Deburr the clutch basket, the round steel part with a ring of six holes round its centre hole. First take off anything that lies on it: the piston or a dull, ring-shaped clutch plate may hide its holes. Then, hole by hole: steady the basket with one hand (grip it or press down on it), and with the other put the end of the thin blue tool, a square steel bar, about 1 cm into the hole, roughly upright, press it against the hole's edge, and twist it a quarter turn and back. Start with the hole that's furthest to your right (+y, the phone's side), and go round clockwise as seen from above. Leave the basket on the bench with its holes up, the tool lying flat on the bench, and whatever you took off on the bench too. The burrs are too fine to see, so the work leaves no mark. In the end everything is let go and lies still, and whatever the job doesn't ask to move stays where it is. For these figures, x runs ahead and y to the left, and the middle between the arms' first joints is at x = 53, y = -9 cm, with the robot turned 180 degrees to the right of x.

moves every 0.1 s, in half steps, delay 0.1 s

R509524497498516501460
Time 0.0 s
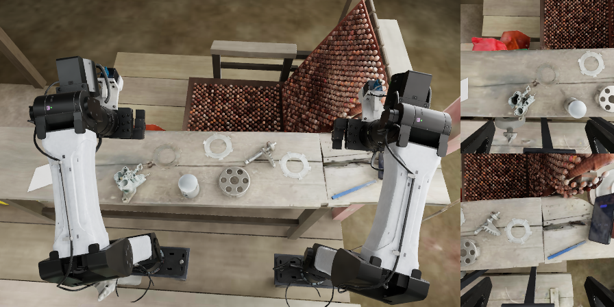C563 R573646339502590544600501494094 L433646347501588547600501496095

R518550492497532503460
R525568487497546503463
R530564490501554502484
R535556497504556501491
R538556500506558500500
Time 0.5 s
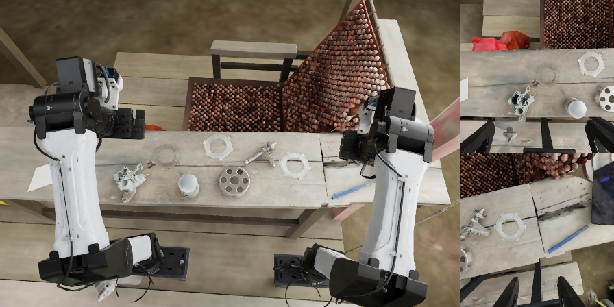C563 R576659335508593537597502475040 L433646347501588547600501496095

R538560500506560498500
R537560498506560498500
R537558498506560498500
R537558498506560498500
R537560496506560498500
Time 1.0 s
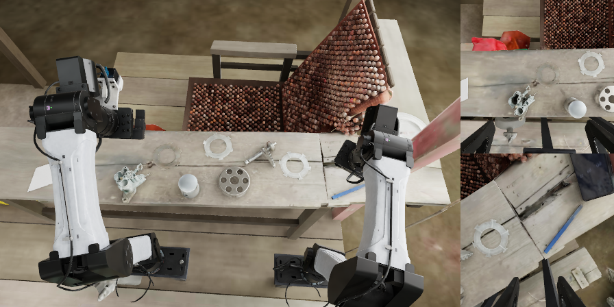C563 R581674333519594529583501444040 L433646347501588547600501496095

R539562496504560499500
R539564496504560499500
R539568496502560499500
R538572494501558497500
R536568494501552497500
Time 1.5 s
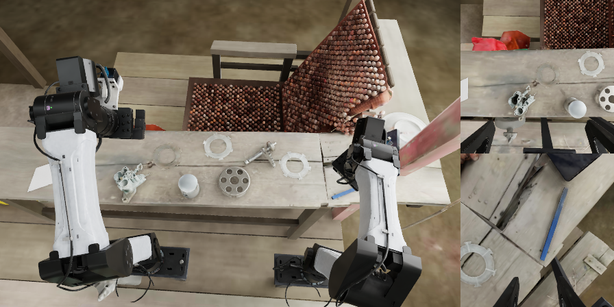C563 R586689330526595519560500420040 L433646347501588547600501496095

R530552496503542497500
R525542500503532495500
R521536499503524495500
R516534499501520496500
R513530496501516496500
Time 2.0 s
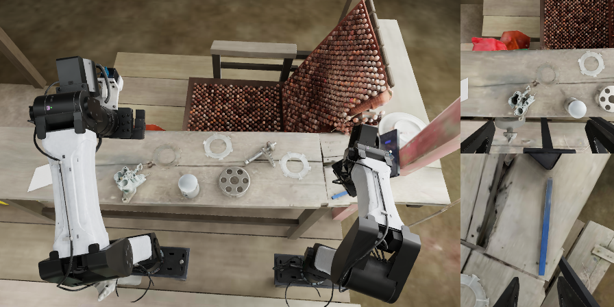C563 R589698330529595513544499410040 L433646347501588547600501496095

R513524496501514496500
R513516496501510496500
R511516494499508496500
R511518494499508496500
R508522493497506497500
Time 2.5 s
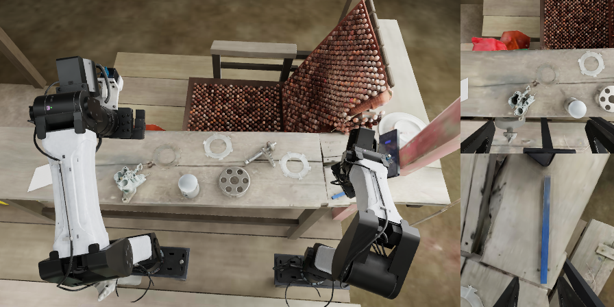C563 R590703330530595513539500408040 L433646347501588547600501496095

R508524491497506497500
R508518493497506497500
R508512493497506497500
R508506493497506497500
R508504491497504497500
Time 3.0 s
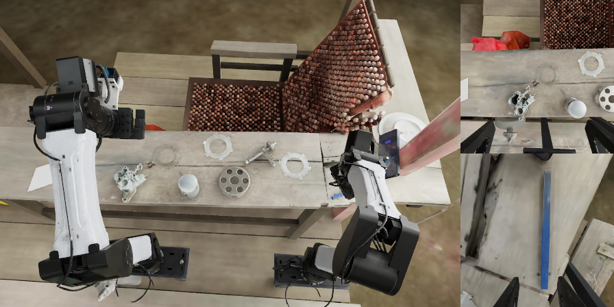C563 R590706330530595513538500408040 L433646347501588547600501496095

R508504491497504497500
R508504491497504497500
R507504489497504497500
R507504489497504497500
R507504489497504497500
R507504489497504497500
R507504489497504497500
R507504489495504497500
R508502491
R504502492
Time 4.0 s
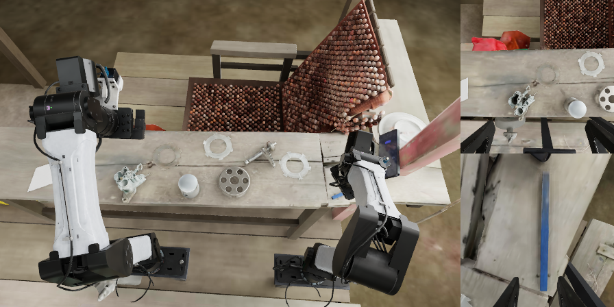C563 R590706330530594512538500407040 L433646347501588547600501496095

R503502495
R503502495
R503502495
R503502495
R501502496
R501502496
R501500496
R501500496
R501500496
R501500496
R501500496
R501500496
R507520496
R512540498
R515554499
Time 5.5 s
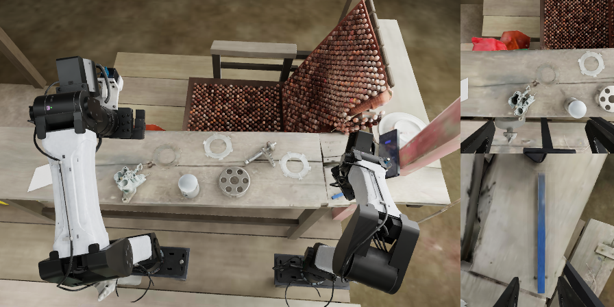C563 R591707329531595510536498407040 L433646347501588547600501496095

R514556504
R513542513506494498500
R511532520508494497500
R506520519508494497500
R504514518508494497500
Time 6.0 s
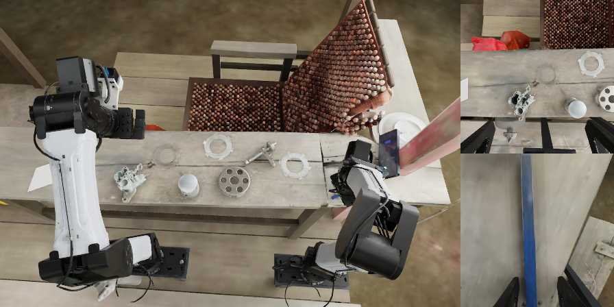C563 R593717327531595508535496406040 L433646347501588547600501496095

R502510512506494498500
R500510506504494499500
R497510505500496500494
R496510501501496502494
R496510499499496503488
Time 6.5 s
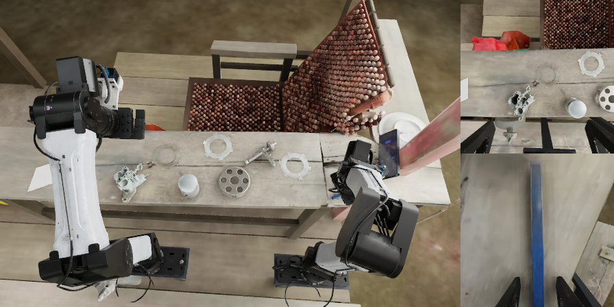C563 R594717329532594511535499406036 L433646347501588547600501496095

R495510497499496503488
R495510497499496503488
R494510496496496501488
R494510496496496501488
R494510494496496501490
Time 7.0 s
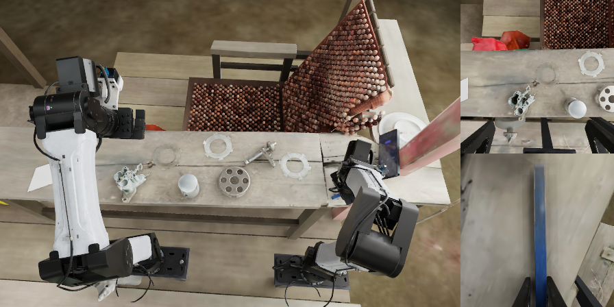C563 R595717330532594512535500406014 L433646347501588547600501496095

R494510494497496503493
R494510494497496503494
R494510494497496503495
R494510494497496503495
R493484492497496503504
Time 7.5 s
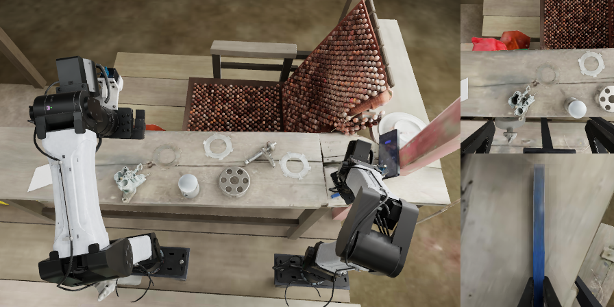C563 R595717330532594512535500406010 L433646347501588547600501496095

R493460492497496503500
R494442494
R496426501
R502428512506498498500
R503440514506498498500
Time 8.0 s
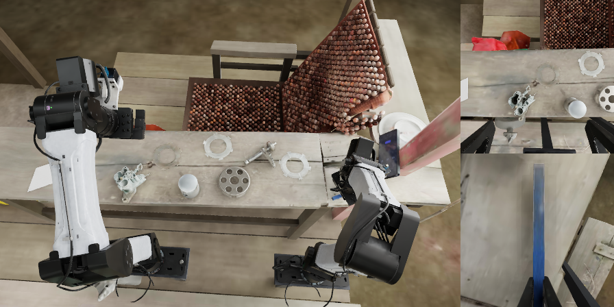C563 R594713327530595508536497407010 L433646347501588547600501496095

R501458510506498498500
R501468510506498498500
R503470514508498497500
R504470518509498497500
R505470521511498496500
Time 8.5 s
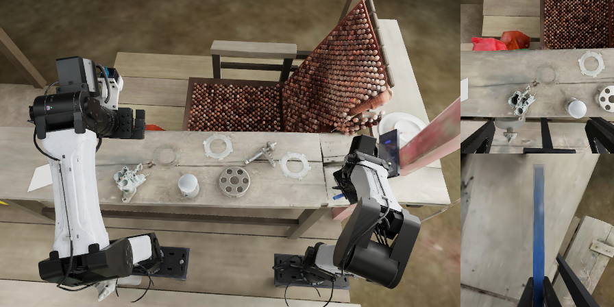C563 R593710326529595506536495407010 L433646347501588547600501496095

R506470523511498496500
R506468523513498496500
R506468523513498496500
R506470523513498496500
R506470523511498496500
R506470523511498496500
R506470523511498496500
R506470523511498496500
R506470523513498496500
R506470523511498496500
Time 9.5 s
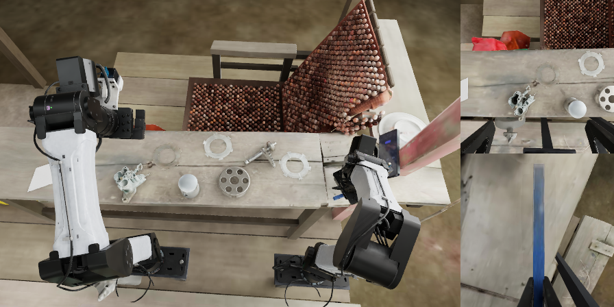C563 R593710326529595506536495407010 L433646347501588547600501496095

R507474521511498496500
R504478520509498497500
R504480518509498497500
R503480516509498497500
R503480516509498497500
R503480516509498497500
R505482515508498497500
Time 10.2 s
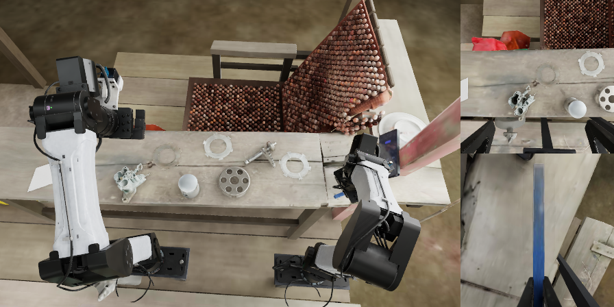C563 R593708327530595508536496407010 L433646347501588547600501496095

R503482516508498497500
R505484515508500497500
R504486513508500497500
R504486513508500497500
R492480520515486493500 L518502503499506496495
R479474524521474489500 L537504502498512494495
R467472528527462485500 L552506504495516491500
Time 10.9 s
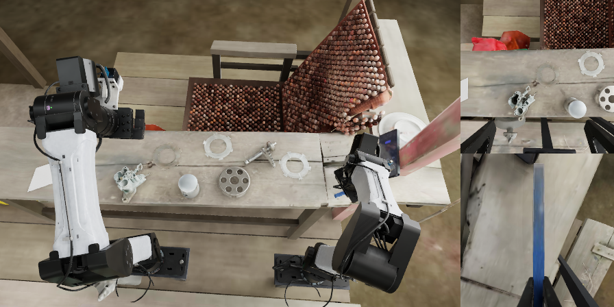C563 R593707328531594511539498408010 L433646347501588547600501495092

R459476529527456485500 L560510503494518489500
R460478532527456485500 L560510503493518485500
R463476534528456484500 L561510501493518485500
R462474538530454484500 L563508500493518485500
R462472538532454483500 L565508499491518486500
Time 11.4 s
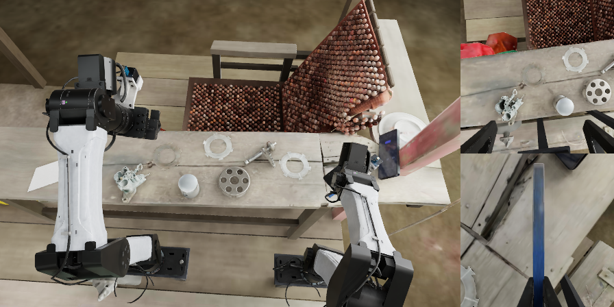C563 R585703330533589532561506421010 L444647349511589545599497483090

R461472541532452483500 L563508500491518486500
R459470541532452483500 L563508500493518485500
R458468544532452483500 L563504500493518485500
R456464544534452482500 L563502500495518485500
R456462544536452482500 L565502504495518485500
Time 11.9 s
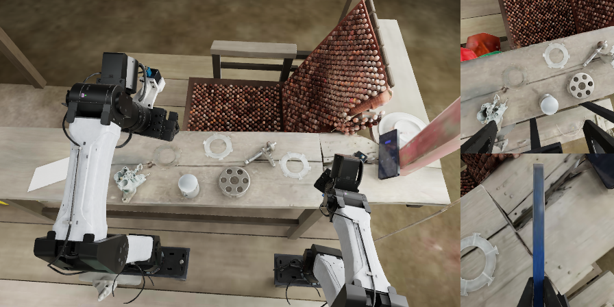C563 R578701332529581551579509440010 L454650349520590539596491472090

R453460543537452484500 L565500504495518485500
R453458543537452484500 L565498506497518484500
R451456544537450484500 L565496506497518484500
R449456544539450483500 L565494506497518484500
R447454543539448483500 L566494508496518482500
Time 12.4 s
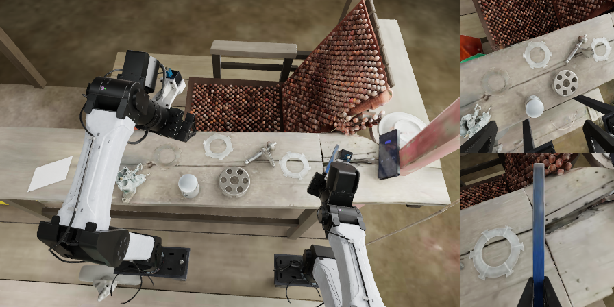C563 R570698336518569570594508468010 L467652350531590531590483461090

R445450544540448482500 L566496508496518482500
R444446542541446484500 L567496505496520482500
R442444542543446484500 L569496504497520484500
R442442541543446484500 L569494504497520484500
R441442539543446484500 L567494505497520484500
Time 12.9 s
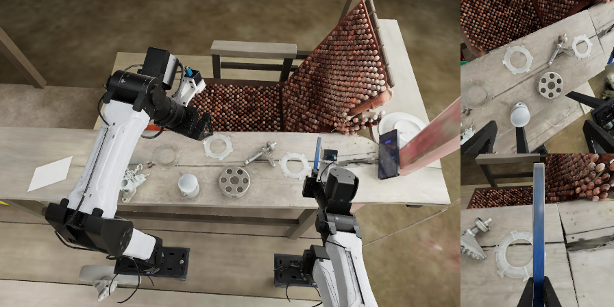C563 R562695340501558581600502497010 L478654351540588524584475451090

R441440537545446483500 L567494505496520482500
R442440534545446483500 L566496503496520482500
R441440532546446485500 L568496502496520482500
R442440530546446485500 L568494502496522482500
R442440528546446485500 L568494502496522482500
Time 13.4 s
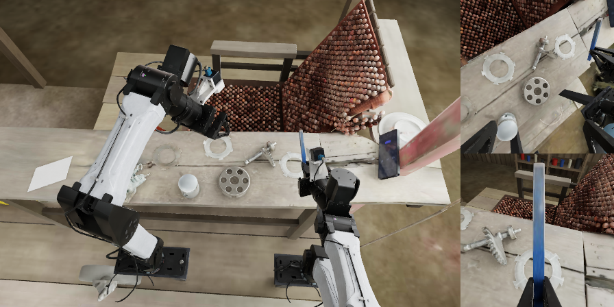C563 R553691344481545587597493525010 L490655352548586516576468443090

R441438524547444482500 L566494503497522484500
R438436523547444482500 L568494501497524484500
R437434521547444484500 L568494501497524484500
R439434520547444484500 L568494501496524482500
R439428520549444483500 L567496499494524483500
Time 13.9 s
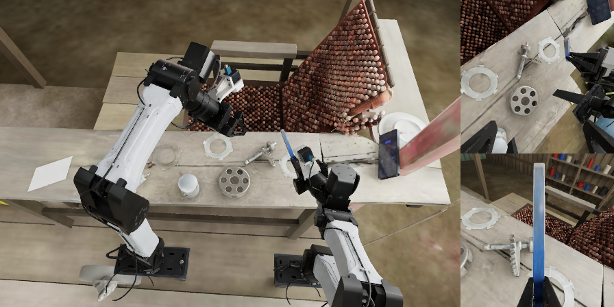C563 R545690347459537583585482550010 L501656353555583508567462436090

R440420522554444484500 L567496499494524483500
R444420521552448485500 L562496496495522485500
R449428517548450486500 L557496494495522485500
R457438510540460489500 L540492493496516489500
R462446506535466492500 L525490494499512490500
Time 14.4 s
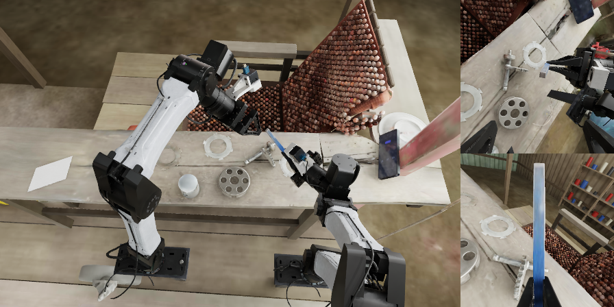C563 R538685350441528576568466565010 L512657354560580499557456430090

R471454501528474495500 L528506490497508492500
R477460501522480497500 L540522489497508492500
R481464500519484500500 L549536488497508492500
R484468501515488501500 L547538490496506493500
R485470501515488501500 L540526495497502492500
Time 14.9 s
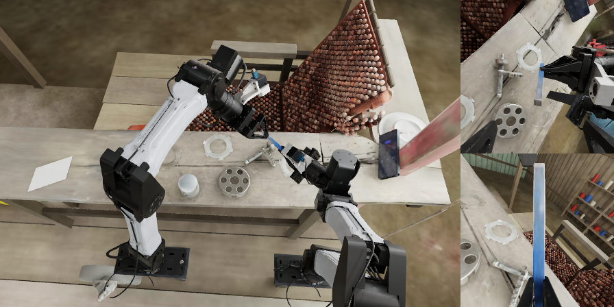C563 R535682350435524572561459568010 L517661353561579496553455428090

R485472501513490502500 L530512501499502492500
R485472501513490502500 L527514497498502494500
R485472501513490502500 L524514496
R485472501513490502500 L523518494495502497500
R485472501513490500500 L521520493495502497500
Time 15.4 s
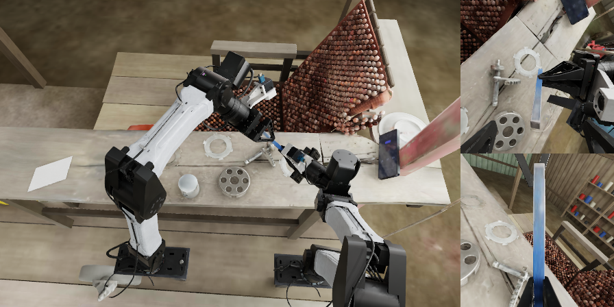C563 R535682351435524572561459568010 L522664353563578497552455427090

R485474501513490500500 L520520496
R485474501511490503500 L518522496495502497468
R485474501511490503500 L520520496495502497468
R485474501511490503500 L515518495496502499483
R485474501511490503500 L513516494494502500500
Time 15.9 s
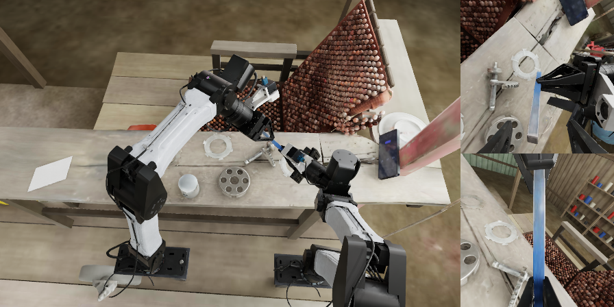C563 R535682351435524572560458568010 L524666353564577497552455427059

R485474501511490503500 L509514495
R485474501511490503500 L507514496
R488476502511492501500 L507512496
R492480503509494501500 L507510496
R496486501 L507510496
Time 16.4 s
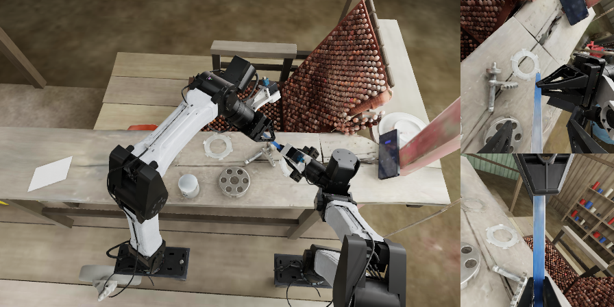C563 R534680351432521571558456568010 L524667353564577497552454427059

R498494501 L507510496
R500496500 L506510494
L507508496
L506508494
L507508496
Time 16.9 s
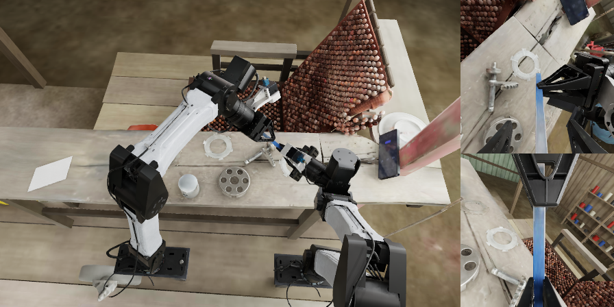C563 R533679350431519570557455569010 L524667353564577497552454428059

L506508494
L506510494
L506508494
L506510494
L506510494
L506510494
L506510494
L506508494
L506510494
L505508496
L503506497
L503504497
L503504497
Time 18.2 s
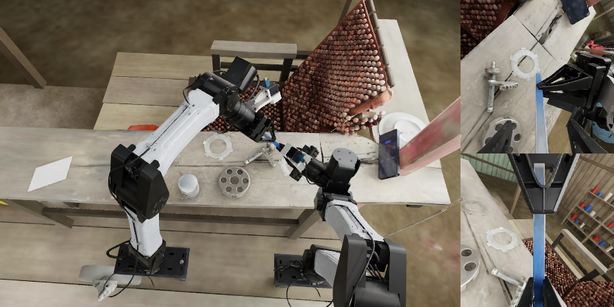C563 R533679351431519570557455569010 L525667353563577496552454428059

L503502497
R500500500500500500490 L503504497498500501500
L503504497500500500500
L503506497
L501504497501500502500
L499500498503498501486
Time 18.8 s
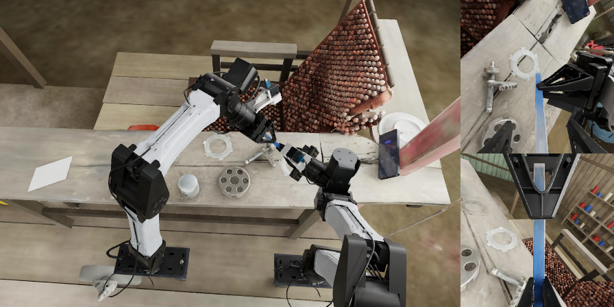C563 R533679351431519570557455569010 L525668352563577496552454428059

L500498500503498501486
L498498501503498501493
L498496501
L498496501
L497496499
L497496499503500501460
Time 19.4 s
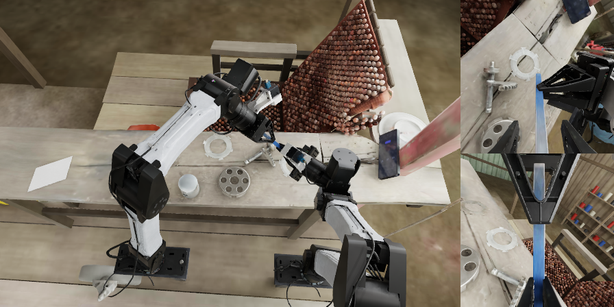C563 R533679351431519570557455569010 L526669352563577496552454428045

L497496499503500501460
L497496499503500501475
L497496499503500501490
L497494499503500501490
L497496499503500501490
R500498500500500500525 L497494499
R501500502500500500525 L497494499
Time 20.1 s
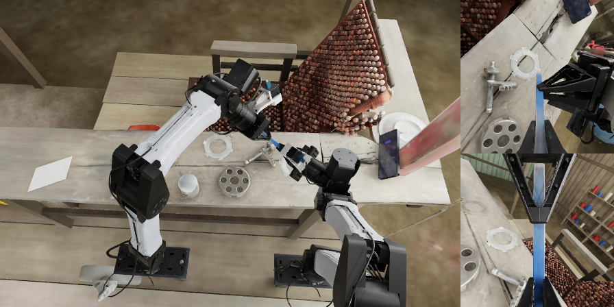C563 R533679351431519570557455569012 L526669353563578496552454428010

R500500500500502500520 L497494499
R499508498 L499494496
R501514496494502500500 L499492496
R501516497492502501500 L499492496
R514514485492502501500 L499492496
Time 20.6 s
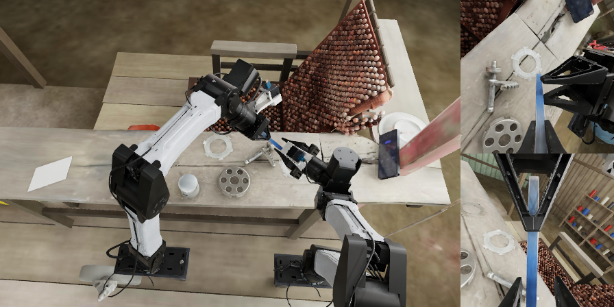C563 R533676351431517570557453567033 L525669353562578497553455428010

R525510473492502501500 L499492498
R533510461491502499500 L499492498
R533518453489500499500 L499492498
R500546449488490489466 L499492498
R466572448489480479466 L499492498
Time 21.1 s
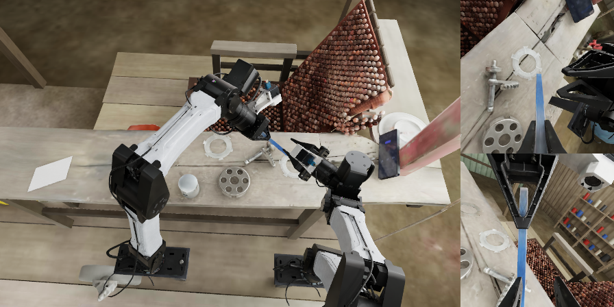C563 R538672348433514573558450564033 L525669353562578497553455428010

R444590447492474471485 L488500489504504511490
R437598445495474466500 L477508480506506525490
R444600445496476463500 L468512473508508537490
R447596448499480460500 L464510474510510543490
R452594451501482458500 L459514478511510545490
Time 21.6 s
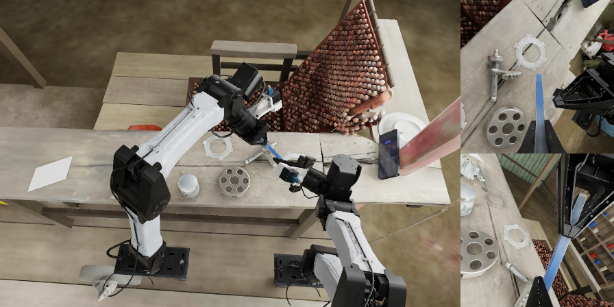C563 R528680340424523561536437569000 L523671349552585496556463426010

R454598450500482456500 L453524480510508549490
R458598455500484456500 L449532479507508552490
R463598458501486458500 L449530481507508552490
R480584467497492467500 L460520488506506538490
R488582477495498472500 L461516490505504534490
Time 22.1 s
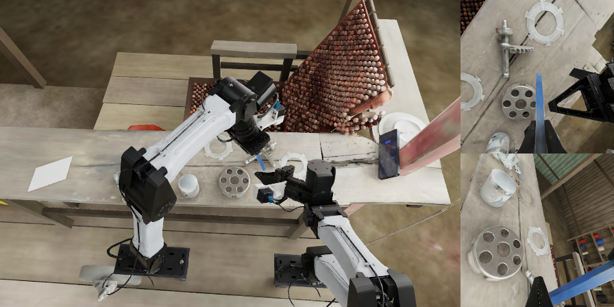C563 R517688333422534552512426566000 L517674344529596498558481421010

R488576483494500477500 L464514493506504532490
R484574482493498479500 L466516492506504532490
R493560485494500483500 L475512494504504524490
R500550494497502486500 L478514497503502520490
R501548496496504489500 L478514499502502518490
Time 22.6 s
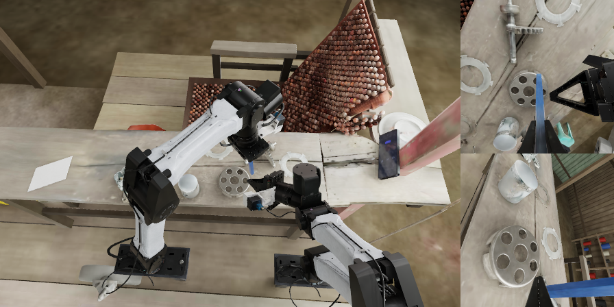C563 R512697331423542548501425566000 L513677341513599501558493419010

R499552492494502489500 L480516498502502518490
R499550490492502490500 L481520494500502519490
R501544489493502492500 L481520494499500517490
R501544489493502492500 L481522494499500515490
R501546489491504492500 L482524497498500513490
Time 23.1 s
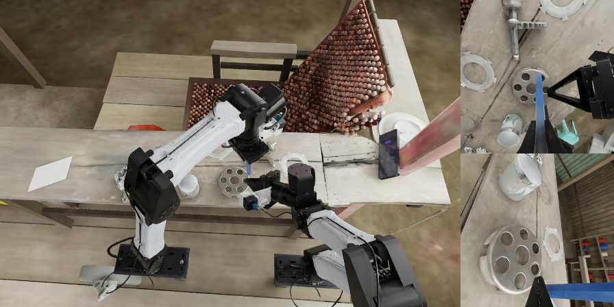C563 R510700332424543549498424564000 L511678341508600503556498417010

R504544488491504492500 L483520499497498511490
R506540487491504492500 L487514500499498509490
R510536486489504493500 L490510501501500508490
R509536482489504493500 L490510501501500508490
R511538482487504494500 L490508501501498508490
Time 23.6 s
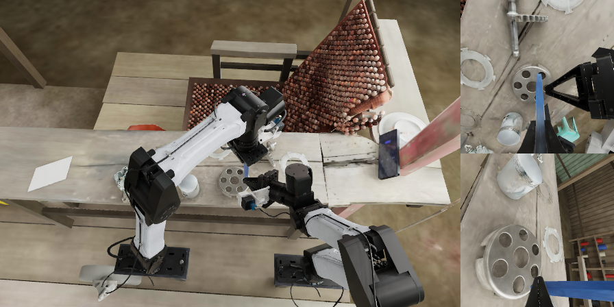C563 R509701333424542550498423563000 L510680340505600502556498417010

R510538480487504494500 L490508501499498509490
R510538480487504494500 L490508501498498507490
R510540480487502494500 L490508501498498507490
R510538480487502494500 L492508501498498507490
R510538480487502492500 L490508501498498507490
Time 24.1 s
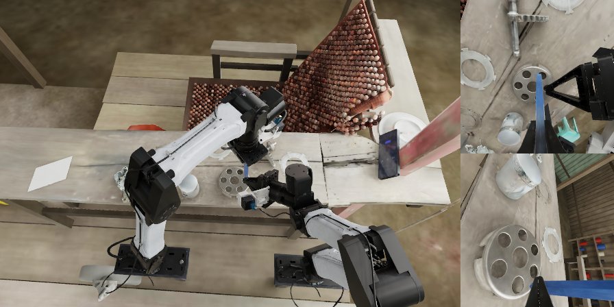C563 R509700333424542550499422563000 L510680340505600502556499417010

R510538480487502492500 L490508501498498507490
R510538480487502492500 L490508501498498507490
R510538480487502492500 L490508501498498507490
R510538480487502492500 L490508501498498507490
R510538480487502492500 L492506501500498506490
R508536480487502494500 L494504500
R508528485490502495500 L494502500
R504516492 L496500499
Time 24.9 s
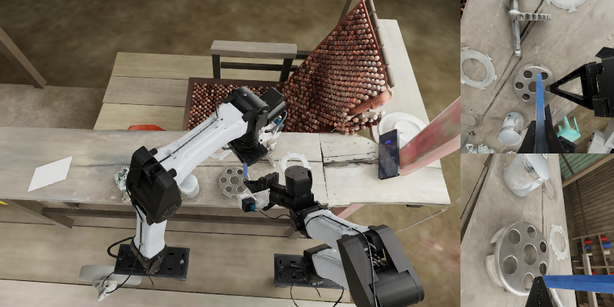C563 R510704331426545549498425566000 L510681341503600502557500418010

R503510497 L495500497
R501508497 L495500497
R501508496 L495500497
R501508496 L495500497
R501508496 L495500497
R501508497 L495500497
R501508496 L497500497
R501506496
R501506497
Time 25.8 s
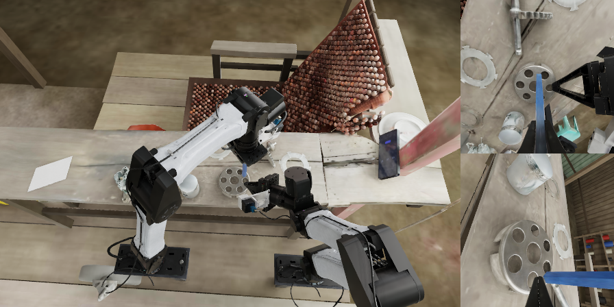C563 R510705331426547549497426567000 L509681341503600502557501418010

R501504497
R501504497
R502518499 L502502493
R502530499 L504504488
R500534500 L508504485
R499522504 L510500486
R499510509507500502500 L510496492
R501514504 L509494497504500494490
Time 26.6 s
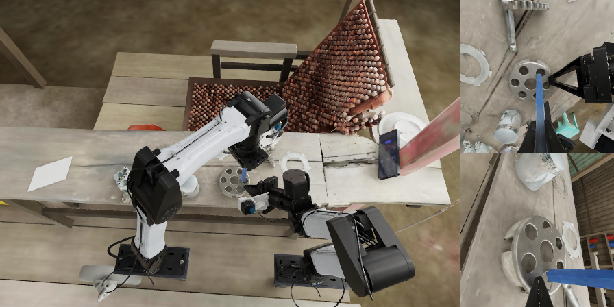C563 R510710331426547548497427568000 L509683338500600500557500418010

R504514499 L506488500504500494490
R505514496 L506488500504500494490
R506514494 L506488500504500494490
R506514494 L506488500504500494490
R506514494 L506488500504502494490
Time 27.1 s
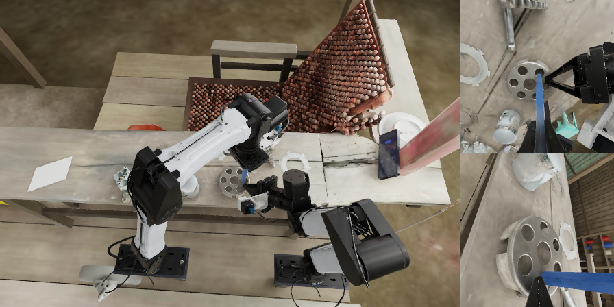C563 R509710332425545549497425566000 L510684338500600500557501418010

R506514494 L504488501504502494490
R509524484490502495500 L504488501504502494490
R513532477482502491500 L506488500504502494490
R515534474482504491500 L504488501504502494490
R518540471478504491500 L504488501504502494490
R517544469475504489500 L504488501504502494490
R518546466473504488500 L504488501504502494490
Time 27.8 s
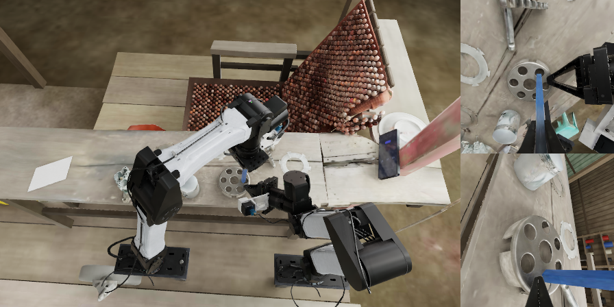C563 R510710331426546549497425566000 L510684338500600500557501418010

R518550465470504487500 L504488501504502494490
R518550466473504488500 L504488501503502495490
R520554464470504487500 L504488501
R521558461468504485500 L504492501
R520560459468504485500 L504492499
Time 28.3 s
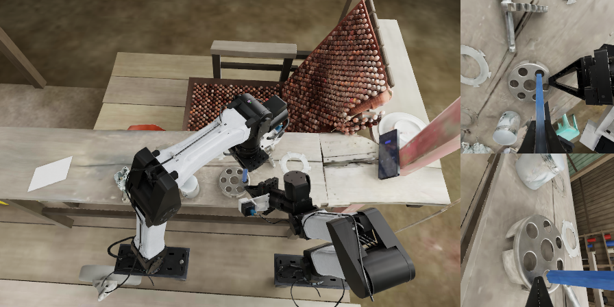C563 R510710330427547549497426567000 L510683338501600502557501418010

R521560461468504487500 L504492499
R519560462468504487500 L504492499
R519558462468504487500 L504492501
R519558462468504487500 L503492501
R519558462468504487500 L503492501
R519560462468504487500 L503492501
R519558462468504487500 L503492501
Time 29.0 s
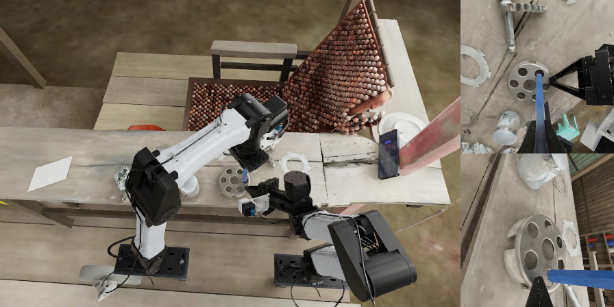C563 R511710330427548549497426568000 L510683338501600502557501418010

R519558462468504487500 L503492501
R519558462468504487500 L503492501
R519558462468504487500 L503492501
R519560462468504487500 L503494501
R519560462468504487500 L500496500
R519558462468504487500
R519560462468504487500
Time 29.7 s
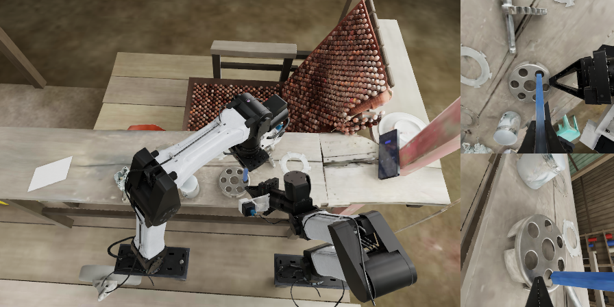C563 R511710330427548549497426568000 L510682338502600502557501418010

R519558462468504487500
R520558464468504487500
R511534477481502494500
R501510491493500498500
R497496499500500500500
R492484509507500502500
R494486513
R491486516
R492492513503500501500
R493498511500500500500
R496506508496502499500
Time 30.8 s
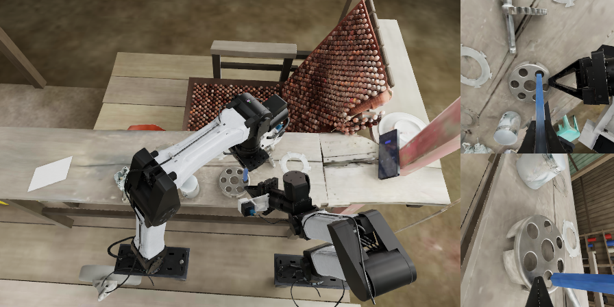C563 R510710330427548549496426567000 L510682338502600502557501418010

R497512503493502498500
R503522495486502496500
R506532487481504494500
R509540482478504492500
R509540482478504492500
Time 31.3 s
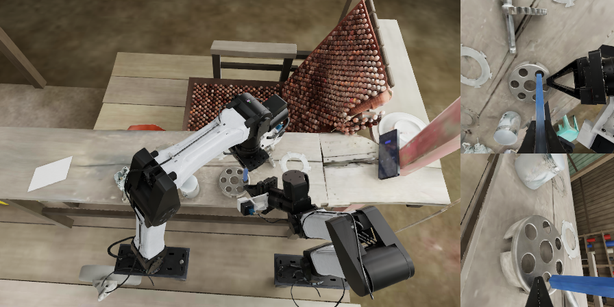C563 R510710331427548549496426567000 L510682338502600502557501418010

R512544479476504491500
R513548477473504490500
R516552472471506489500
R517556469468506487500
R518562466466506486500
R519564462464506487500
R519564462466506486500
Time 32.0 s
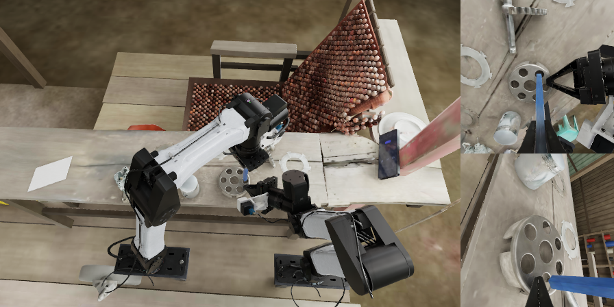C563 R510710331427547549496426567000 L510682338502600502557501418010

R519564462466506486500
R519564462466506486500
R519564462466506486500
R519564462466506486500
R519564462466506486500
R519564462466506486500
R519564462466506486500
R519564462466506486500 L500512500497500503490
R519562462466506486500 L501522502496500506490
R519562462466506486500 L503530501494500508490
R519564462466506486500 L503534501492500509490
R519562462466506486500 L503540501491500509490
R519562462466506486500 L503540501491500509490
R519562462466506486500 L501528502494500506490
R519564462466506486500 L501518502
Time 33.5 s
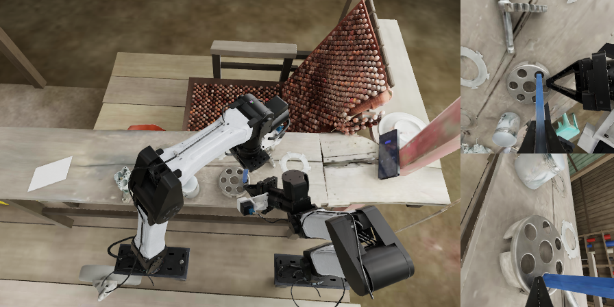C563 R510710331427548549496426567000 L511685338500600500557500418010

R519562462466506486500 L503514503
R519564462466506486500 L504512505
R519564462464506487500 L504512505
R519562462465506489500 L503512503
R519564462465506489500 L505512503
R519562462466506488500 L503512503
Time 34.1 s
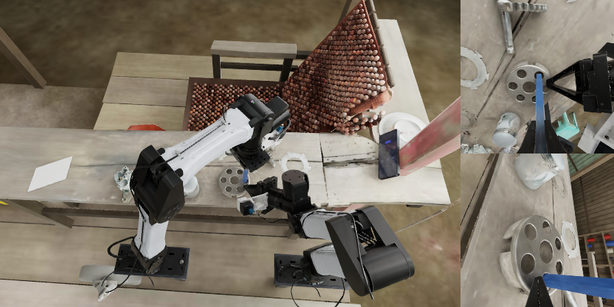C563 R510710331427548549496426567000 L511685338499600500556500417010

R519562462466504488500 L503512503
R519564462466504486500 L503512503
R519562462466506486500 L503512503
R519564462466506486500 L503512503
R519564462466504488500 L503510503
R519564462466504488500 L501506502
R519562462466504488500
R520560464466506488500
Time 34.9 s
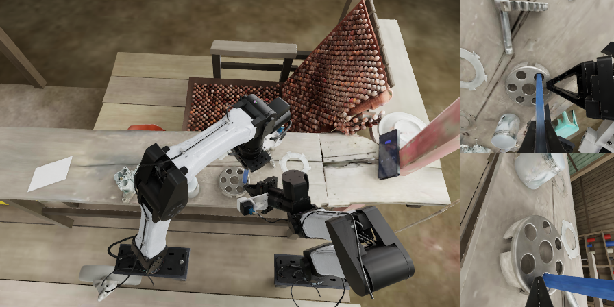C563 R510710331427548549496426567000 L511687339498600498556500417010

R520562464466506486500
R519564462466506486500 L503496520511498496490
R519564462466506486500 L504494539521498493490
R519562462466506488500 L506494536520450491490
R519564462466504486500 L503494528516402490490
R519562462466504488500 L501492527515362489490
R519564462466504486500 L502490525513342487490
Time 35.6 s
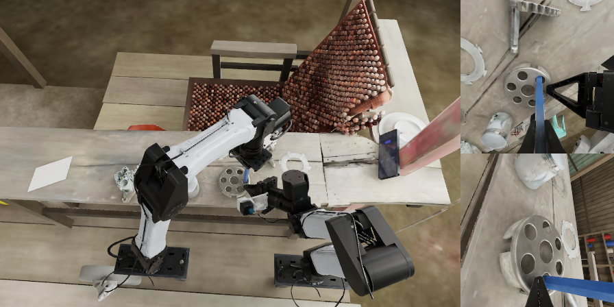C563 R510710331427548549496426567000 L511688339498600500568501427010

R519564462466506486500 L500488525513330487490
R519564462466506486500 L500488525513326487490
R519562462466504488500 L500486525515322487490
R519564462466504488500 L501486527515320487490
R519562462466504488500 L500486525516368486490
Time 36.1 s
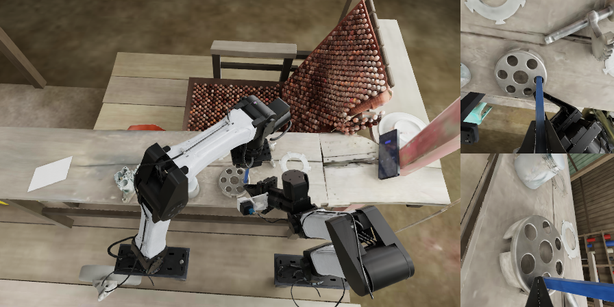C563 R510710331427548549496426567000 L510688338497600499597503523010

R519564462466506486500 L497484522518416485490
R519564462466506486500 L497482522520502489490
R519564462466506486500 L497480524521570495490
R519562462465504489500 L500482525521618499490
R519564462464504487500 L500484525520646502490
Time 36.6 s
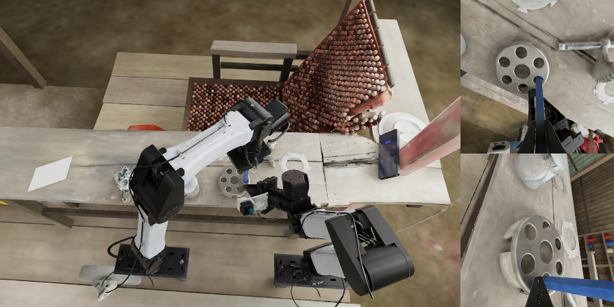C563 R510710331427548549496426567000 L509688338499600500591500542010

R519562462464504487500 L500484525520658504490
R519564462466504486500 L500482525520666504490
R521564461466506486500 L500482525520668504490
R521564461466506488500 L500484525521670506490
R521564461466506488500 L497484503511626501490
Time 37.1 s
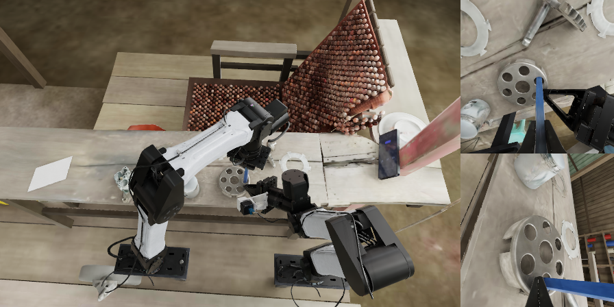C563 R509710331427548549496426567000 L511688339500600501587500450010

R520564459466504488500 L494484483502580499490
R519562462466504488500 L495462485501540497490
R518564460466504488500 L494438487503520497490
R518564460466504488500 L494434489503510497490
R521564461466506488500 L492442490505506496490
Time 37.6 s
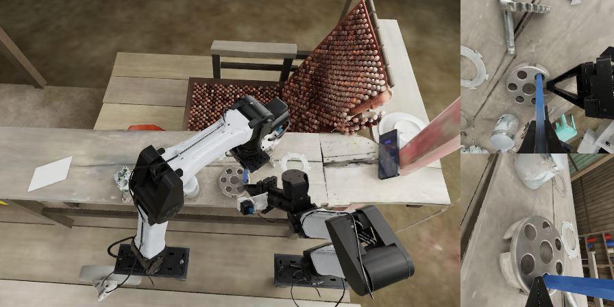C563 R509710331427548549496426567000 L511686339500600501559501419010

R521564461466506486500 L477470480
R521564461466506486500 L467484477
R521564461466506488500 L469488477
R521562461466506488500 L480488479505502496490
R521564461466506488500 L494492481504502494490
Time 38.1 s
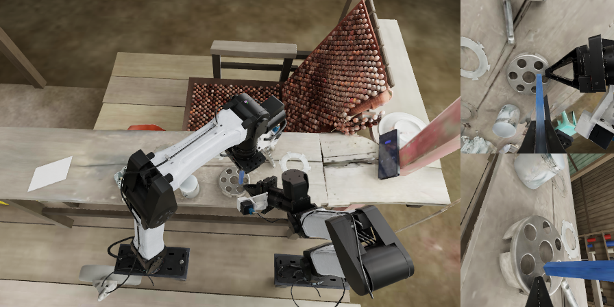C563 R509710331427548549496426567000 L507681335499600500557501418010

R520564459466504488500 L499494484504500494490
R521564461466506488500 L502494480504500494490
R520564459466504488500 L503492482504500494490
R520564459466504488500 L499496485506498494490
R520564459466504488500 L498500488506498494490
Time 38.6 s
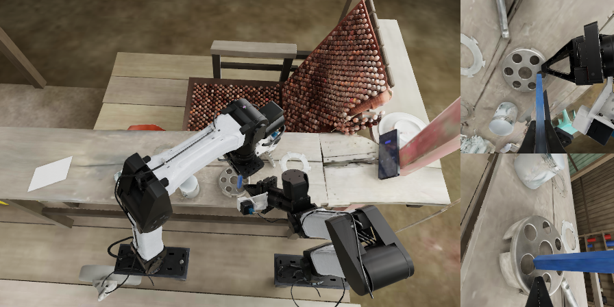C563 R509710331427548549496426567000 L506682332499600500556500417010

R518564460466504486500 L497500492506496494490
R518564460466506486500 L501496496506498494490
R521564461466506486500 L504492499506498494490
R521564461466506488500 L504490499506498494490
R520564459466504488500 L502490499504498494490
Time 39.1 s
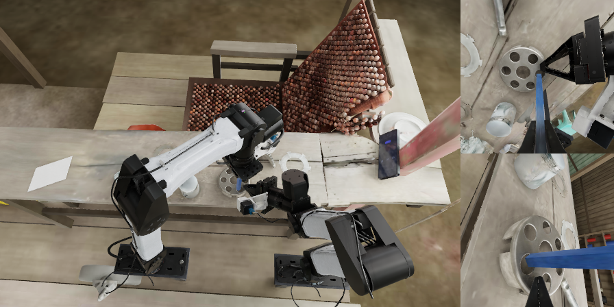C563 R509710331427548549496426567000 L506683331499600500556501417010

R520564459466506488500 L501490497504498494490
R520564459466506488500 L501490497504498494490
R521564461466506488500 L501490497504498494490
R521562461466506488500 L501490497504498494490
R520564459466504488500 L501490497504498494490
R520564459466504488500 L501490497504498494490
R520564459466504488500 L501494497
R518564460466504486500
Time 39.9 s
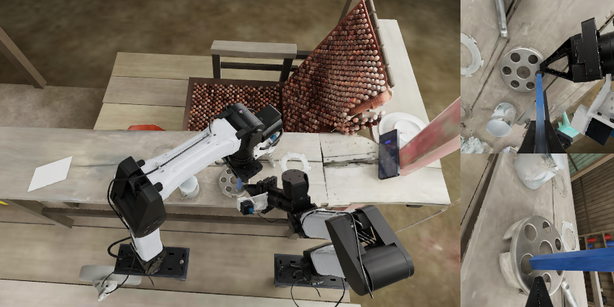C563 R509710331427548549496426567000 L506682331501600502556501417010

R518564460466506486500
R521564461466506486500
R521564461466506488500
R521564461466504488500
R521564461466506488500
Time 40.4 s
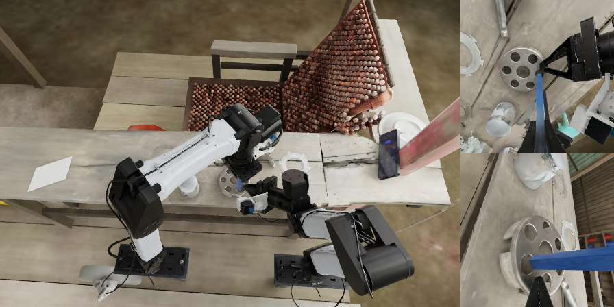C563 R509710331427548549496426567000 L506682331502600502556501417010

R518564460466504488500
R518564460466504488500 L503500501
R521564461466506488500 L503502501
R521564461466506486500 L503502501
R520564459466506486500 L503502501
R521562461466506488500
R521564461466506488500
R520564459466506488500
R520564459466506486500
R521562461466506488500
R521564461466506488500
R520564459466506488500 L503514501497500505490
R520564459466506488500 L503524501494500508490
R520564459466506488500 L503530503492500509490
R520564459466506488500 L501532504493500511490
R520562459466506488500 L501528504494500508490
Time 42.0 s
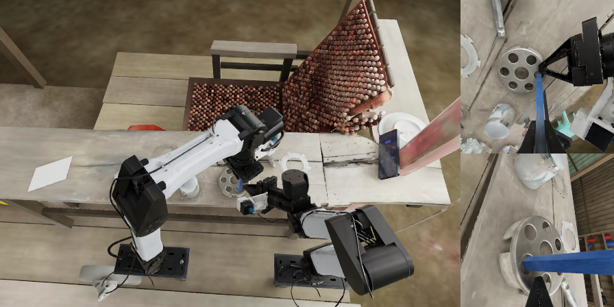C563 R509710331427548549496426567000 L506685331500600500556501417010

R521564461466506486500 L501522504496498506490
R520564459466506486500 L501512504
R521562461466506488500 L499504503499500503490
R521564461466506488500 L501502504
R520564459466506488500 L504500505
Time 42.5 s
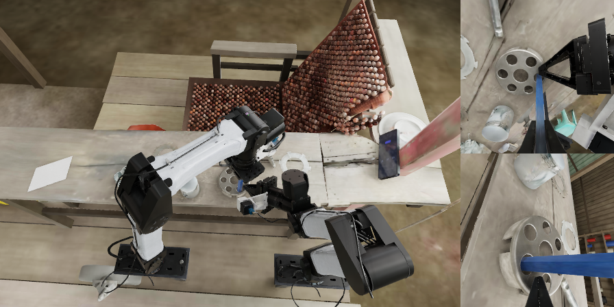C563 R509710331427548549496426567000 L507687331498600499557500418010

R520564459466506486500 L504500505
R521564461466506488500 L504500505
R521564461466506488500 L501502504
R520564459466506488500
R521562461466506488500
R520562459466506488500
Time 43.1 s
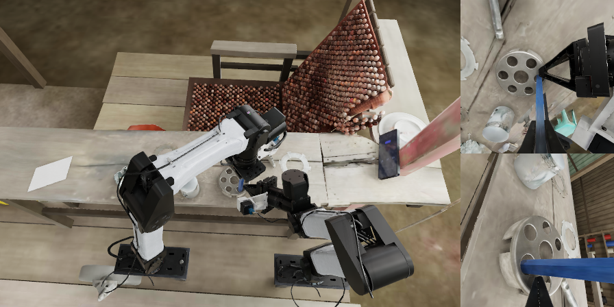C563 R509710331427548549496426567000 L507687332498600499557500418010

R520564459466506488500
R521562461466506488500
R521564461466506488500
R520564459466506486500
R520562459466506488500 L479500488497500505490
R521564461466506488500 L461500477497500509490
R520564459466506488500 L463502479499452509490
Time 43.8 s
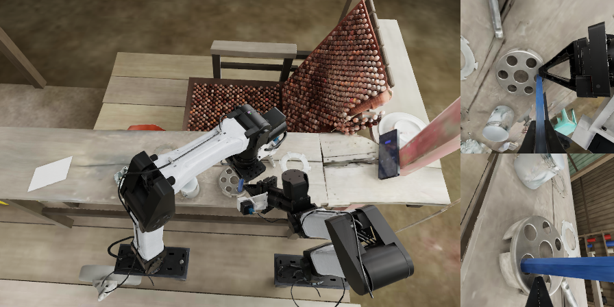C563 R509710331427548549496426567000 L507687332497600499557500418010

R521564461466506486500 L468498481501404508490
R521564461466506486500 L470494480501364510490
R521564461466506486500 L472494480501344510490
R521564461466506486500 L472494480503334509490
R521562461466506486500 L472494480503328509490
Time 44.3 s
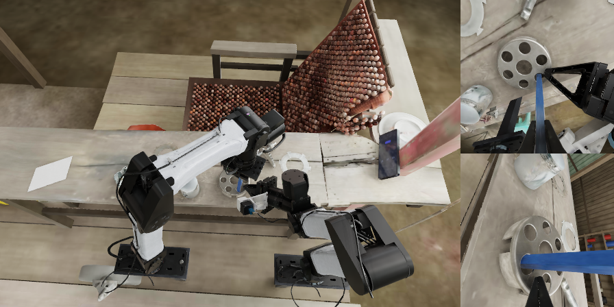C563 R509710331427548549496426567000 L505688331496600498593503464010

R521564461466506486500 L472494480503324509490
R521564461466506486500 L472492480503324509490
R521564461466506488500 L471494476501370504490
R521564461466506486500 L468494475501418502490
R521564461466506486500 L467494477498504501490
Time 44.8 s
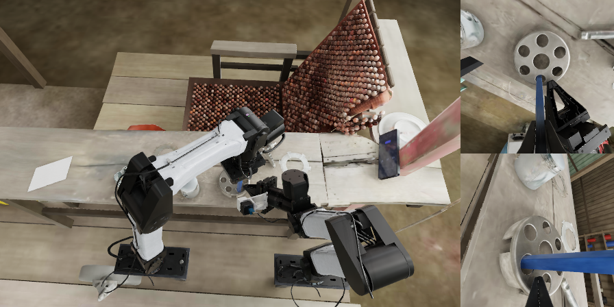C563 R509710331427548549496426567000 L504688329497600499585503553010

R521562461466506488500 L470492479497572503490
R521564461466506486500 L472494480494622506490
R521564461466506486500 L472496480494648506490
R521564461466506488500 L472496480494662506490
R521564461466506486500 L472496480494670506490
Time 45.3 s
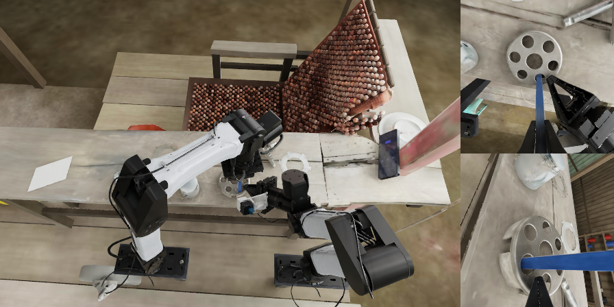C563 R509710331427548549496426567000 L505687330499600500600501509010

R521564461466506486500 L470496480494672506490
R521564461466506486500 L470496480494674506490
R521564461466506486500 L489494493501626502490
R521564461466506486500 L508490504507580496490
R521564461466506486500 L505470503504542494490
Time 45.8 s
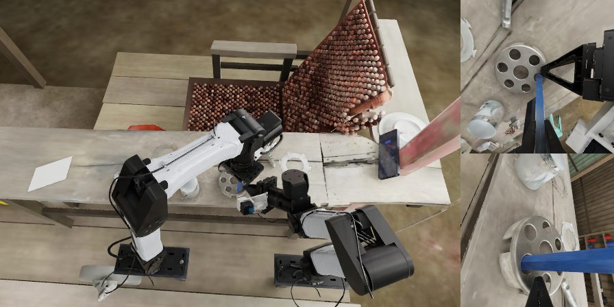C563 R509710331427548549496426567000 L506687330500600500571500429010

R521564461466506486500 L503450503504522494490
R521562461466506486500 L499448503505512496490
R521564461466506486500 L492460501504506499490
R521564461466506486500 L475482500
R521564461466506488500 L465492501
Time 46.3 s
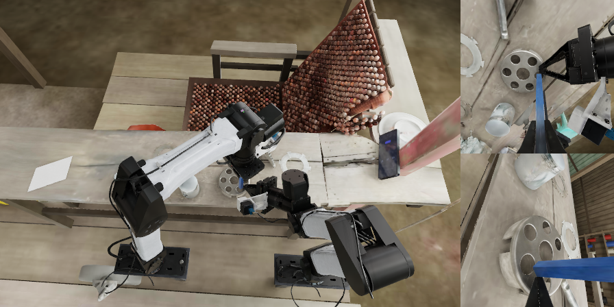C563 R509710331427548549496426567000 L507681331502600502557501418010

R521564461466506488500 L465494501
R521564461466506488500 L462496500
R521564461466506488500 L466494501
R521564461466506488500 L471494501
R521562461466506488500 L474496504505502496490
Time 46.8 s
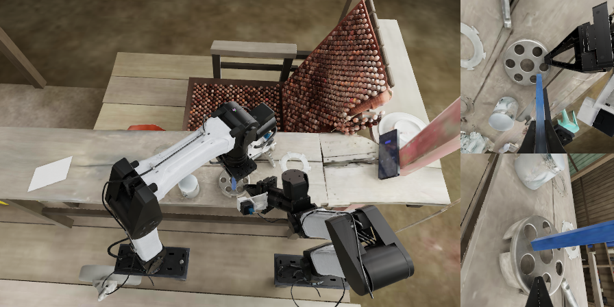C563 R509710331427548549496426567000 L501682331500600500557500418010

R521562461466506488500 L480496504505502496490
R521564461466506488500 L482500504505500496490
R521564461466506488500 L484504503504500494490
R521564461466506488500 L484502503504500494490
R521562461466506488500 L489498504504500494490
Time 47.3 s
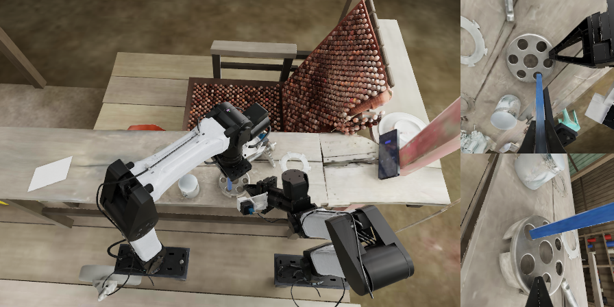C563 R509710331427548549496426567000 L499683331499600500557500418010

R521564461466506488500 L495494504506500494490
R521562461466506488500 L496492501506500494490
R521564461466506488500 L496492499504500494490
R521564461466506488500 L496492499505500496490
R521564461466506488500 L496494499
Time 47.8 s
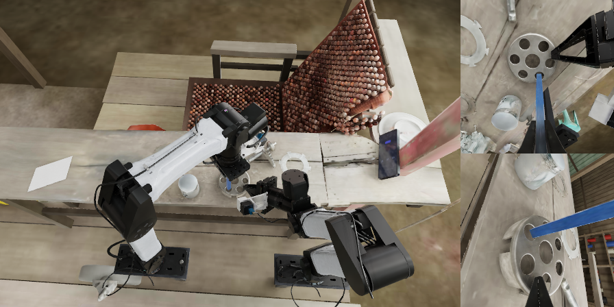C563 R509710331427548549496426567000 L498683332500600501557501418010

R521564461466506486500 L496494499
R521564461466506486500 L496494499
R521564461466506488500 L496494499
R521564461466506488500 L496494499
R521562461466506488500 L496494499
R521562461466506488500 L498496501
R521562461466506488500
R521564461466506486500
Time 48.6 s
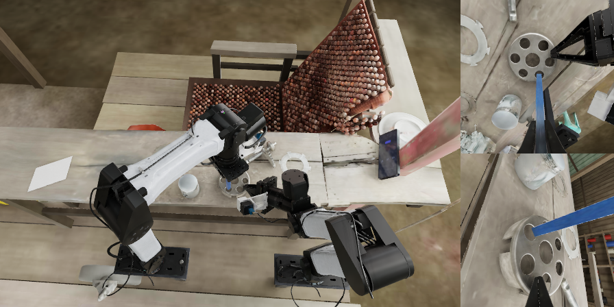C563 R509710331427548549496426567000 L497682331501600502557501418010

R521562461466506488500
R521564461466506488500 L498514501497500503490
R521564461466506488500 L499522503494500506490
R521564461466506486500 L501528502492500507490
R521562461466506488500 L501532504491500509490
R521564461466506488500 L501536504489500510490
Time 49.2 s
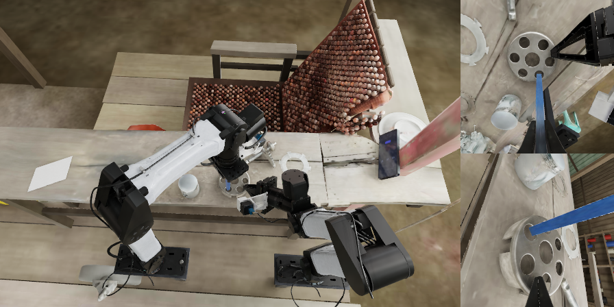C563 R509710331427548549496426567000 L497683331500600501557501418010

R521564461466506488500 L501532504491500509490
R521564461466506488500 L501518504496500506490
R521564461466506488500 L499506503
R521562461466506488500 L501504504498500501490
R521562461466506488500 L504504507
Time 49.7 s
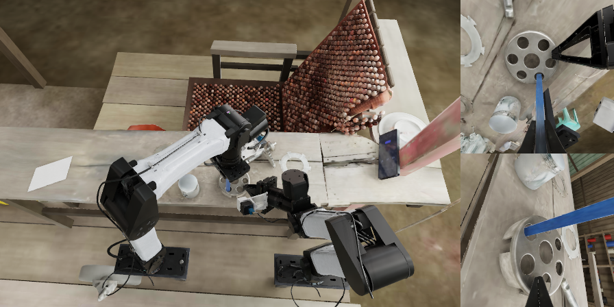C563 R509710331427548549496426567000 L498686331498600499557500418010

R521562461466506488500 L504504507
R521564461466506488500 L504504507
R521564461466506488500 L504504507
R521564461466506488500 L504504507
R521562461466506488500 L504504505
R521564461466506486500 L501502504
R521564461466506488500
R521564461466506488500
R521564461466506488500
R521564461466506486500 L481500494500500506490
R521564461466506486500 L462500487500500513490
R521564461466506488500 L462502487502452512490
R521564461466506488500 L466502486504404511490
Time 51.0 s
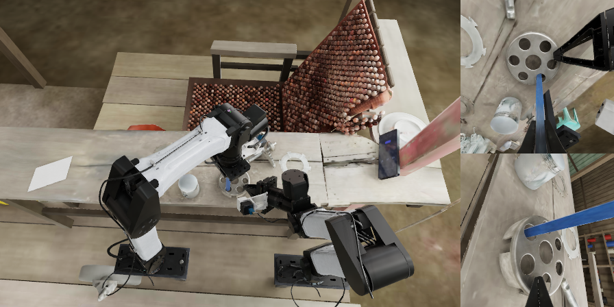C563 R509710331427548549496426567000 L498687332498600498557500418010

R521564461466506486500 L466498486506364511490
R521564461466506486500 L466496486506342511490
R521564461466506486500 L468496487506332511490
R521562461466506488500 L468496487506326511490
R521564461466506486500 L469496489508324512490
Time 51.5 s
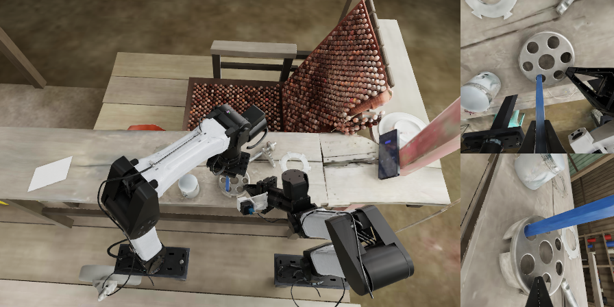C563 R509710331427548549496426567000 L496687332497600498598502482010

R521564461466506486500 L471496489508322510490
R521564461466506486500 L468496485507370508490
R521564461466506486500 L465496482508416506490
R521564461466506486500 L465496482504504507490
R521564461466506486500 L465498484501570508490
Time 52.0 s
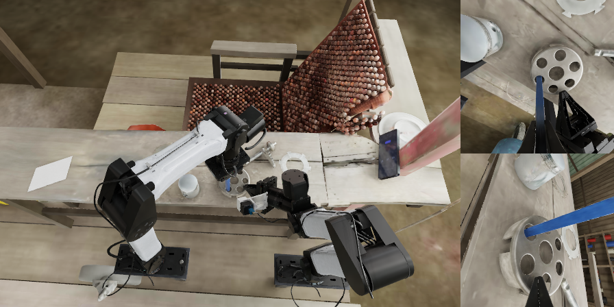C563 R509710331427548549496426567000 L495687330499600499583501557010

R521564461466506488500 L468498487499620511490
R521564461466506486500 L468500487497648511490
R521564461466506486500 L469500489497660511490
R521564461466506486500 L471500489497668511490
R521564461466506486500 L472500491497670511490
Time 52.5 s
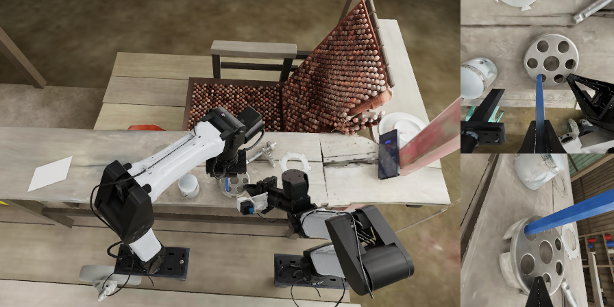C563 R509710331427548549496426567000 L495687331500600500600500499010

R521564461466506486500 L471500489498672513490
R521564461466506488500 L490496495504626505490
R521564461466506486500 L509494501508580497490
R521562461466506486500 L506474500506542498490
R521564461466506486500 L504454501506522498490
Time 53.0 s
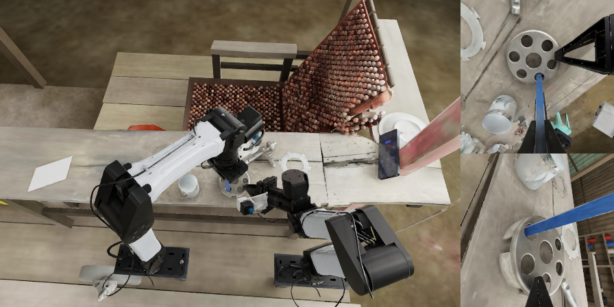C563 R509710331427548549496426567000 L497687331501600500563499422010

R521564461466506486500 L501452502506512498490
R521564461466506488500 L496464501503508501490
R521564461466506488500 L484486510
R521564461466506488500 L478496516
R521562461466506488500 L477504520
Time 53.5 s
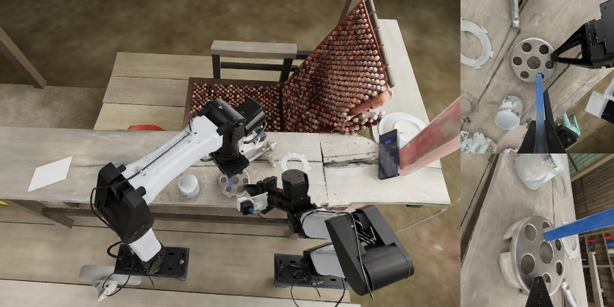C563 R509710331427548549496426567000 L498680333504600502557500418010

R521564461466506488500 L482506521
R521564461466506488500 L487504517
R521564461466506486500 L489504516
R521564461466506486500 L489504516
R521562461466506488500 L490504514
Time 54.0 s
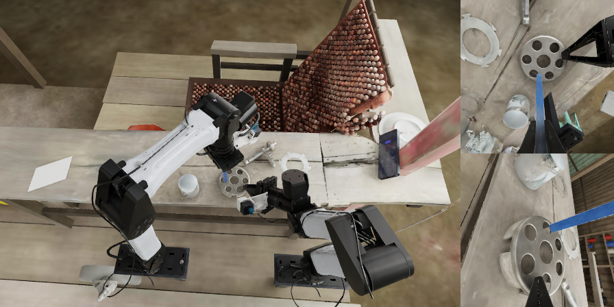C563 R509710331427548549496426567000 L494680337503600501557500418010

R521564461466506488500 L494508513
R521564461466506488500 L496510512
R521564461466506488500 L497510511
R521564461466506488500 L498510507
R521562461466506488500 L499508504
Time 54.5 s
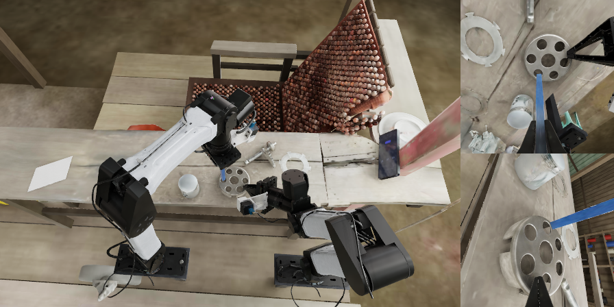C563 R509710331427548549496426567000 L493681339502600501556499417010

R521562461466506486500 L499508503
R521564461466506486500 L498508501
R521564461466506486500 L498508501
R521564461466506488500 L498508501
R521564461466506488500 L498508501
R521564461466506488500 L498508501
R521562461466506488500 L498508501
R521562461466506488500 L497508499
R521564461466506488500 L497506499
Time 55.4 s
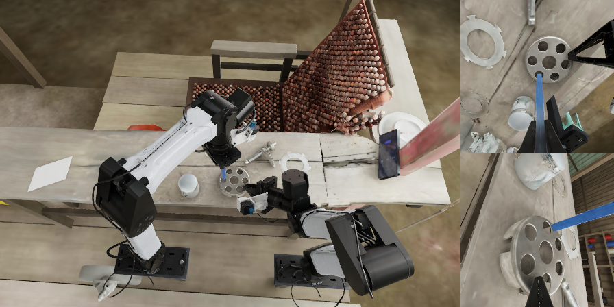C563 R509710331427548549496426567000 L493681339503600502556500417010

R521564461466506488500
R521562461466506488500
R521562461466506488500
R521562461466506488500
R521564461466506486500 L500512500497500503490
R521564461466506488500 L500522500494500506490
R521564461466506488500 L500528500492500507490
R521564461466506488500 L500526500492500507490
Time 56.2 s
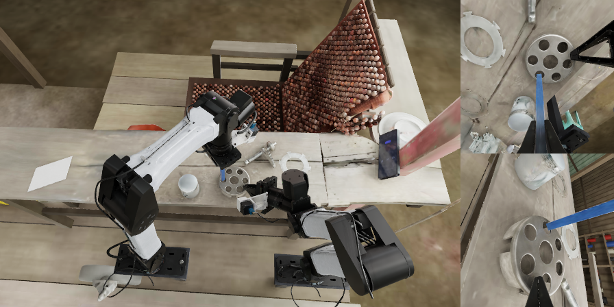C563 R509710331427548549496426567000 L493683339501600500556500417010

R521564461466506488500 L502520499493500504490
R521562461466506488500 L499514498495500504490
R521562461466506488500 L499504498499500503490
R521564461466506486500 L499494496500500500490
R521564461466506486500 L499492498
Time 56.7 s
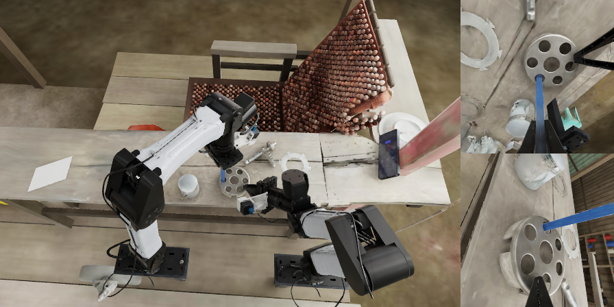C563 R509710331427548549496426567000 L493688340498600497556499417010

R521564461466506488500 L503492501
R521564461466506488500 L503492501
R521564461466506486500 L503492501
R521562461466506488500 L503490501
R521564461466506488500 L502490499
R521562461466506488500 L500490500
R521564461466506488500 L499492498
R521562461466506488500 L499492498
R521564461466506486500 L499492498
R521564461466506488500 L499492498
R521564461466506488500 L499492498
R521562461466506488500 L500492500
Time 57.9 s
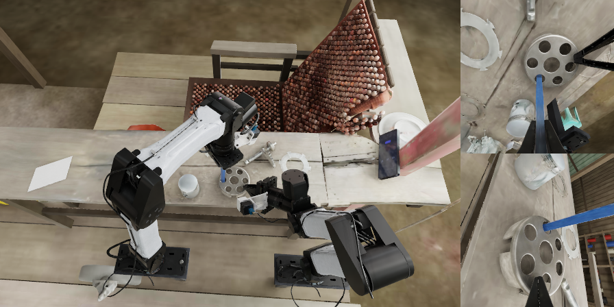C563 R509710331427548549496426567000 L494688340498600497556499417010

R521562461466506488500 L500494500
R521564461466506488500 L500496500
R521564461466506486500
R521562461466506488500
R521564461466506486500 L482498504506498504490
R521564461466506488500 L465496508511498509490
R521564461466506488500 L466498507513450508490
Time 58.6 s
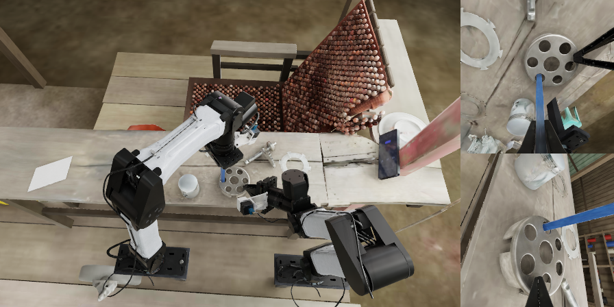C563 R509710331427548549496426567000 L493687340498600497556499417010

R521564461466506488500 L468496504513402508490
R521564461466506486500 L468494504511362509490
R521564461466506486500 L468494506511340509490
R521564461466506486500 L468496506513330508490
R521564461466506486500 L470496506513324508490
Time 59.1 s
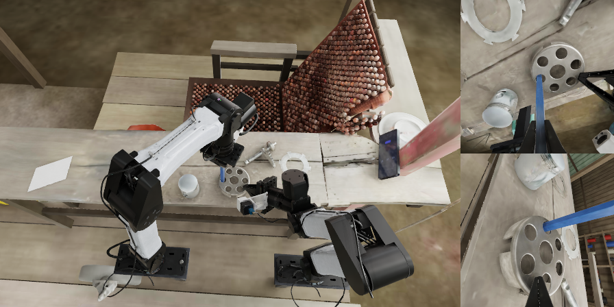C563 R509710331427548549496426567000 L492687340498600498593501463010

R521564461466506486500 L471496508513322506490
R521564461466506486500 L473494507515320506490
R521564461466506486500 L470494504514368504490
R521564461466506486500 L466494501514416504490
R521564461466506486500 L466494499510502505490
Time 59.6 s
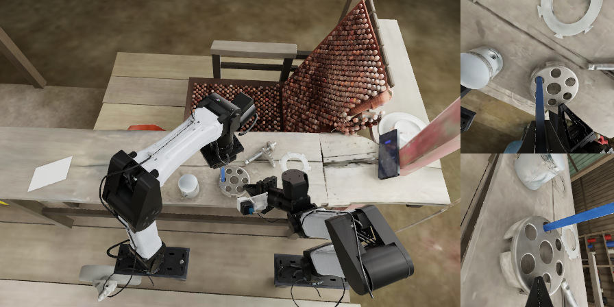C563 R509710331427548548496426567000 L491687339498600498587503549010

R521564461466506486500 L469494502507570508490
R521564461466506486500 L470496504506618511490
R521564461466506486500 L470498504504644513490
R521564461466506486500 L472498503504658513490
R521564461466506486500 L472496505504666513490
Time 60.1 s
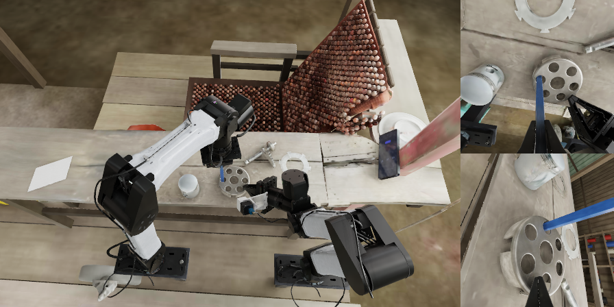C563 R509710331427548548496426567000 L491687339499600500600501508010

R521564461466506486500 L473496507504670513490
R521564461466506486500 L472496505504670513490
R521564461466506486500 L489494499506626504490
R521564461466506486500 L507492496504578499490
R521564461466506486500 L504472494503540497490
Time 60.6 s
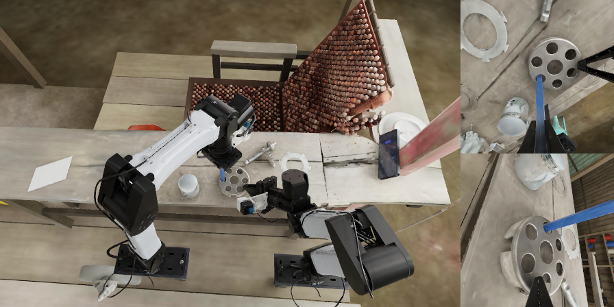C563 R509710331427548548496426567000 L492687340501600501567500426010

R521564461466506486500 L503452495503520497490
R521564461466506486500 L502448499503512497490
R521564461466506486500 L502458499501508497490
R521564461466506486500 L508480510
R521564461466506486500 L512494517
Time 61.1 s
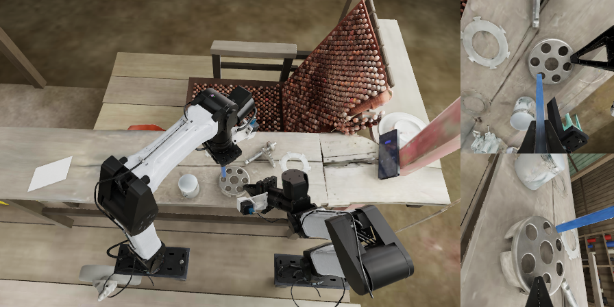C563 R509710331427548548496426567000 L493680341502600503558501418010

R521564461466506486500 L513504521
R521564461466506486500 L513510521
R521562461466506486500 L510508518
R521562461466506486500 L511504520
R521564461466506486500 L511502520
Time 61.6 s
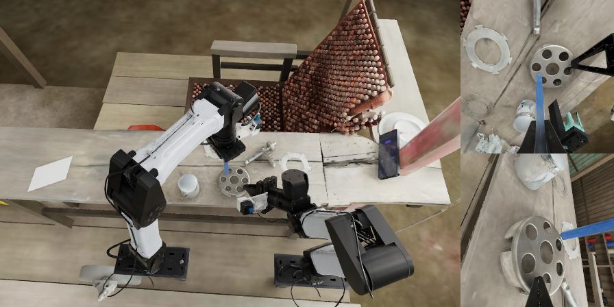C563 R509710331427548548496426567000 L496680344501600502556501417010

R521564461466506488500 L508504516
R521564461466506488500 L504508513
R521564461466506488500 L504512513
R521564461466506488500 L504512511
R521562461466506488500 L504510511
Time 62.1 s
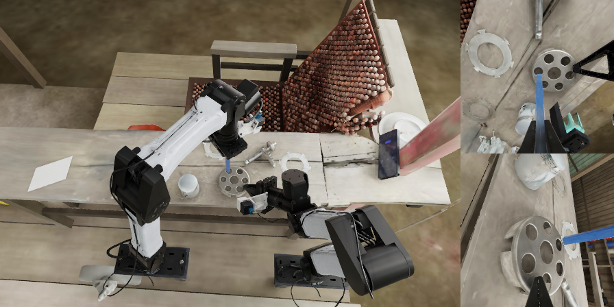C563 R509710331427548548496426567000 L497681346501600501556500417010

R521562461466506488500 L503506509
R521564461466506488500 L503504509
R521564461466506486500 L503504509
R521564461466506488500 L505504509
R521564461466506488500 L505504509
R521564461466506488500 L503504509
R521564461466506488500 L505504509
R521564461466506488500 L505504509
R521564461466506488500 L503504509
R521562461466506488500 L505504509
R521564461466506486500 L505504509
R521562461466506488500 L505504509
R521564461466506488500 L505504509
R521562461466506488500 L505504509
R521564461466506488500 L503504508
R521562461466506488500 L502502506
R521564461466506488500
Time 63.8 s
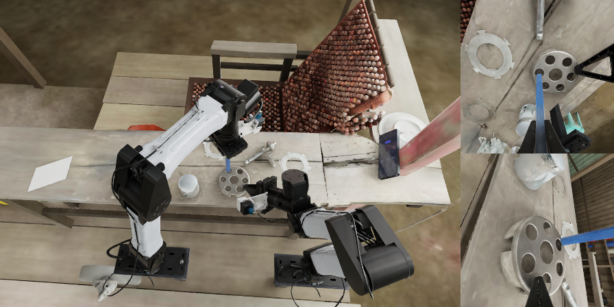C563 R509710331427548548496426567000 L497682347501600501556500417010

R521564461466506486500
R521562461466506488500
R521562461466506488500
R521564461466506488500 L501500497
R521564461466506488500 L505500496
R521562461466506486500 L505500496
R521564461466506486500 L505500496
R521564461466506488500 L504500499
R521564461466506488500 L504500499
R521564461466506488500
R521562461466506488500 L504498499
R521562461466506488500 L504498499
R521564461466506488500 L504498499
R521564461466506486500 L504498499
R521562461466506488500
R521564461466506488500 L504498501
R521564461466506488500
R521564461466506488500
R521562461466506488500
R521562461466506488500
R521564461466506486500
R521564461466506486500
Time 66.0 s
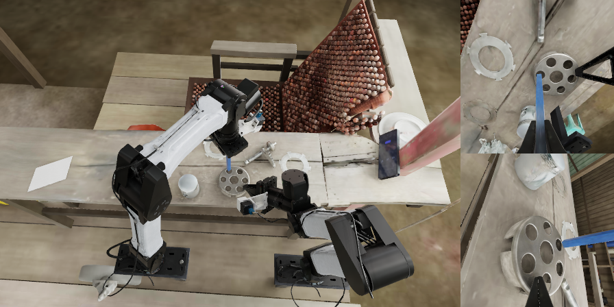C563 R509710331427548548496426567000 L497682347502600502556501417010

R521562461466506488500
R521564461466506488500
R521562461466506488500
R521564461466506486500
R521564461466506486500
R521562461466506488500
R521564461466506488500 L499500498
R521564461466506486500 L499500496
R521564461466506488500 L499500496
R521564461466506486500 L499500496
R521564461466506486500 L499500496
R521562461466506488500 L499500496
R521562461466506488500 L499500496
R521564461466506486500 L497500497
R521564461466506486500 L497500497
R521562461466506488500 L497500497
R521564461466506488500 L497500497
R521564461466506488500 L497500497
R521564461466506486500 L497502497
R521564461466506486500 L497500497
R521564461466506488500 L497500497
R521564461466506488500
R521562461466506488500
R521562461466506488500
R521564461466506486500
R521564461466506486500
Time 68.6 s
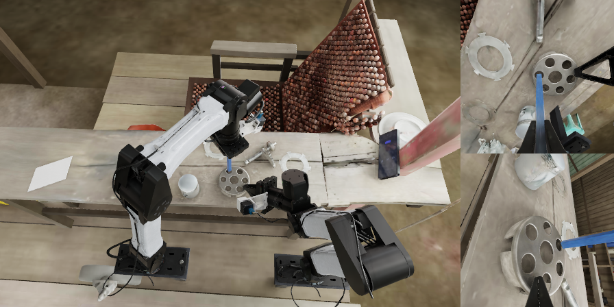C563 R509710331427548548496426567000 L498682347501600502556501417010

R521564461466506488500
R521562461466506488500
R521564461466506486500
R521564461466506488500 L500496500
R521564461466506488500
R521562461466506488500
R521564461466506486500
R521562461466506488500 L500508500499500503490
R521562461466506488500 L501518502497500503490
R521564461466506486500 L501524502494498506490
R521564461466506488500 L501528502494500506490
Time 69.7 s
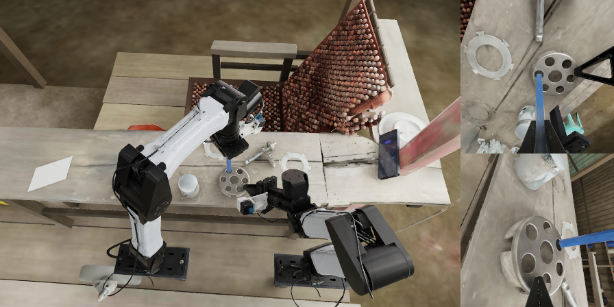C563 R509710331427548548496426567000 L498683346501600501556500417010

R521564461466506488500 L503532503492500507490
R521562461466506488500 L503536503492500507490
R521564461466506486500 L503530503492500507490
R521562461466506488500 L501520502495500504490
R521564461466506488500 L503514503
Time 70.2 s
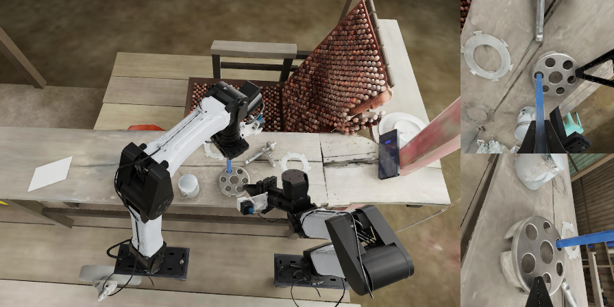C563 R509710331427548548496426567000 L498685347500600500557500418010

R521564461466506486500 L504514505
R521564461466506486500 L504514505
R521562461466506488500 L504514505
R521562461466506488500 L504514505
R521564461466506486500 L504514505
R521564461466506486500 L504512505
R521564461466506488500 L503506503
R521564461466506488500
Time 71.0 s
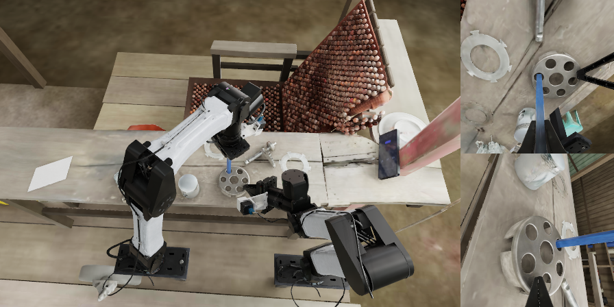C563 R509710331427548548496426567000 L498687347499600498557499418010

R521562461466506488500
R521564461466506486500
R521562461466506488500
R521564461466506486500
R521562461466506488500
R521564461466506488500
R521564461466506486500 L486498515508498504490
R521564461466506486500 L474498530515496508490
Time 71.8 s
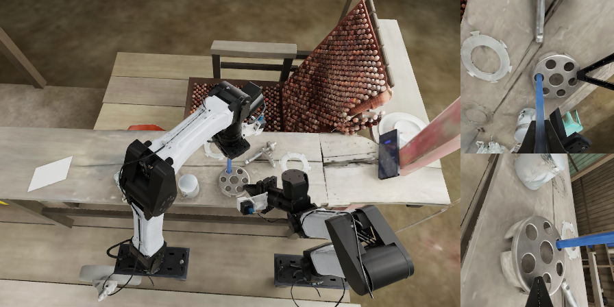C563 R509710331427548548496426567000 L498687347499600498557499418010

R521564461466506486500 L475498527516450505490
R521564461466506486500 L480498522515402501490
R521564461466506488500 L481498519515362501490
R521564461466506486500 L480496517515342499490
R521562461466506488500 L479494520515332499490
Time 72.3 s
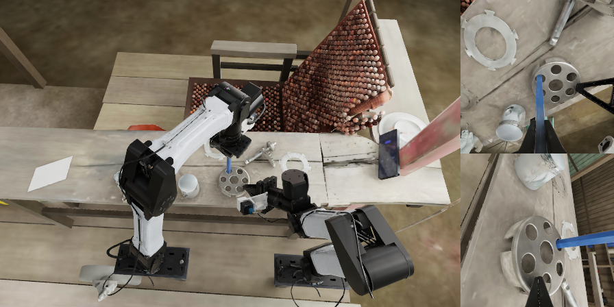C563 R509710331427548548496426567000 L498687348498600499580501439010

R521564461466506486500 L479494520515326499490
R521564461466506486500 L479492518515324499490
R521564461466506488500 L479492518515322499490
R521562461466506488500 L478492516516370499490
R521562461466506488500 L477492514518418498490
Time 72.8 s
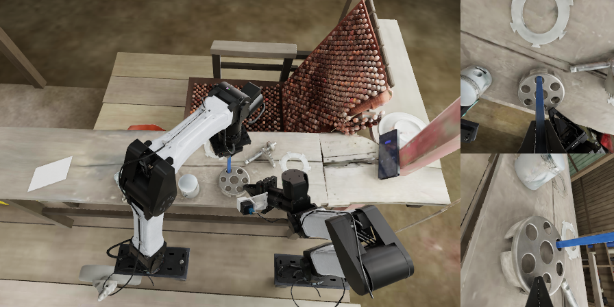C563 R509710331427548548496426567000 L496687347498600499591503542010

R521564461466506486500 L477490514517504501490
R521564461466506486500 L480488517516572505490
R521562461466506488500 L480488517513620508490
R521564461466506488500 L480490517512646511490
R521564461466506486500 L480490517512660511490
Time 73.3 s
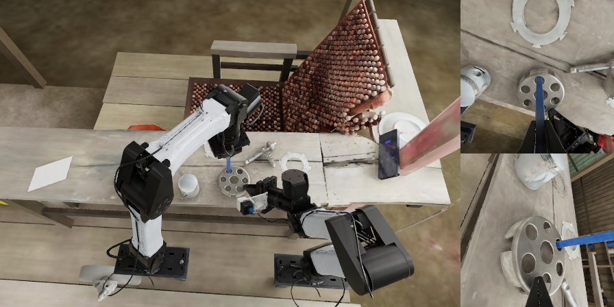C563 R509710331427548548496426567000 L496688346499600500596501528010

R521564461466506486500 L480490517513668513490
R521564461466506486500 L480490517511670513490
R521564461466506486500 L480490517513672513490
R521564461466506486500 L493488504508626504490
R521564461466506486500 L505488490503582497490
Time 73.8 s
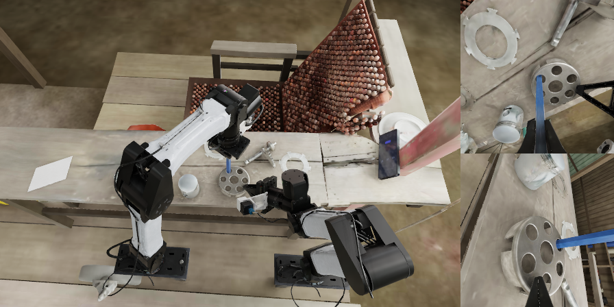C563 R509710331427548548496426567000 L497688347500600501577501436010

R521564461466506488500 L505466490503544497490
R521564461466506488500 L501444491503524497490
R521564461466506486500 L503440495505514496490
R521564461466506486500 L504452492503508497490
R521564461466506486500 L515480489
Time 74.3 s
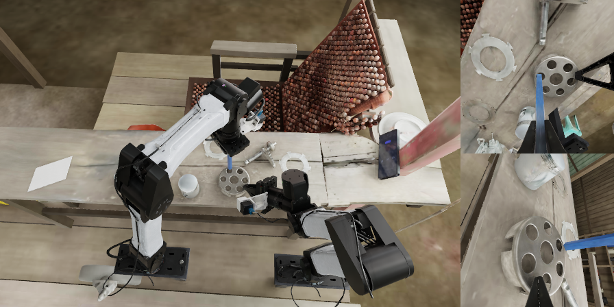C563 R509710331427548548496426567000 L498682348502600502559501419010

R521564461466506486500 L523492488
R521562461466506488500 L527500493
R521564461466506486500 L527508497
R521564461466506486500 L521510499
R521564461466506486500 L521508499
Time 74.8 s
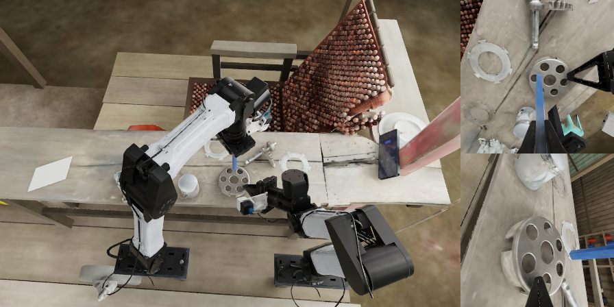C563 R509710331427548548496426567000 L502680347502600502556501417010

R521564461466506486500 L522506501
R521564461466506486500 L519504500
R521564461466506486500 L517508501
R521564461466506486500 L513512502
R521564461466506488500 L511512503
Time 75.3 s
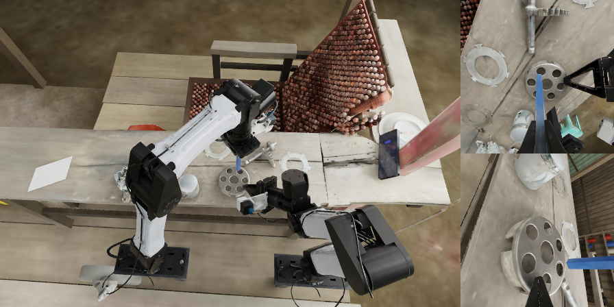C563 R509710331427548548496426567000 L505681346502600502557501417010

R521564461466506486500 L509510503
R521564461466506486500 L509508503
R521564461466506486500 L507508502
R521562461466506488500 L507508502
R521564461466506486500 L507508502
R521564461466506486500 L507508502
R521564461466506486500 L507508502
R521562461466506488500 L507508502
R521564461466506488500 L505506503
R521564461466506486500 L503506501
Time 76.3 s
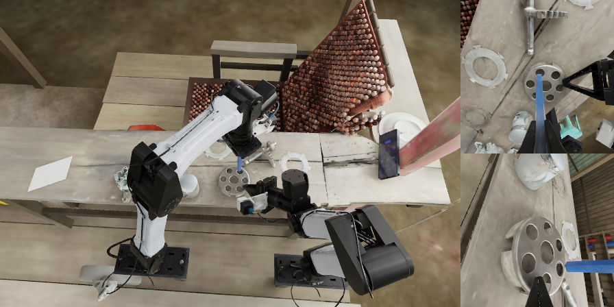C563 R509710331427548548496426567000 L506681346502600502557501418010

R521564461466506486500 L500506500
R521564461466506486500 L499504498
R521564461466506486500 L499504498
R521564461466506486500 L499504496
R521564461466506486500 L497504499
R521564461466506486500 L497504499
R521562461466506488500 L497504499
R521564461466506486500 L497504499
R521562461466506486500 L497504499
R521564461466506486500 L497504499
R521564461466506486500 L497504499
R521564461466506488500
R521564461466506488500
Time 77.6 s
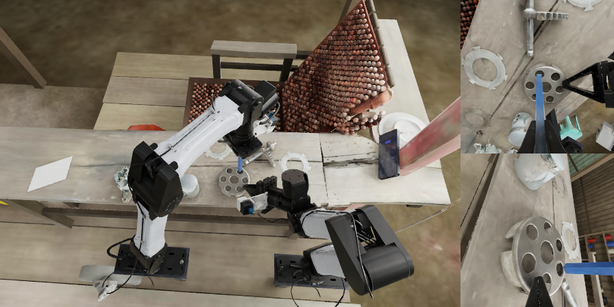C563 R509710331427548548496426567000 L506682346502600502557501418010

R521564461466506488500
R521562461466506488500
R521562461466506488500 L500500500
R521564461466506488500 L502502499
R521562461466506488500
R521564461466506488500
R521564461466506488500
R521562461466506488500
R521562461466506488500
R521562461466506488500
R521564461466506486500
R521564461466506486500
R521562461466506488500 L500512500497500503490
R521564461466506488500 L500522500496500506490
R521564461466506486500 L500526500494500506490
R521564461466506486500 L500524500494500506490
R521562461466506488500 L501518502496500506490
R521562461466506488500 L501514502
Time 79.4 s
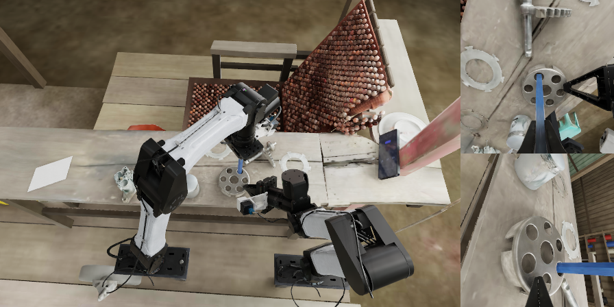C563 R509710331427548548496426567000 L507686347499600499557500418010

R521564461466506486500 L498502501
R521564461466506486500 L498490501502500499490
R521564461466506488500 L499488503
R521564461466506486500 L501488504
R521564461466506486500 L501488504
R521564461466506486500 L501488504
R521564461466506488500 L501488504
R521564461466506488500 L501488504
R521564461466506486500 L501490502
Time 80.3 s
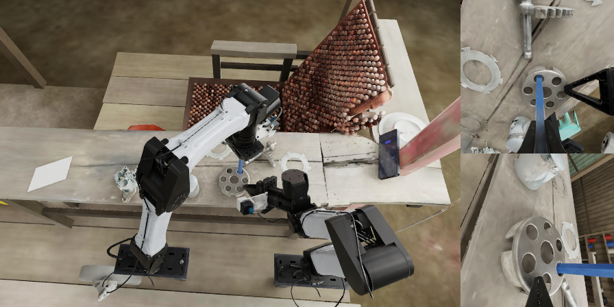C563 R509710331427548548496426567000 L507688347498600498557500418010

R521562461466506488500 L498494501
R521564461466506486500 L496498499
R521564461466506486500
R521564461466506488500
R521564461466506488500
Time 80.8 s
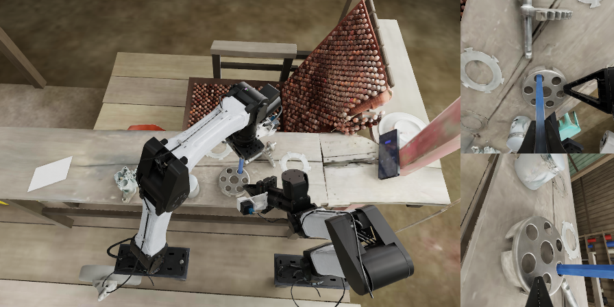C563 R509710331427548548496426567000 L508687347498600499557500418010

R521564461466506486500 L494498519510500499490
R521564461466506486500 L489496537519498500490
R521564461466506486500 L491496537518450498490
R521564461466506488500 L491496528515404495490
R521562461466506488500 L492494526515364493490
R521564461466506486500 L492494526515342493490
R521564461466506486500 L490492527515332493490
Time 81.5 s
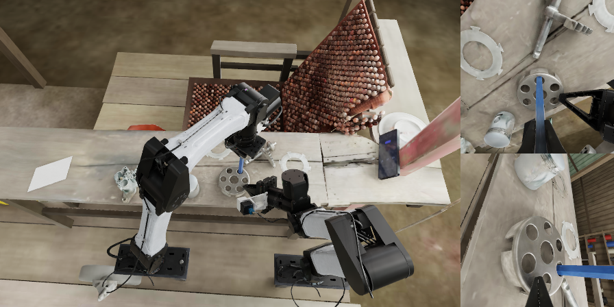C563 R509710331427548548496426567000 L507687348498600500585501447010

R521564461466506486500 L490490527516328492490
R521564461466506488500 L491490528516326490490
R521564461466506488500 L492490528516324490490
R521564461466506486500 L492488526518370490490
R521562461466506488500 L491486522520418489490
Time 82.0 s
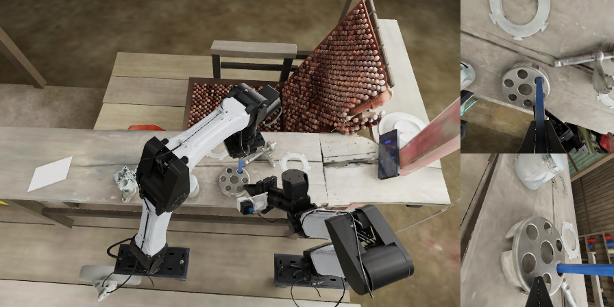C563 R509710331427548549496426567000 L505688346497600499591503542010

R521564461466506486500 L491484522519504494490
R521564461466506486500 L489480525518572498490
R521562461466506488500 L491480524518620503490
R521564461466506488500 L491480524516648505490
R521564461466506486500 L491480524516662505490
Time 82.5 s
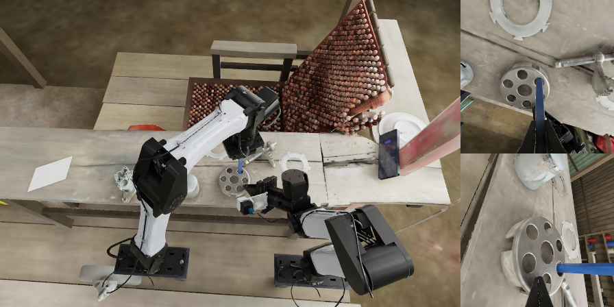C563 R509710331427548549496426567000 L505689346498600500596502528010

R521564461466506486500 L491480524517668507490
R521564461466506486500 L489480525517672507490
R521564461466506488500 L489480525517672507490
R515544470475504489500 L494480506511628501490
R510526480483502493500 L499480485503582497490
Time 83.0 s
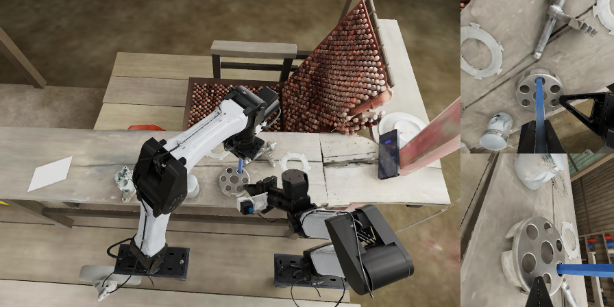C563 R509710331427548549496426567000 L507689347499600501577501436010

R505510490491502497500 L497456486503544495490
R500494500500500500500 L496430489503524495490
R512472492 L480408496508512491490
R522448484 L466402499509508489490
R529428480500498500540 L439420499509504489490
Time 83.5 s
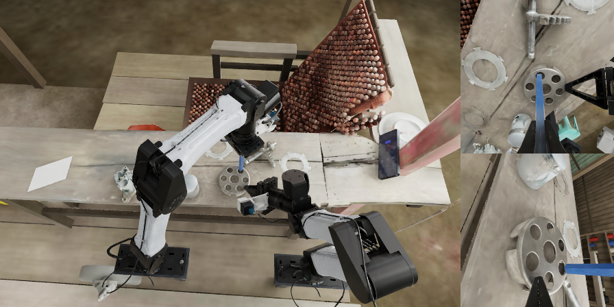C563 R510709330428549548496427568000 L507683348501600502559501419010

R530430475498496501540 L419426504510502486490
R525450473491494499536 L423436505512502485490
R521464468487492498512 L421452503512502485490
R518466466489492499506 L423464503511504484490
R518458471492492501500 L422472507513504481490
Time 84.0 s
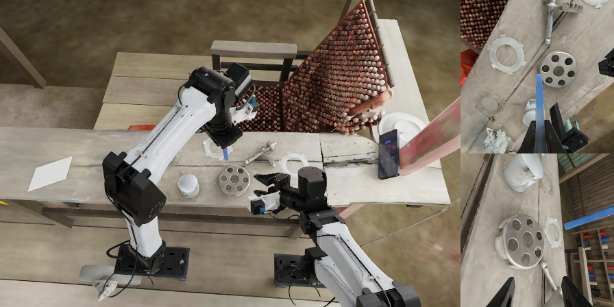C563 R517696328429548552497425566048 L494670349506599508560502420010

R513460475496492501500 L421474516516504480490
R506464481497492503500 L424476519520506478490
R503468482499492503500 L429480520522508478490
R498472488501492504500 L429484520522510478490
R496472495503494503500 L429486522523510475490
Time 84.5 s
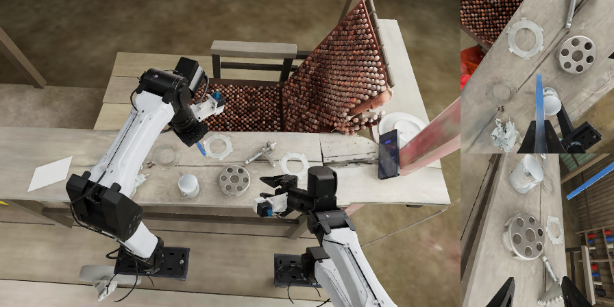C563 R521692324429551549496428569048 L473668351514598513564501423010

R493474498506494504500 L430488523523510475490
R494470502508494504500 L432492523526510477490
R495470504508494506500 L434496524526512477490
R495468504508496506500 L436496523527514478490
R493468504508496506500 L437500525528514478490
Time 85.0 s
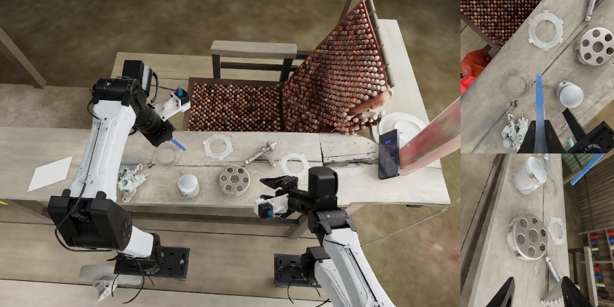C563 R521693323429552548495429570048 L457668353523595519566499425010

R493470504508496504500 L437504527528512478490
R493470504508496504500 L439506525528512478490
R496470506508496504500 L437506527531512479490
R496470506508496504500 L438512529529514480490
R494470506508496504500 L438522529527514478490
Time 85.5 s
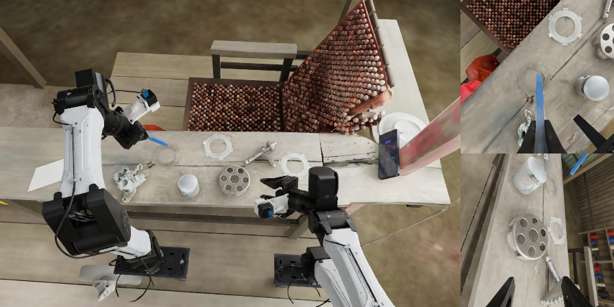C563 R521692323429552548495429570048 L439671356532591528568499426010

R493470504508496504500 L438528529527512478490
R494470506508496506500 L439532527527512478490
R494470506508496506500 L441528526527510480490
R494470506508496506500 L444532527527510480490
R494470506508496504500 L444534527527510480490
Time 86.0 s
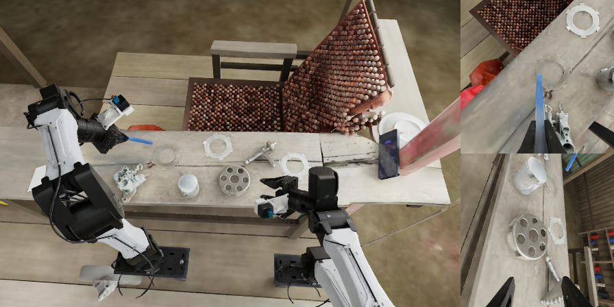C563 R521692323429552548495429570048 L423678359540585535568498427010

R494470506508496504500 L449534525527508480490
R494470506508496504500 L468520523525508485490
R494470506508496504500 L474510523525508487490
R494470506508496504500 L480502522523506488490
R495474504508496504500 L477504520523504488490
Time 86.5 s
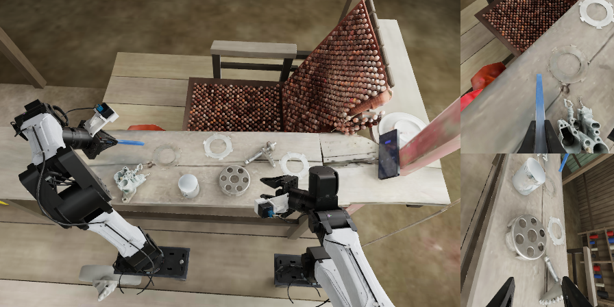C563 R521691323429551548495428569048 L411688361547579539567498426010

R496486499505498503500 L475502519521502489490
R497494499 L481496519520502491490
L487492519520504491490
L491490518520504491490
L491490518518502490490
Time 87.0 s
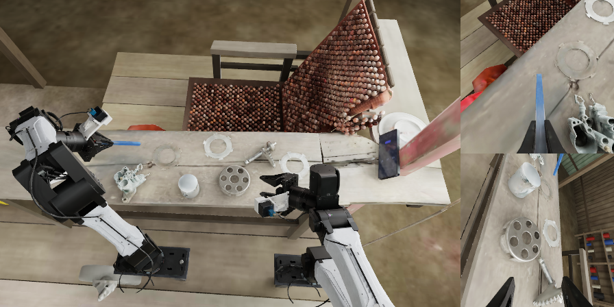C563 R520689324428549548495427568048 L406692362549576542566499425010

L491492516518500490490
L489494516516500490490
L492490513516500490490
L496488514516502490490
L502484512516502492490
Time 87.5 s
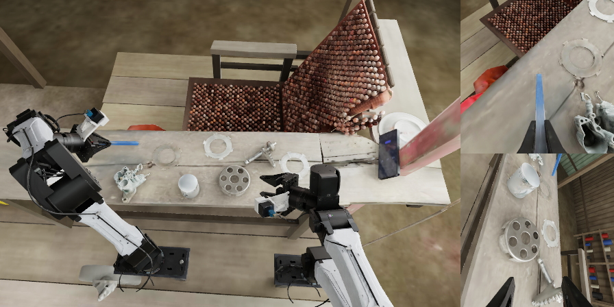C563 R520689324428549549495426567048 L404693363550575543566499425010

L504482511515500493490
L506482511514500491490
L506482511514500491490
L505482509514500491490
L505482509512500492490
L505482509512500492490
L505482509512500492490
L505482509512500492490
L505482509512500492490
L505484509512500492490
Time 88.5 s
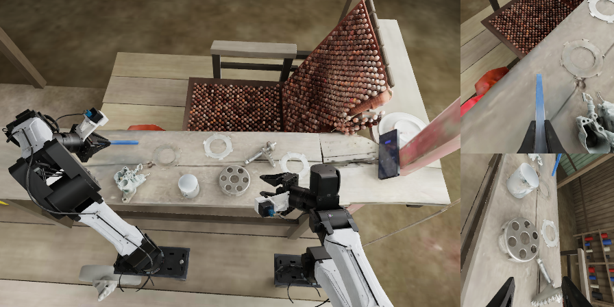C563 R520688324428548549496426567048 L404693363551574544566500425010

L504488507509500495490
L504492505507500496490
L501494504
L501494502
L501496502
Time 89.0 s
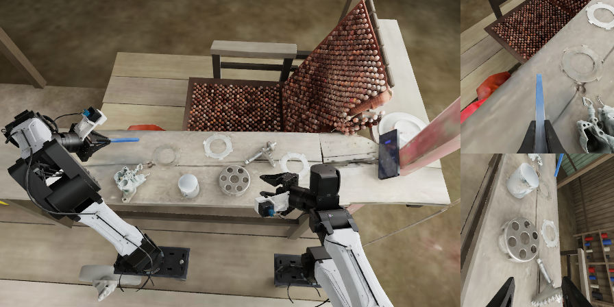C563 R520688324428548549496426567048 L404692364553571547566501425010

hold
hold
hold
hold
hold
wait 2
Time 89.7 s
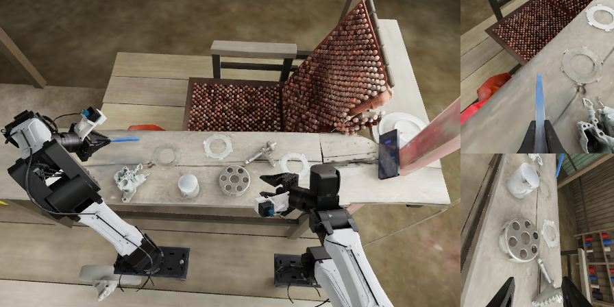C563 R520689324428549549496426567048 L404691364553570548566501425010

hold
hold
L492526494508500491507
L485550488515500482500
L481574481518500477500
L482586479516502478500
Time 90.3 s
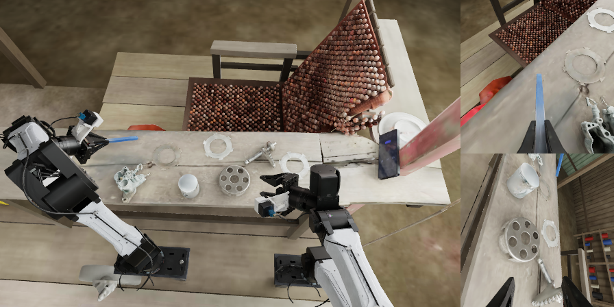C563 R520689324428549549496426567048 L403692364554567551566503425010

L488576483513504487500
L489566487511506494500
L492574484503506501500
L491586480497506503500
L493586479493506504500
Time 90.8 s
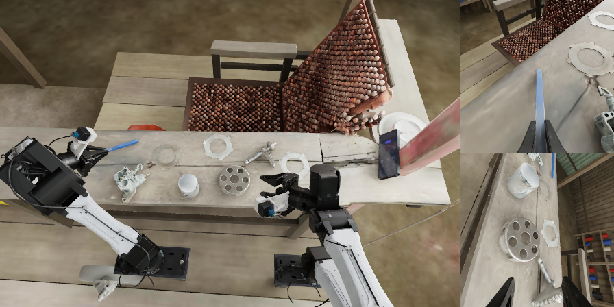C563 R520689324428549549496426567048 L398704361561553559568502427010

L497582480490506508500
L500570481490506508500
L503560482487506506500
L504552482487506504500
L504544482485504505500
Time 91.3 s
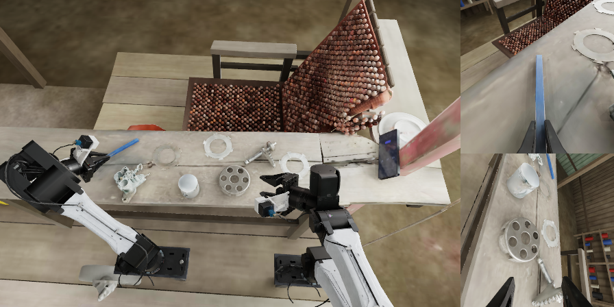C563 R520689324428549549496426567048 L397712361561552560568505426010

L506538481485504505525
L506536481485504505525
L508534480484504503515
L510532480484504501500
L512532479484504501500
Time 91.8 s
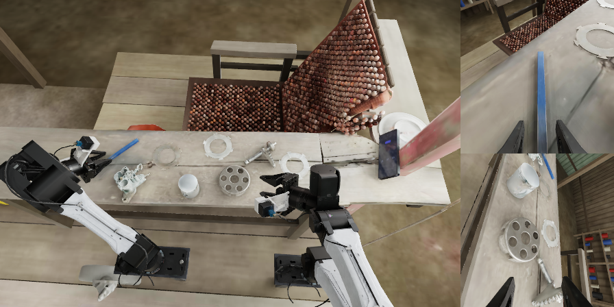C563 R520689324428549549496426567048 L396713361561552560567506426034

L512532479484504501500
L506504473484504501500
L499476466484504501500
L494442462484504501500
L489410461486504503500
L494396462486504503500
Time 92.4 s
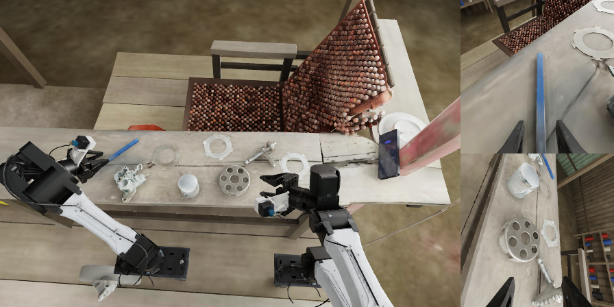C563 R520689324428549549496426567048 L395711360561553559568504426034

L502394461485506501500
L513422462483506499500
L518446465482506497500
L521474468482506496500
L516490472483506499500
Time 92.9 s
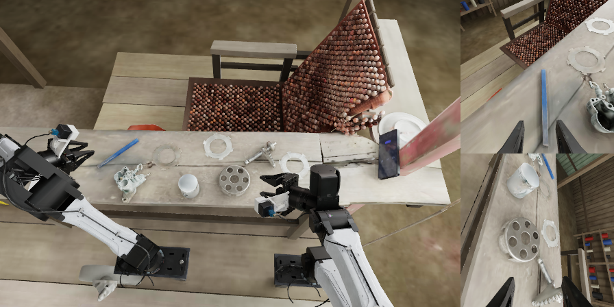C563 R520689324428549549496426567048 L391691358560553560568507427034

L513498475484506501500
L511502477484504503500
L509502478486504503500
L508502480487504504500
L508502480487504504500
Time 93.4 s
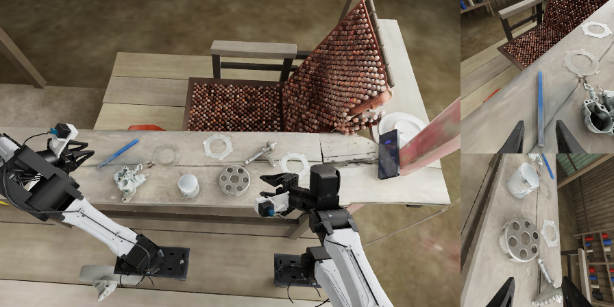C563 R520689324428549549496426567048 L392690357561552559568504426034

L508502480487504504500
L508502480487504504500
L508502480487504504500
L509502482488504502500
L508502485490502501500
L505504490494502500500
L504504494
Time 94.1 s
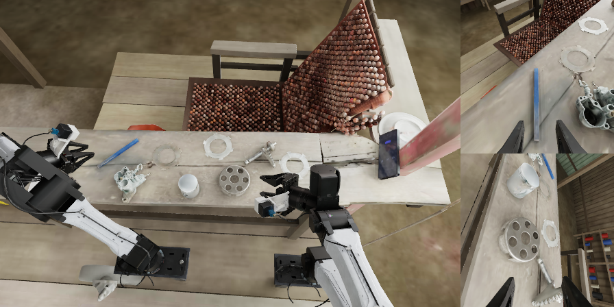C563 R520689324428549549496426567048 L392690355561556556566503425034

L503502495
L503502497
L503502497
L503502497
L503502497
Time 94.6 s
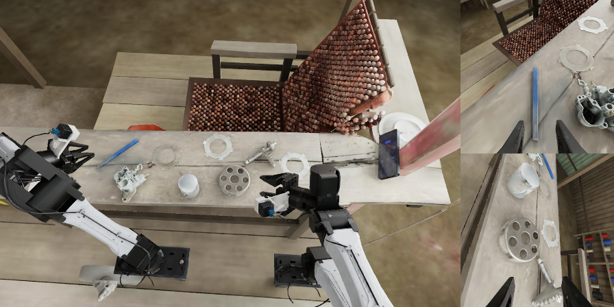C563 R520689324428549549496426567048 L393690355561556556566502425034

L503502497
L501502497
L503502497
hold
hold
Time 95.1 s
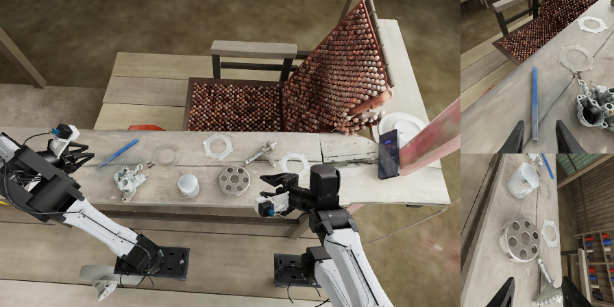C563 R520689324428549549496426567048 L393690354561557555566502425034

hold
hold
hold
hold
hold
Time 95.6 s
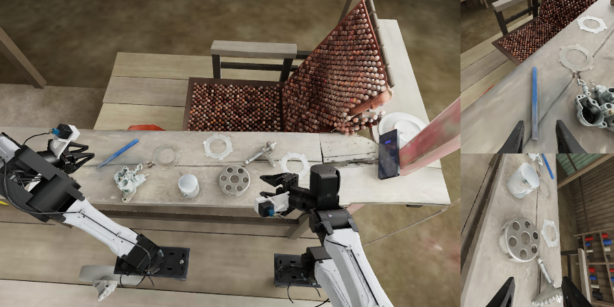C563 R520689324428549549496426567048 L393690354561557555566502425034

done
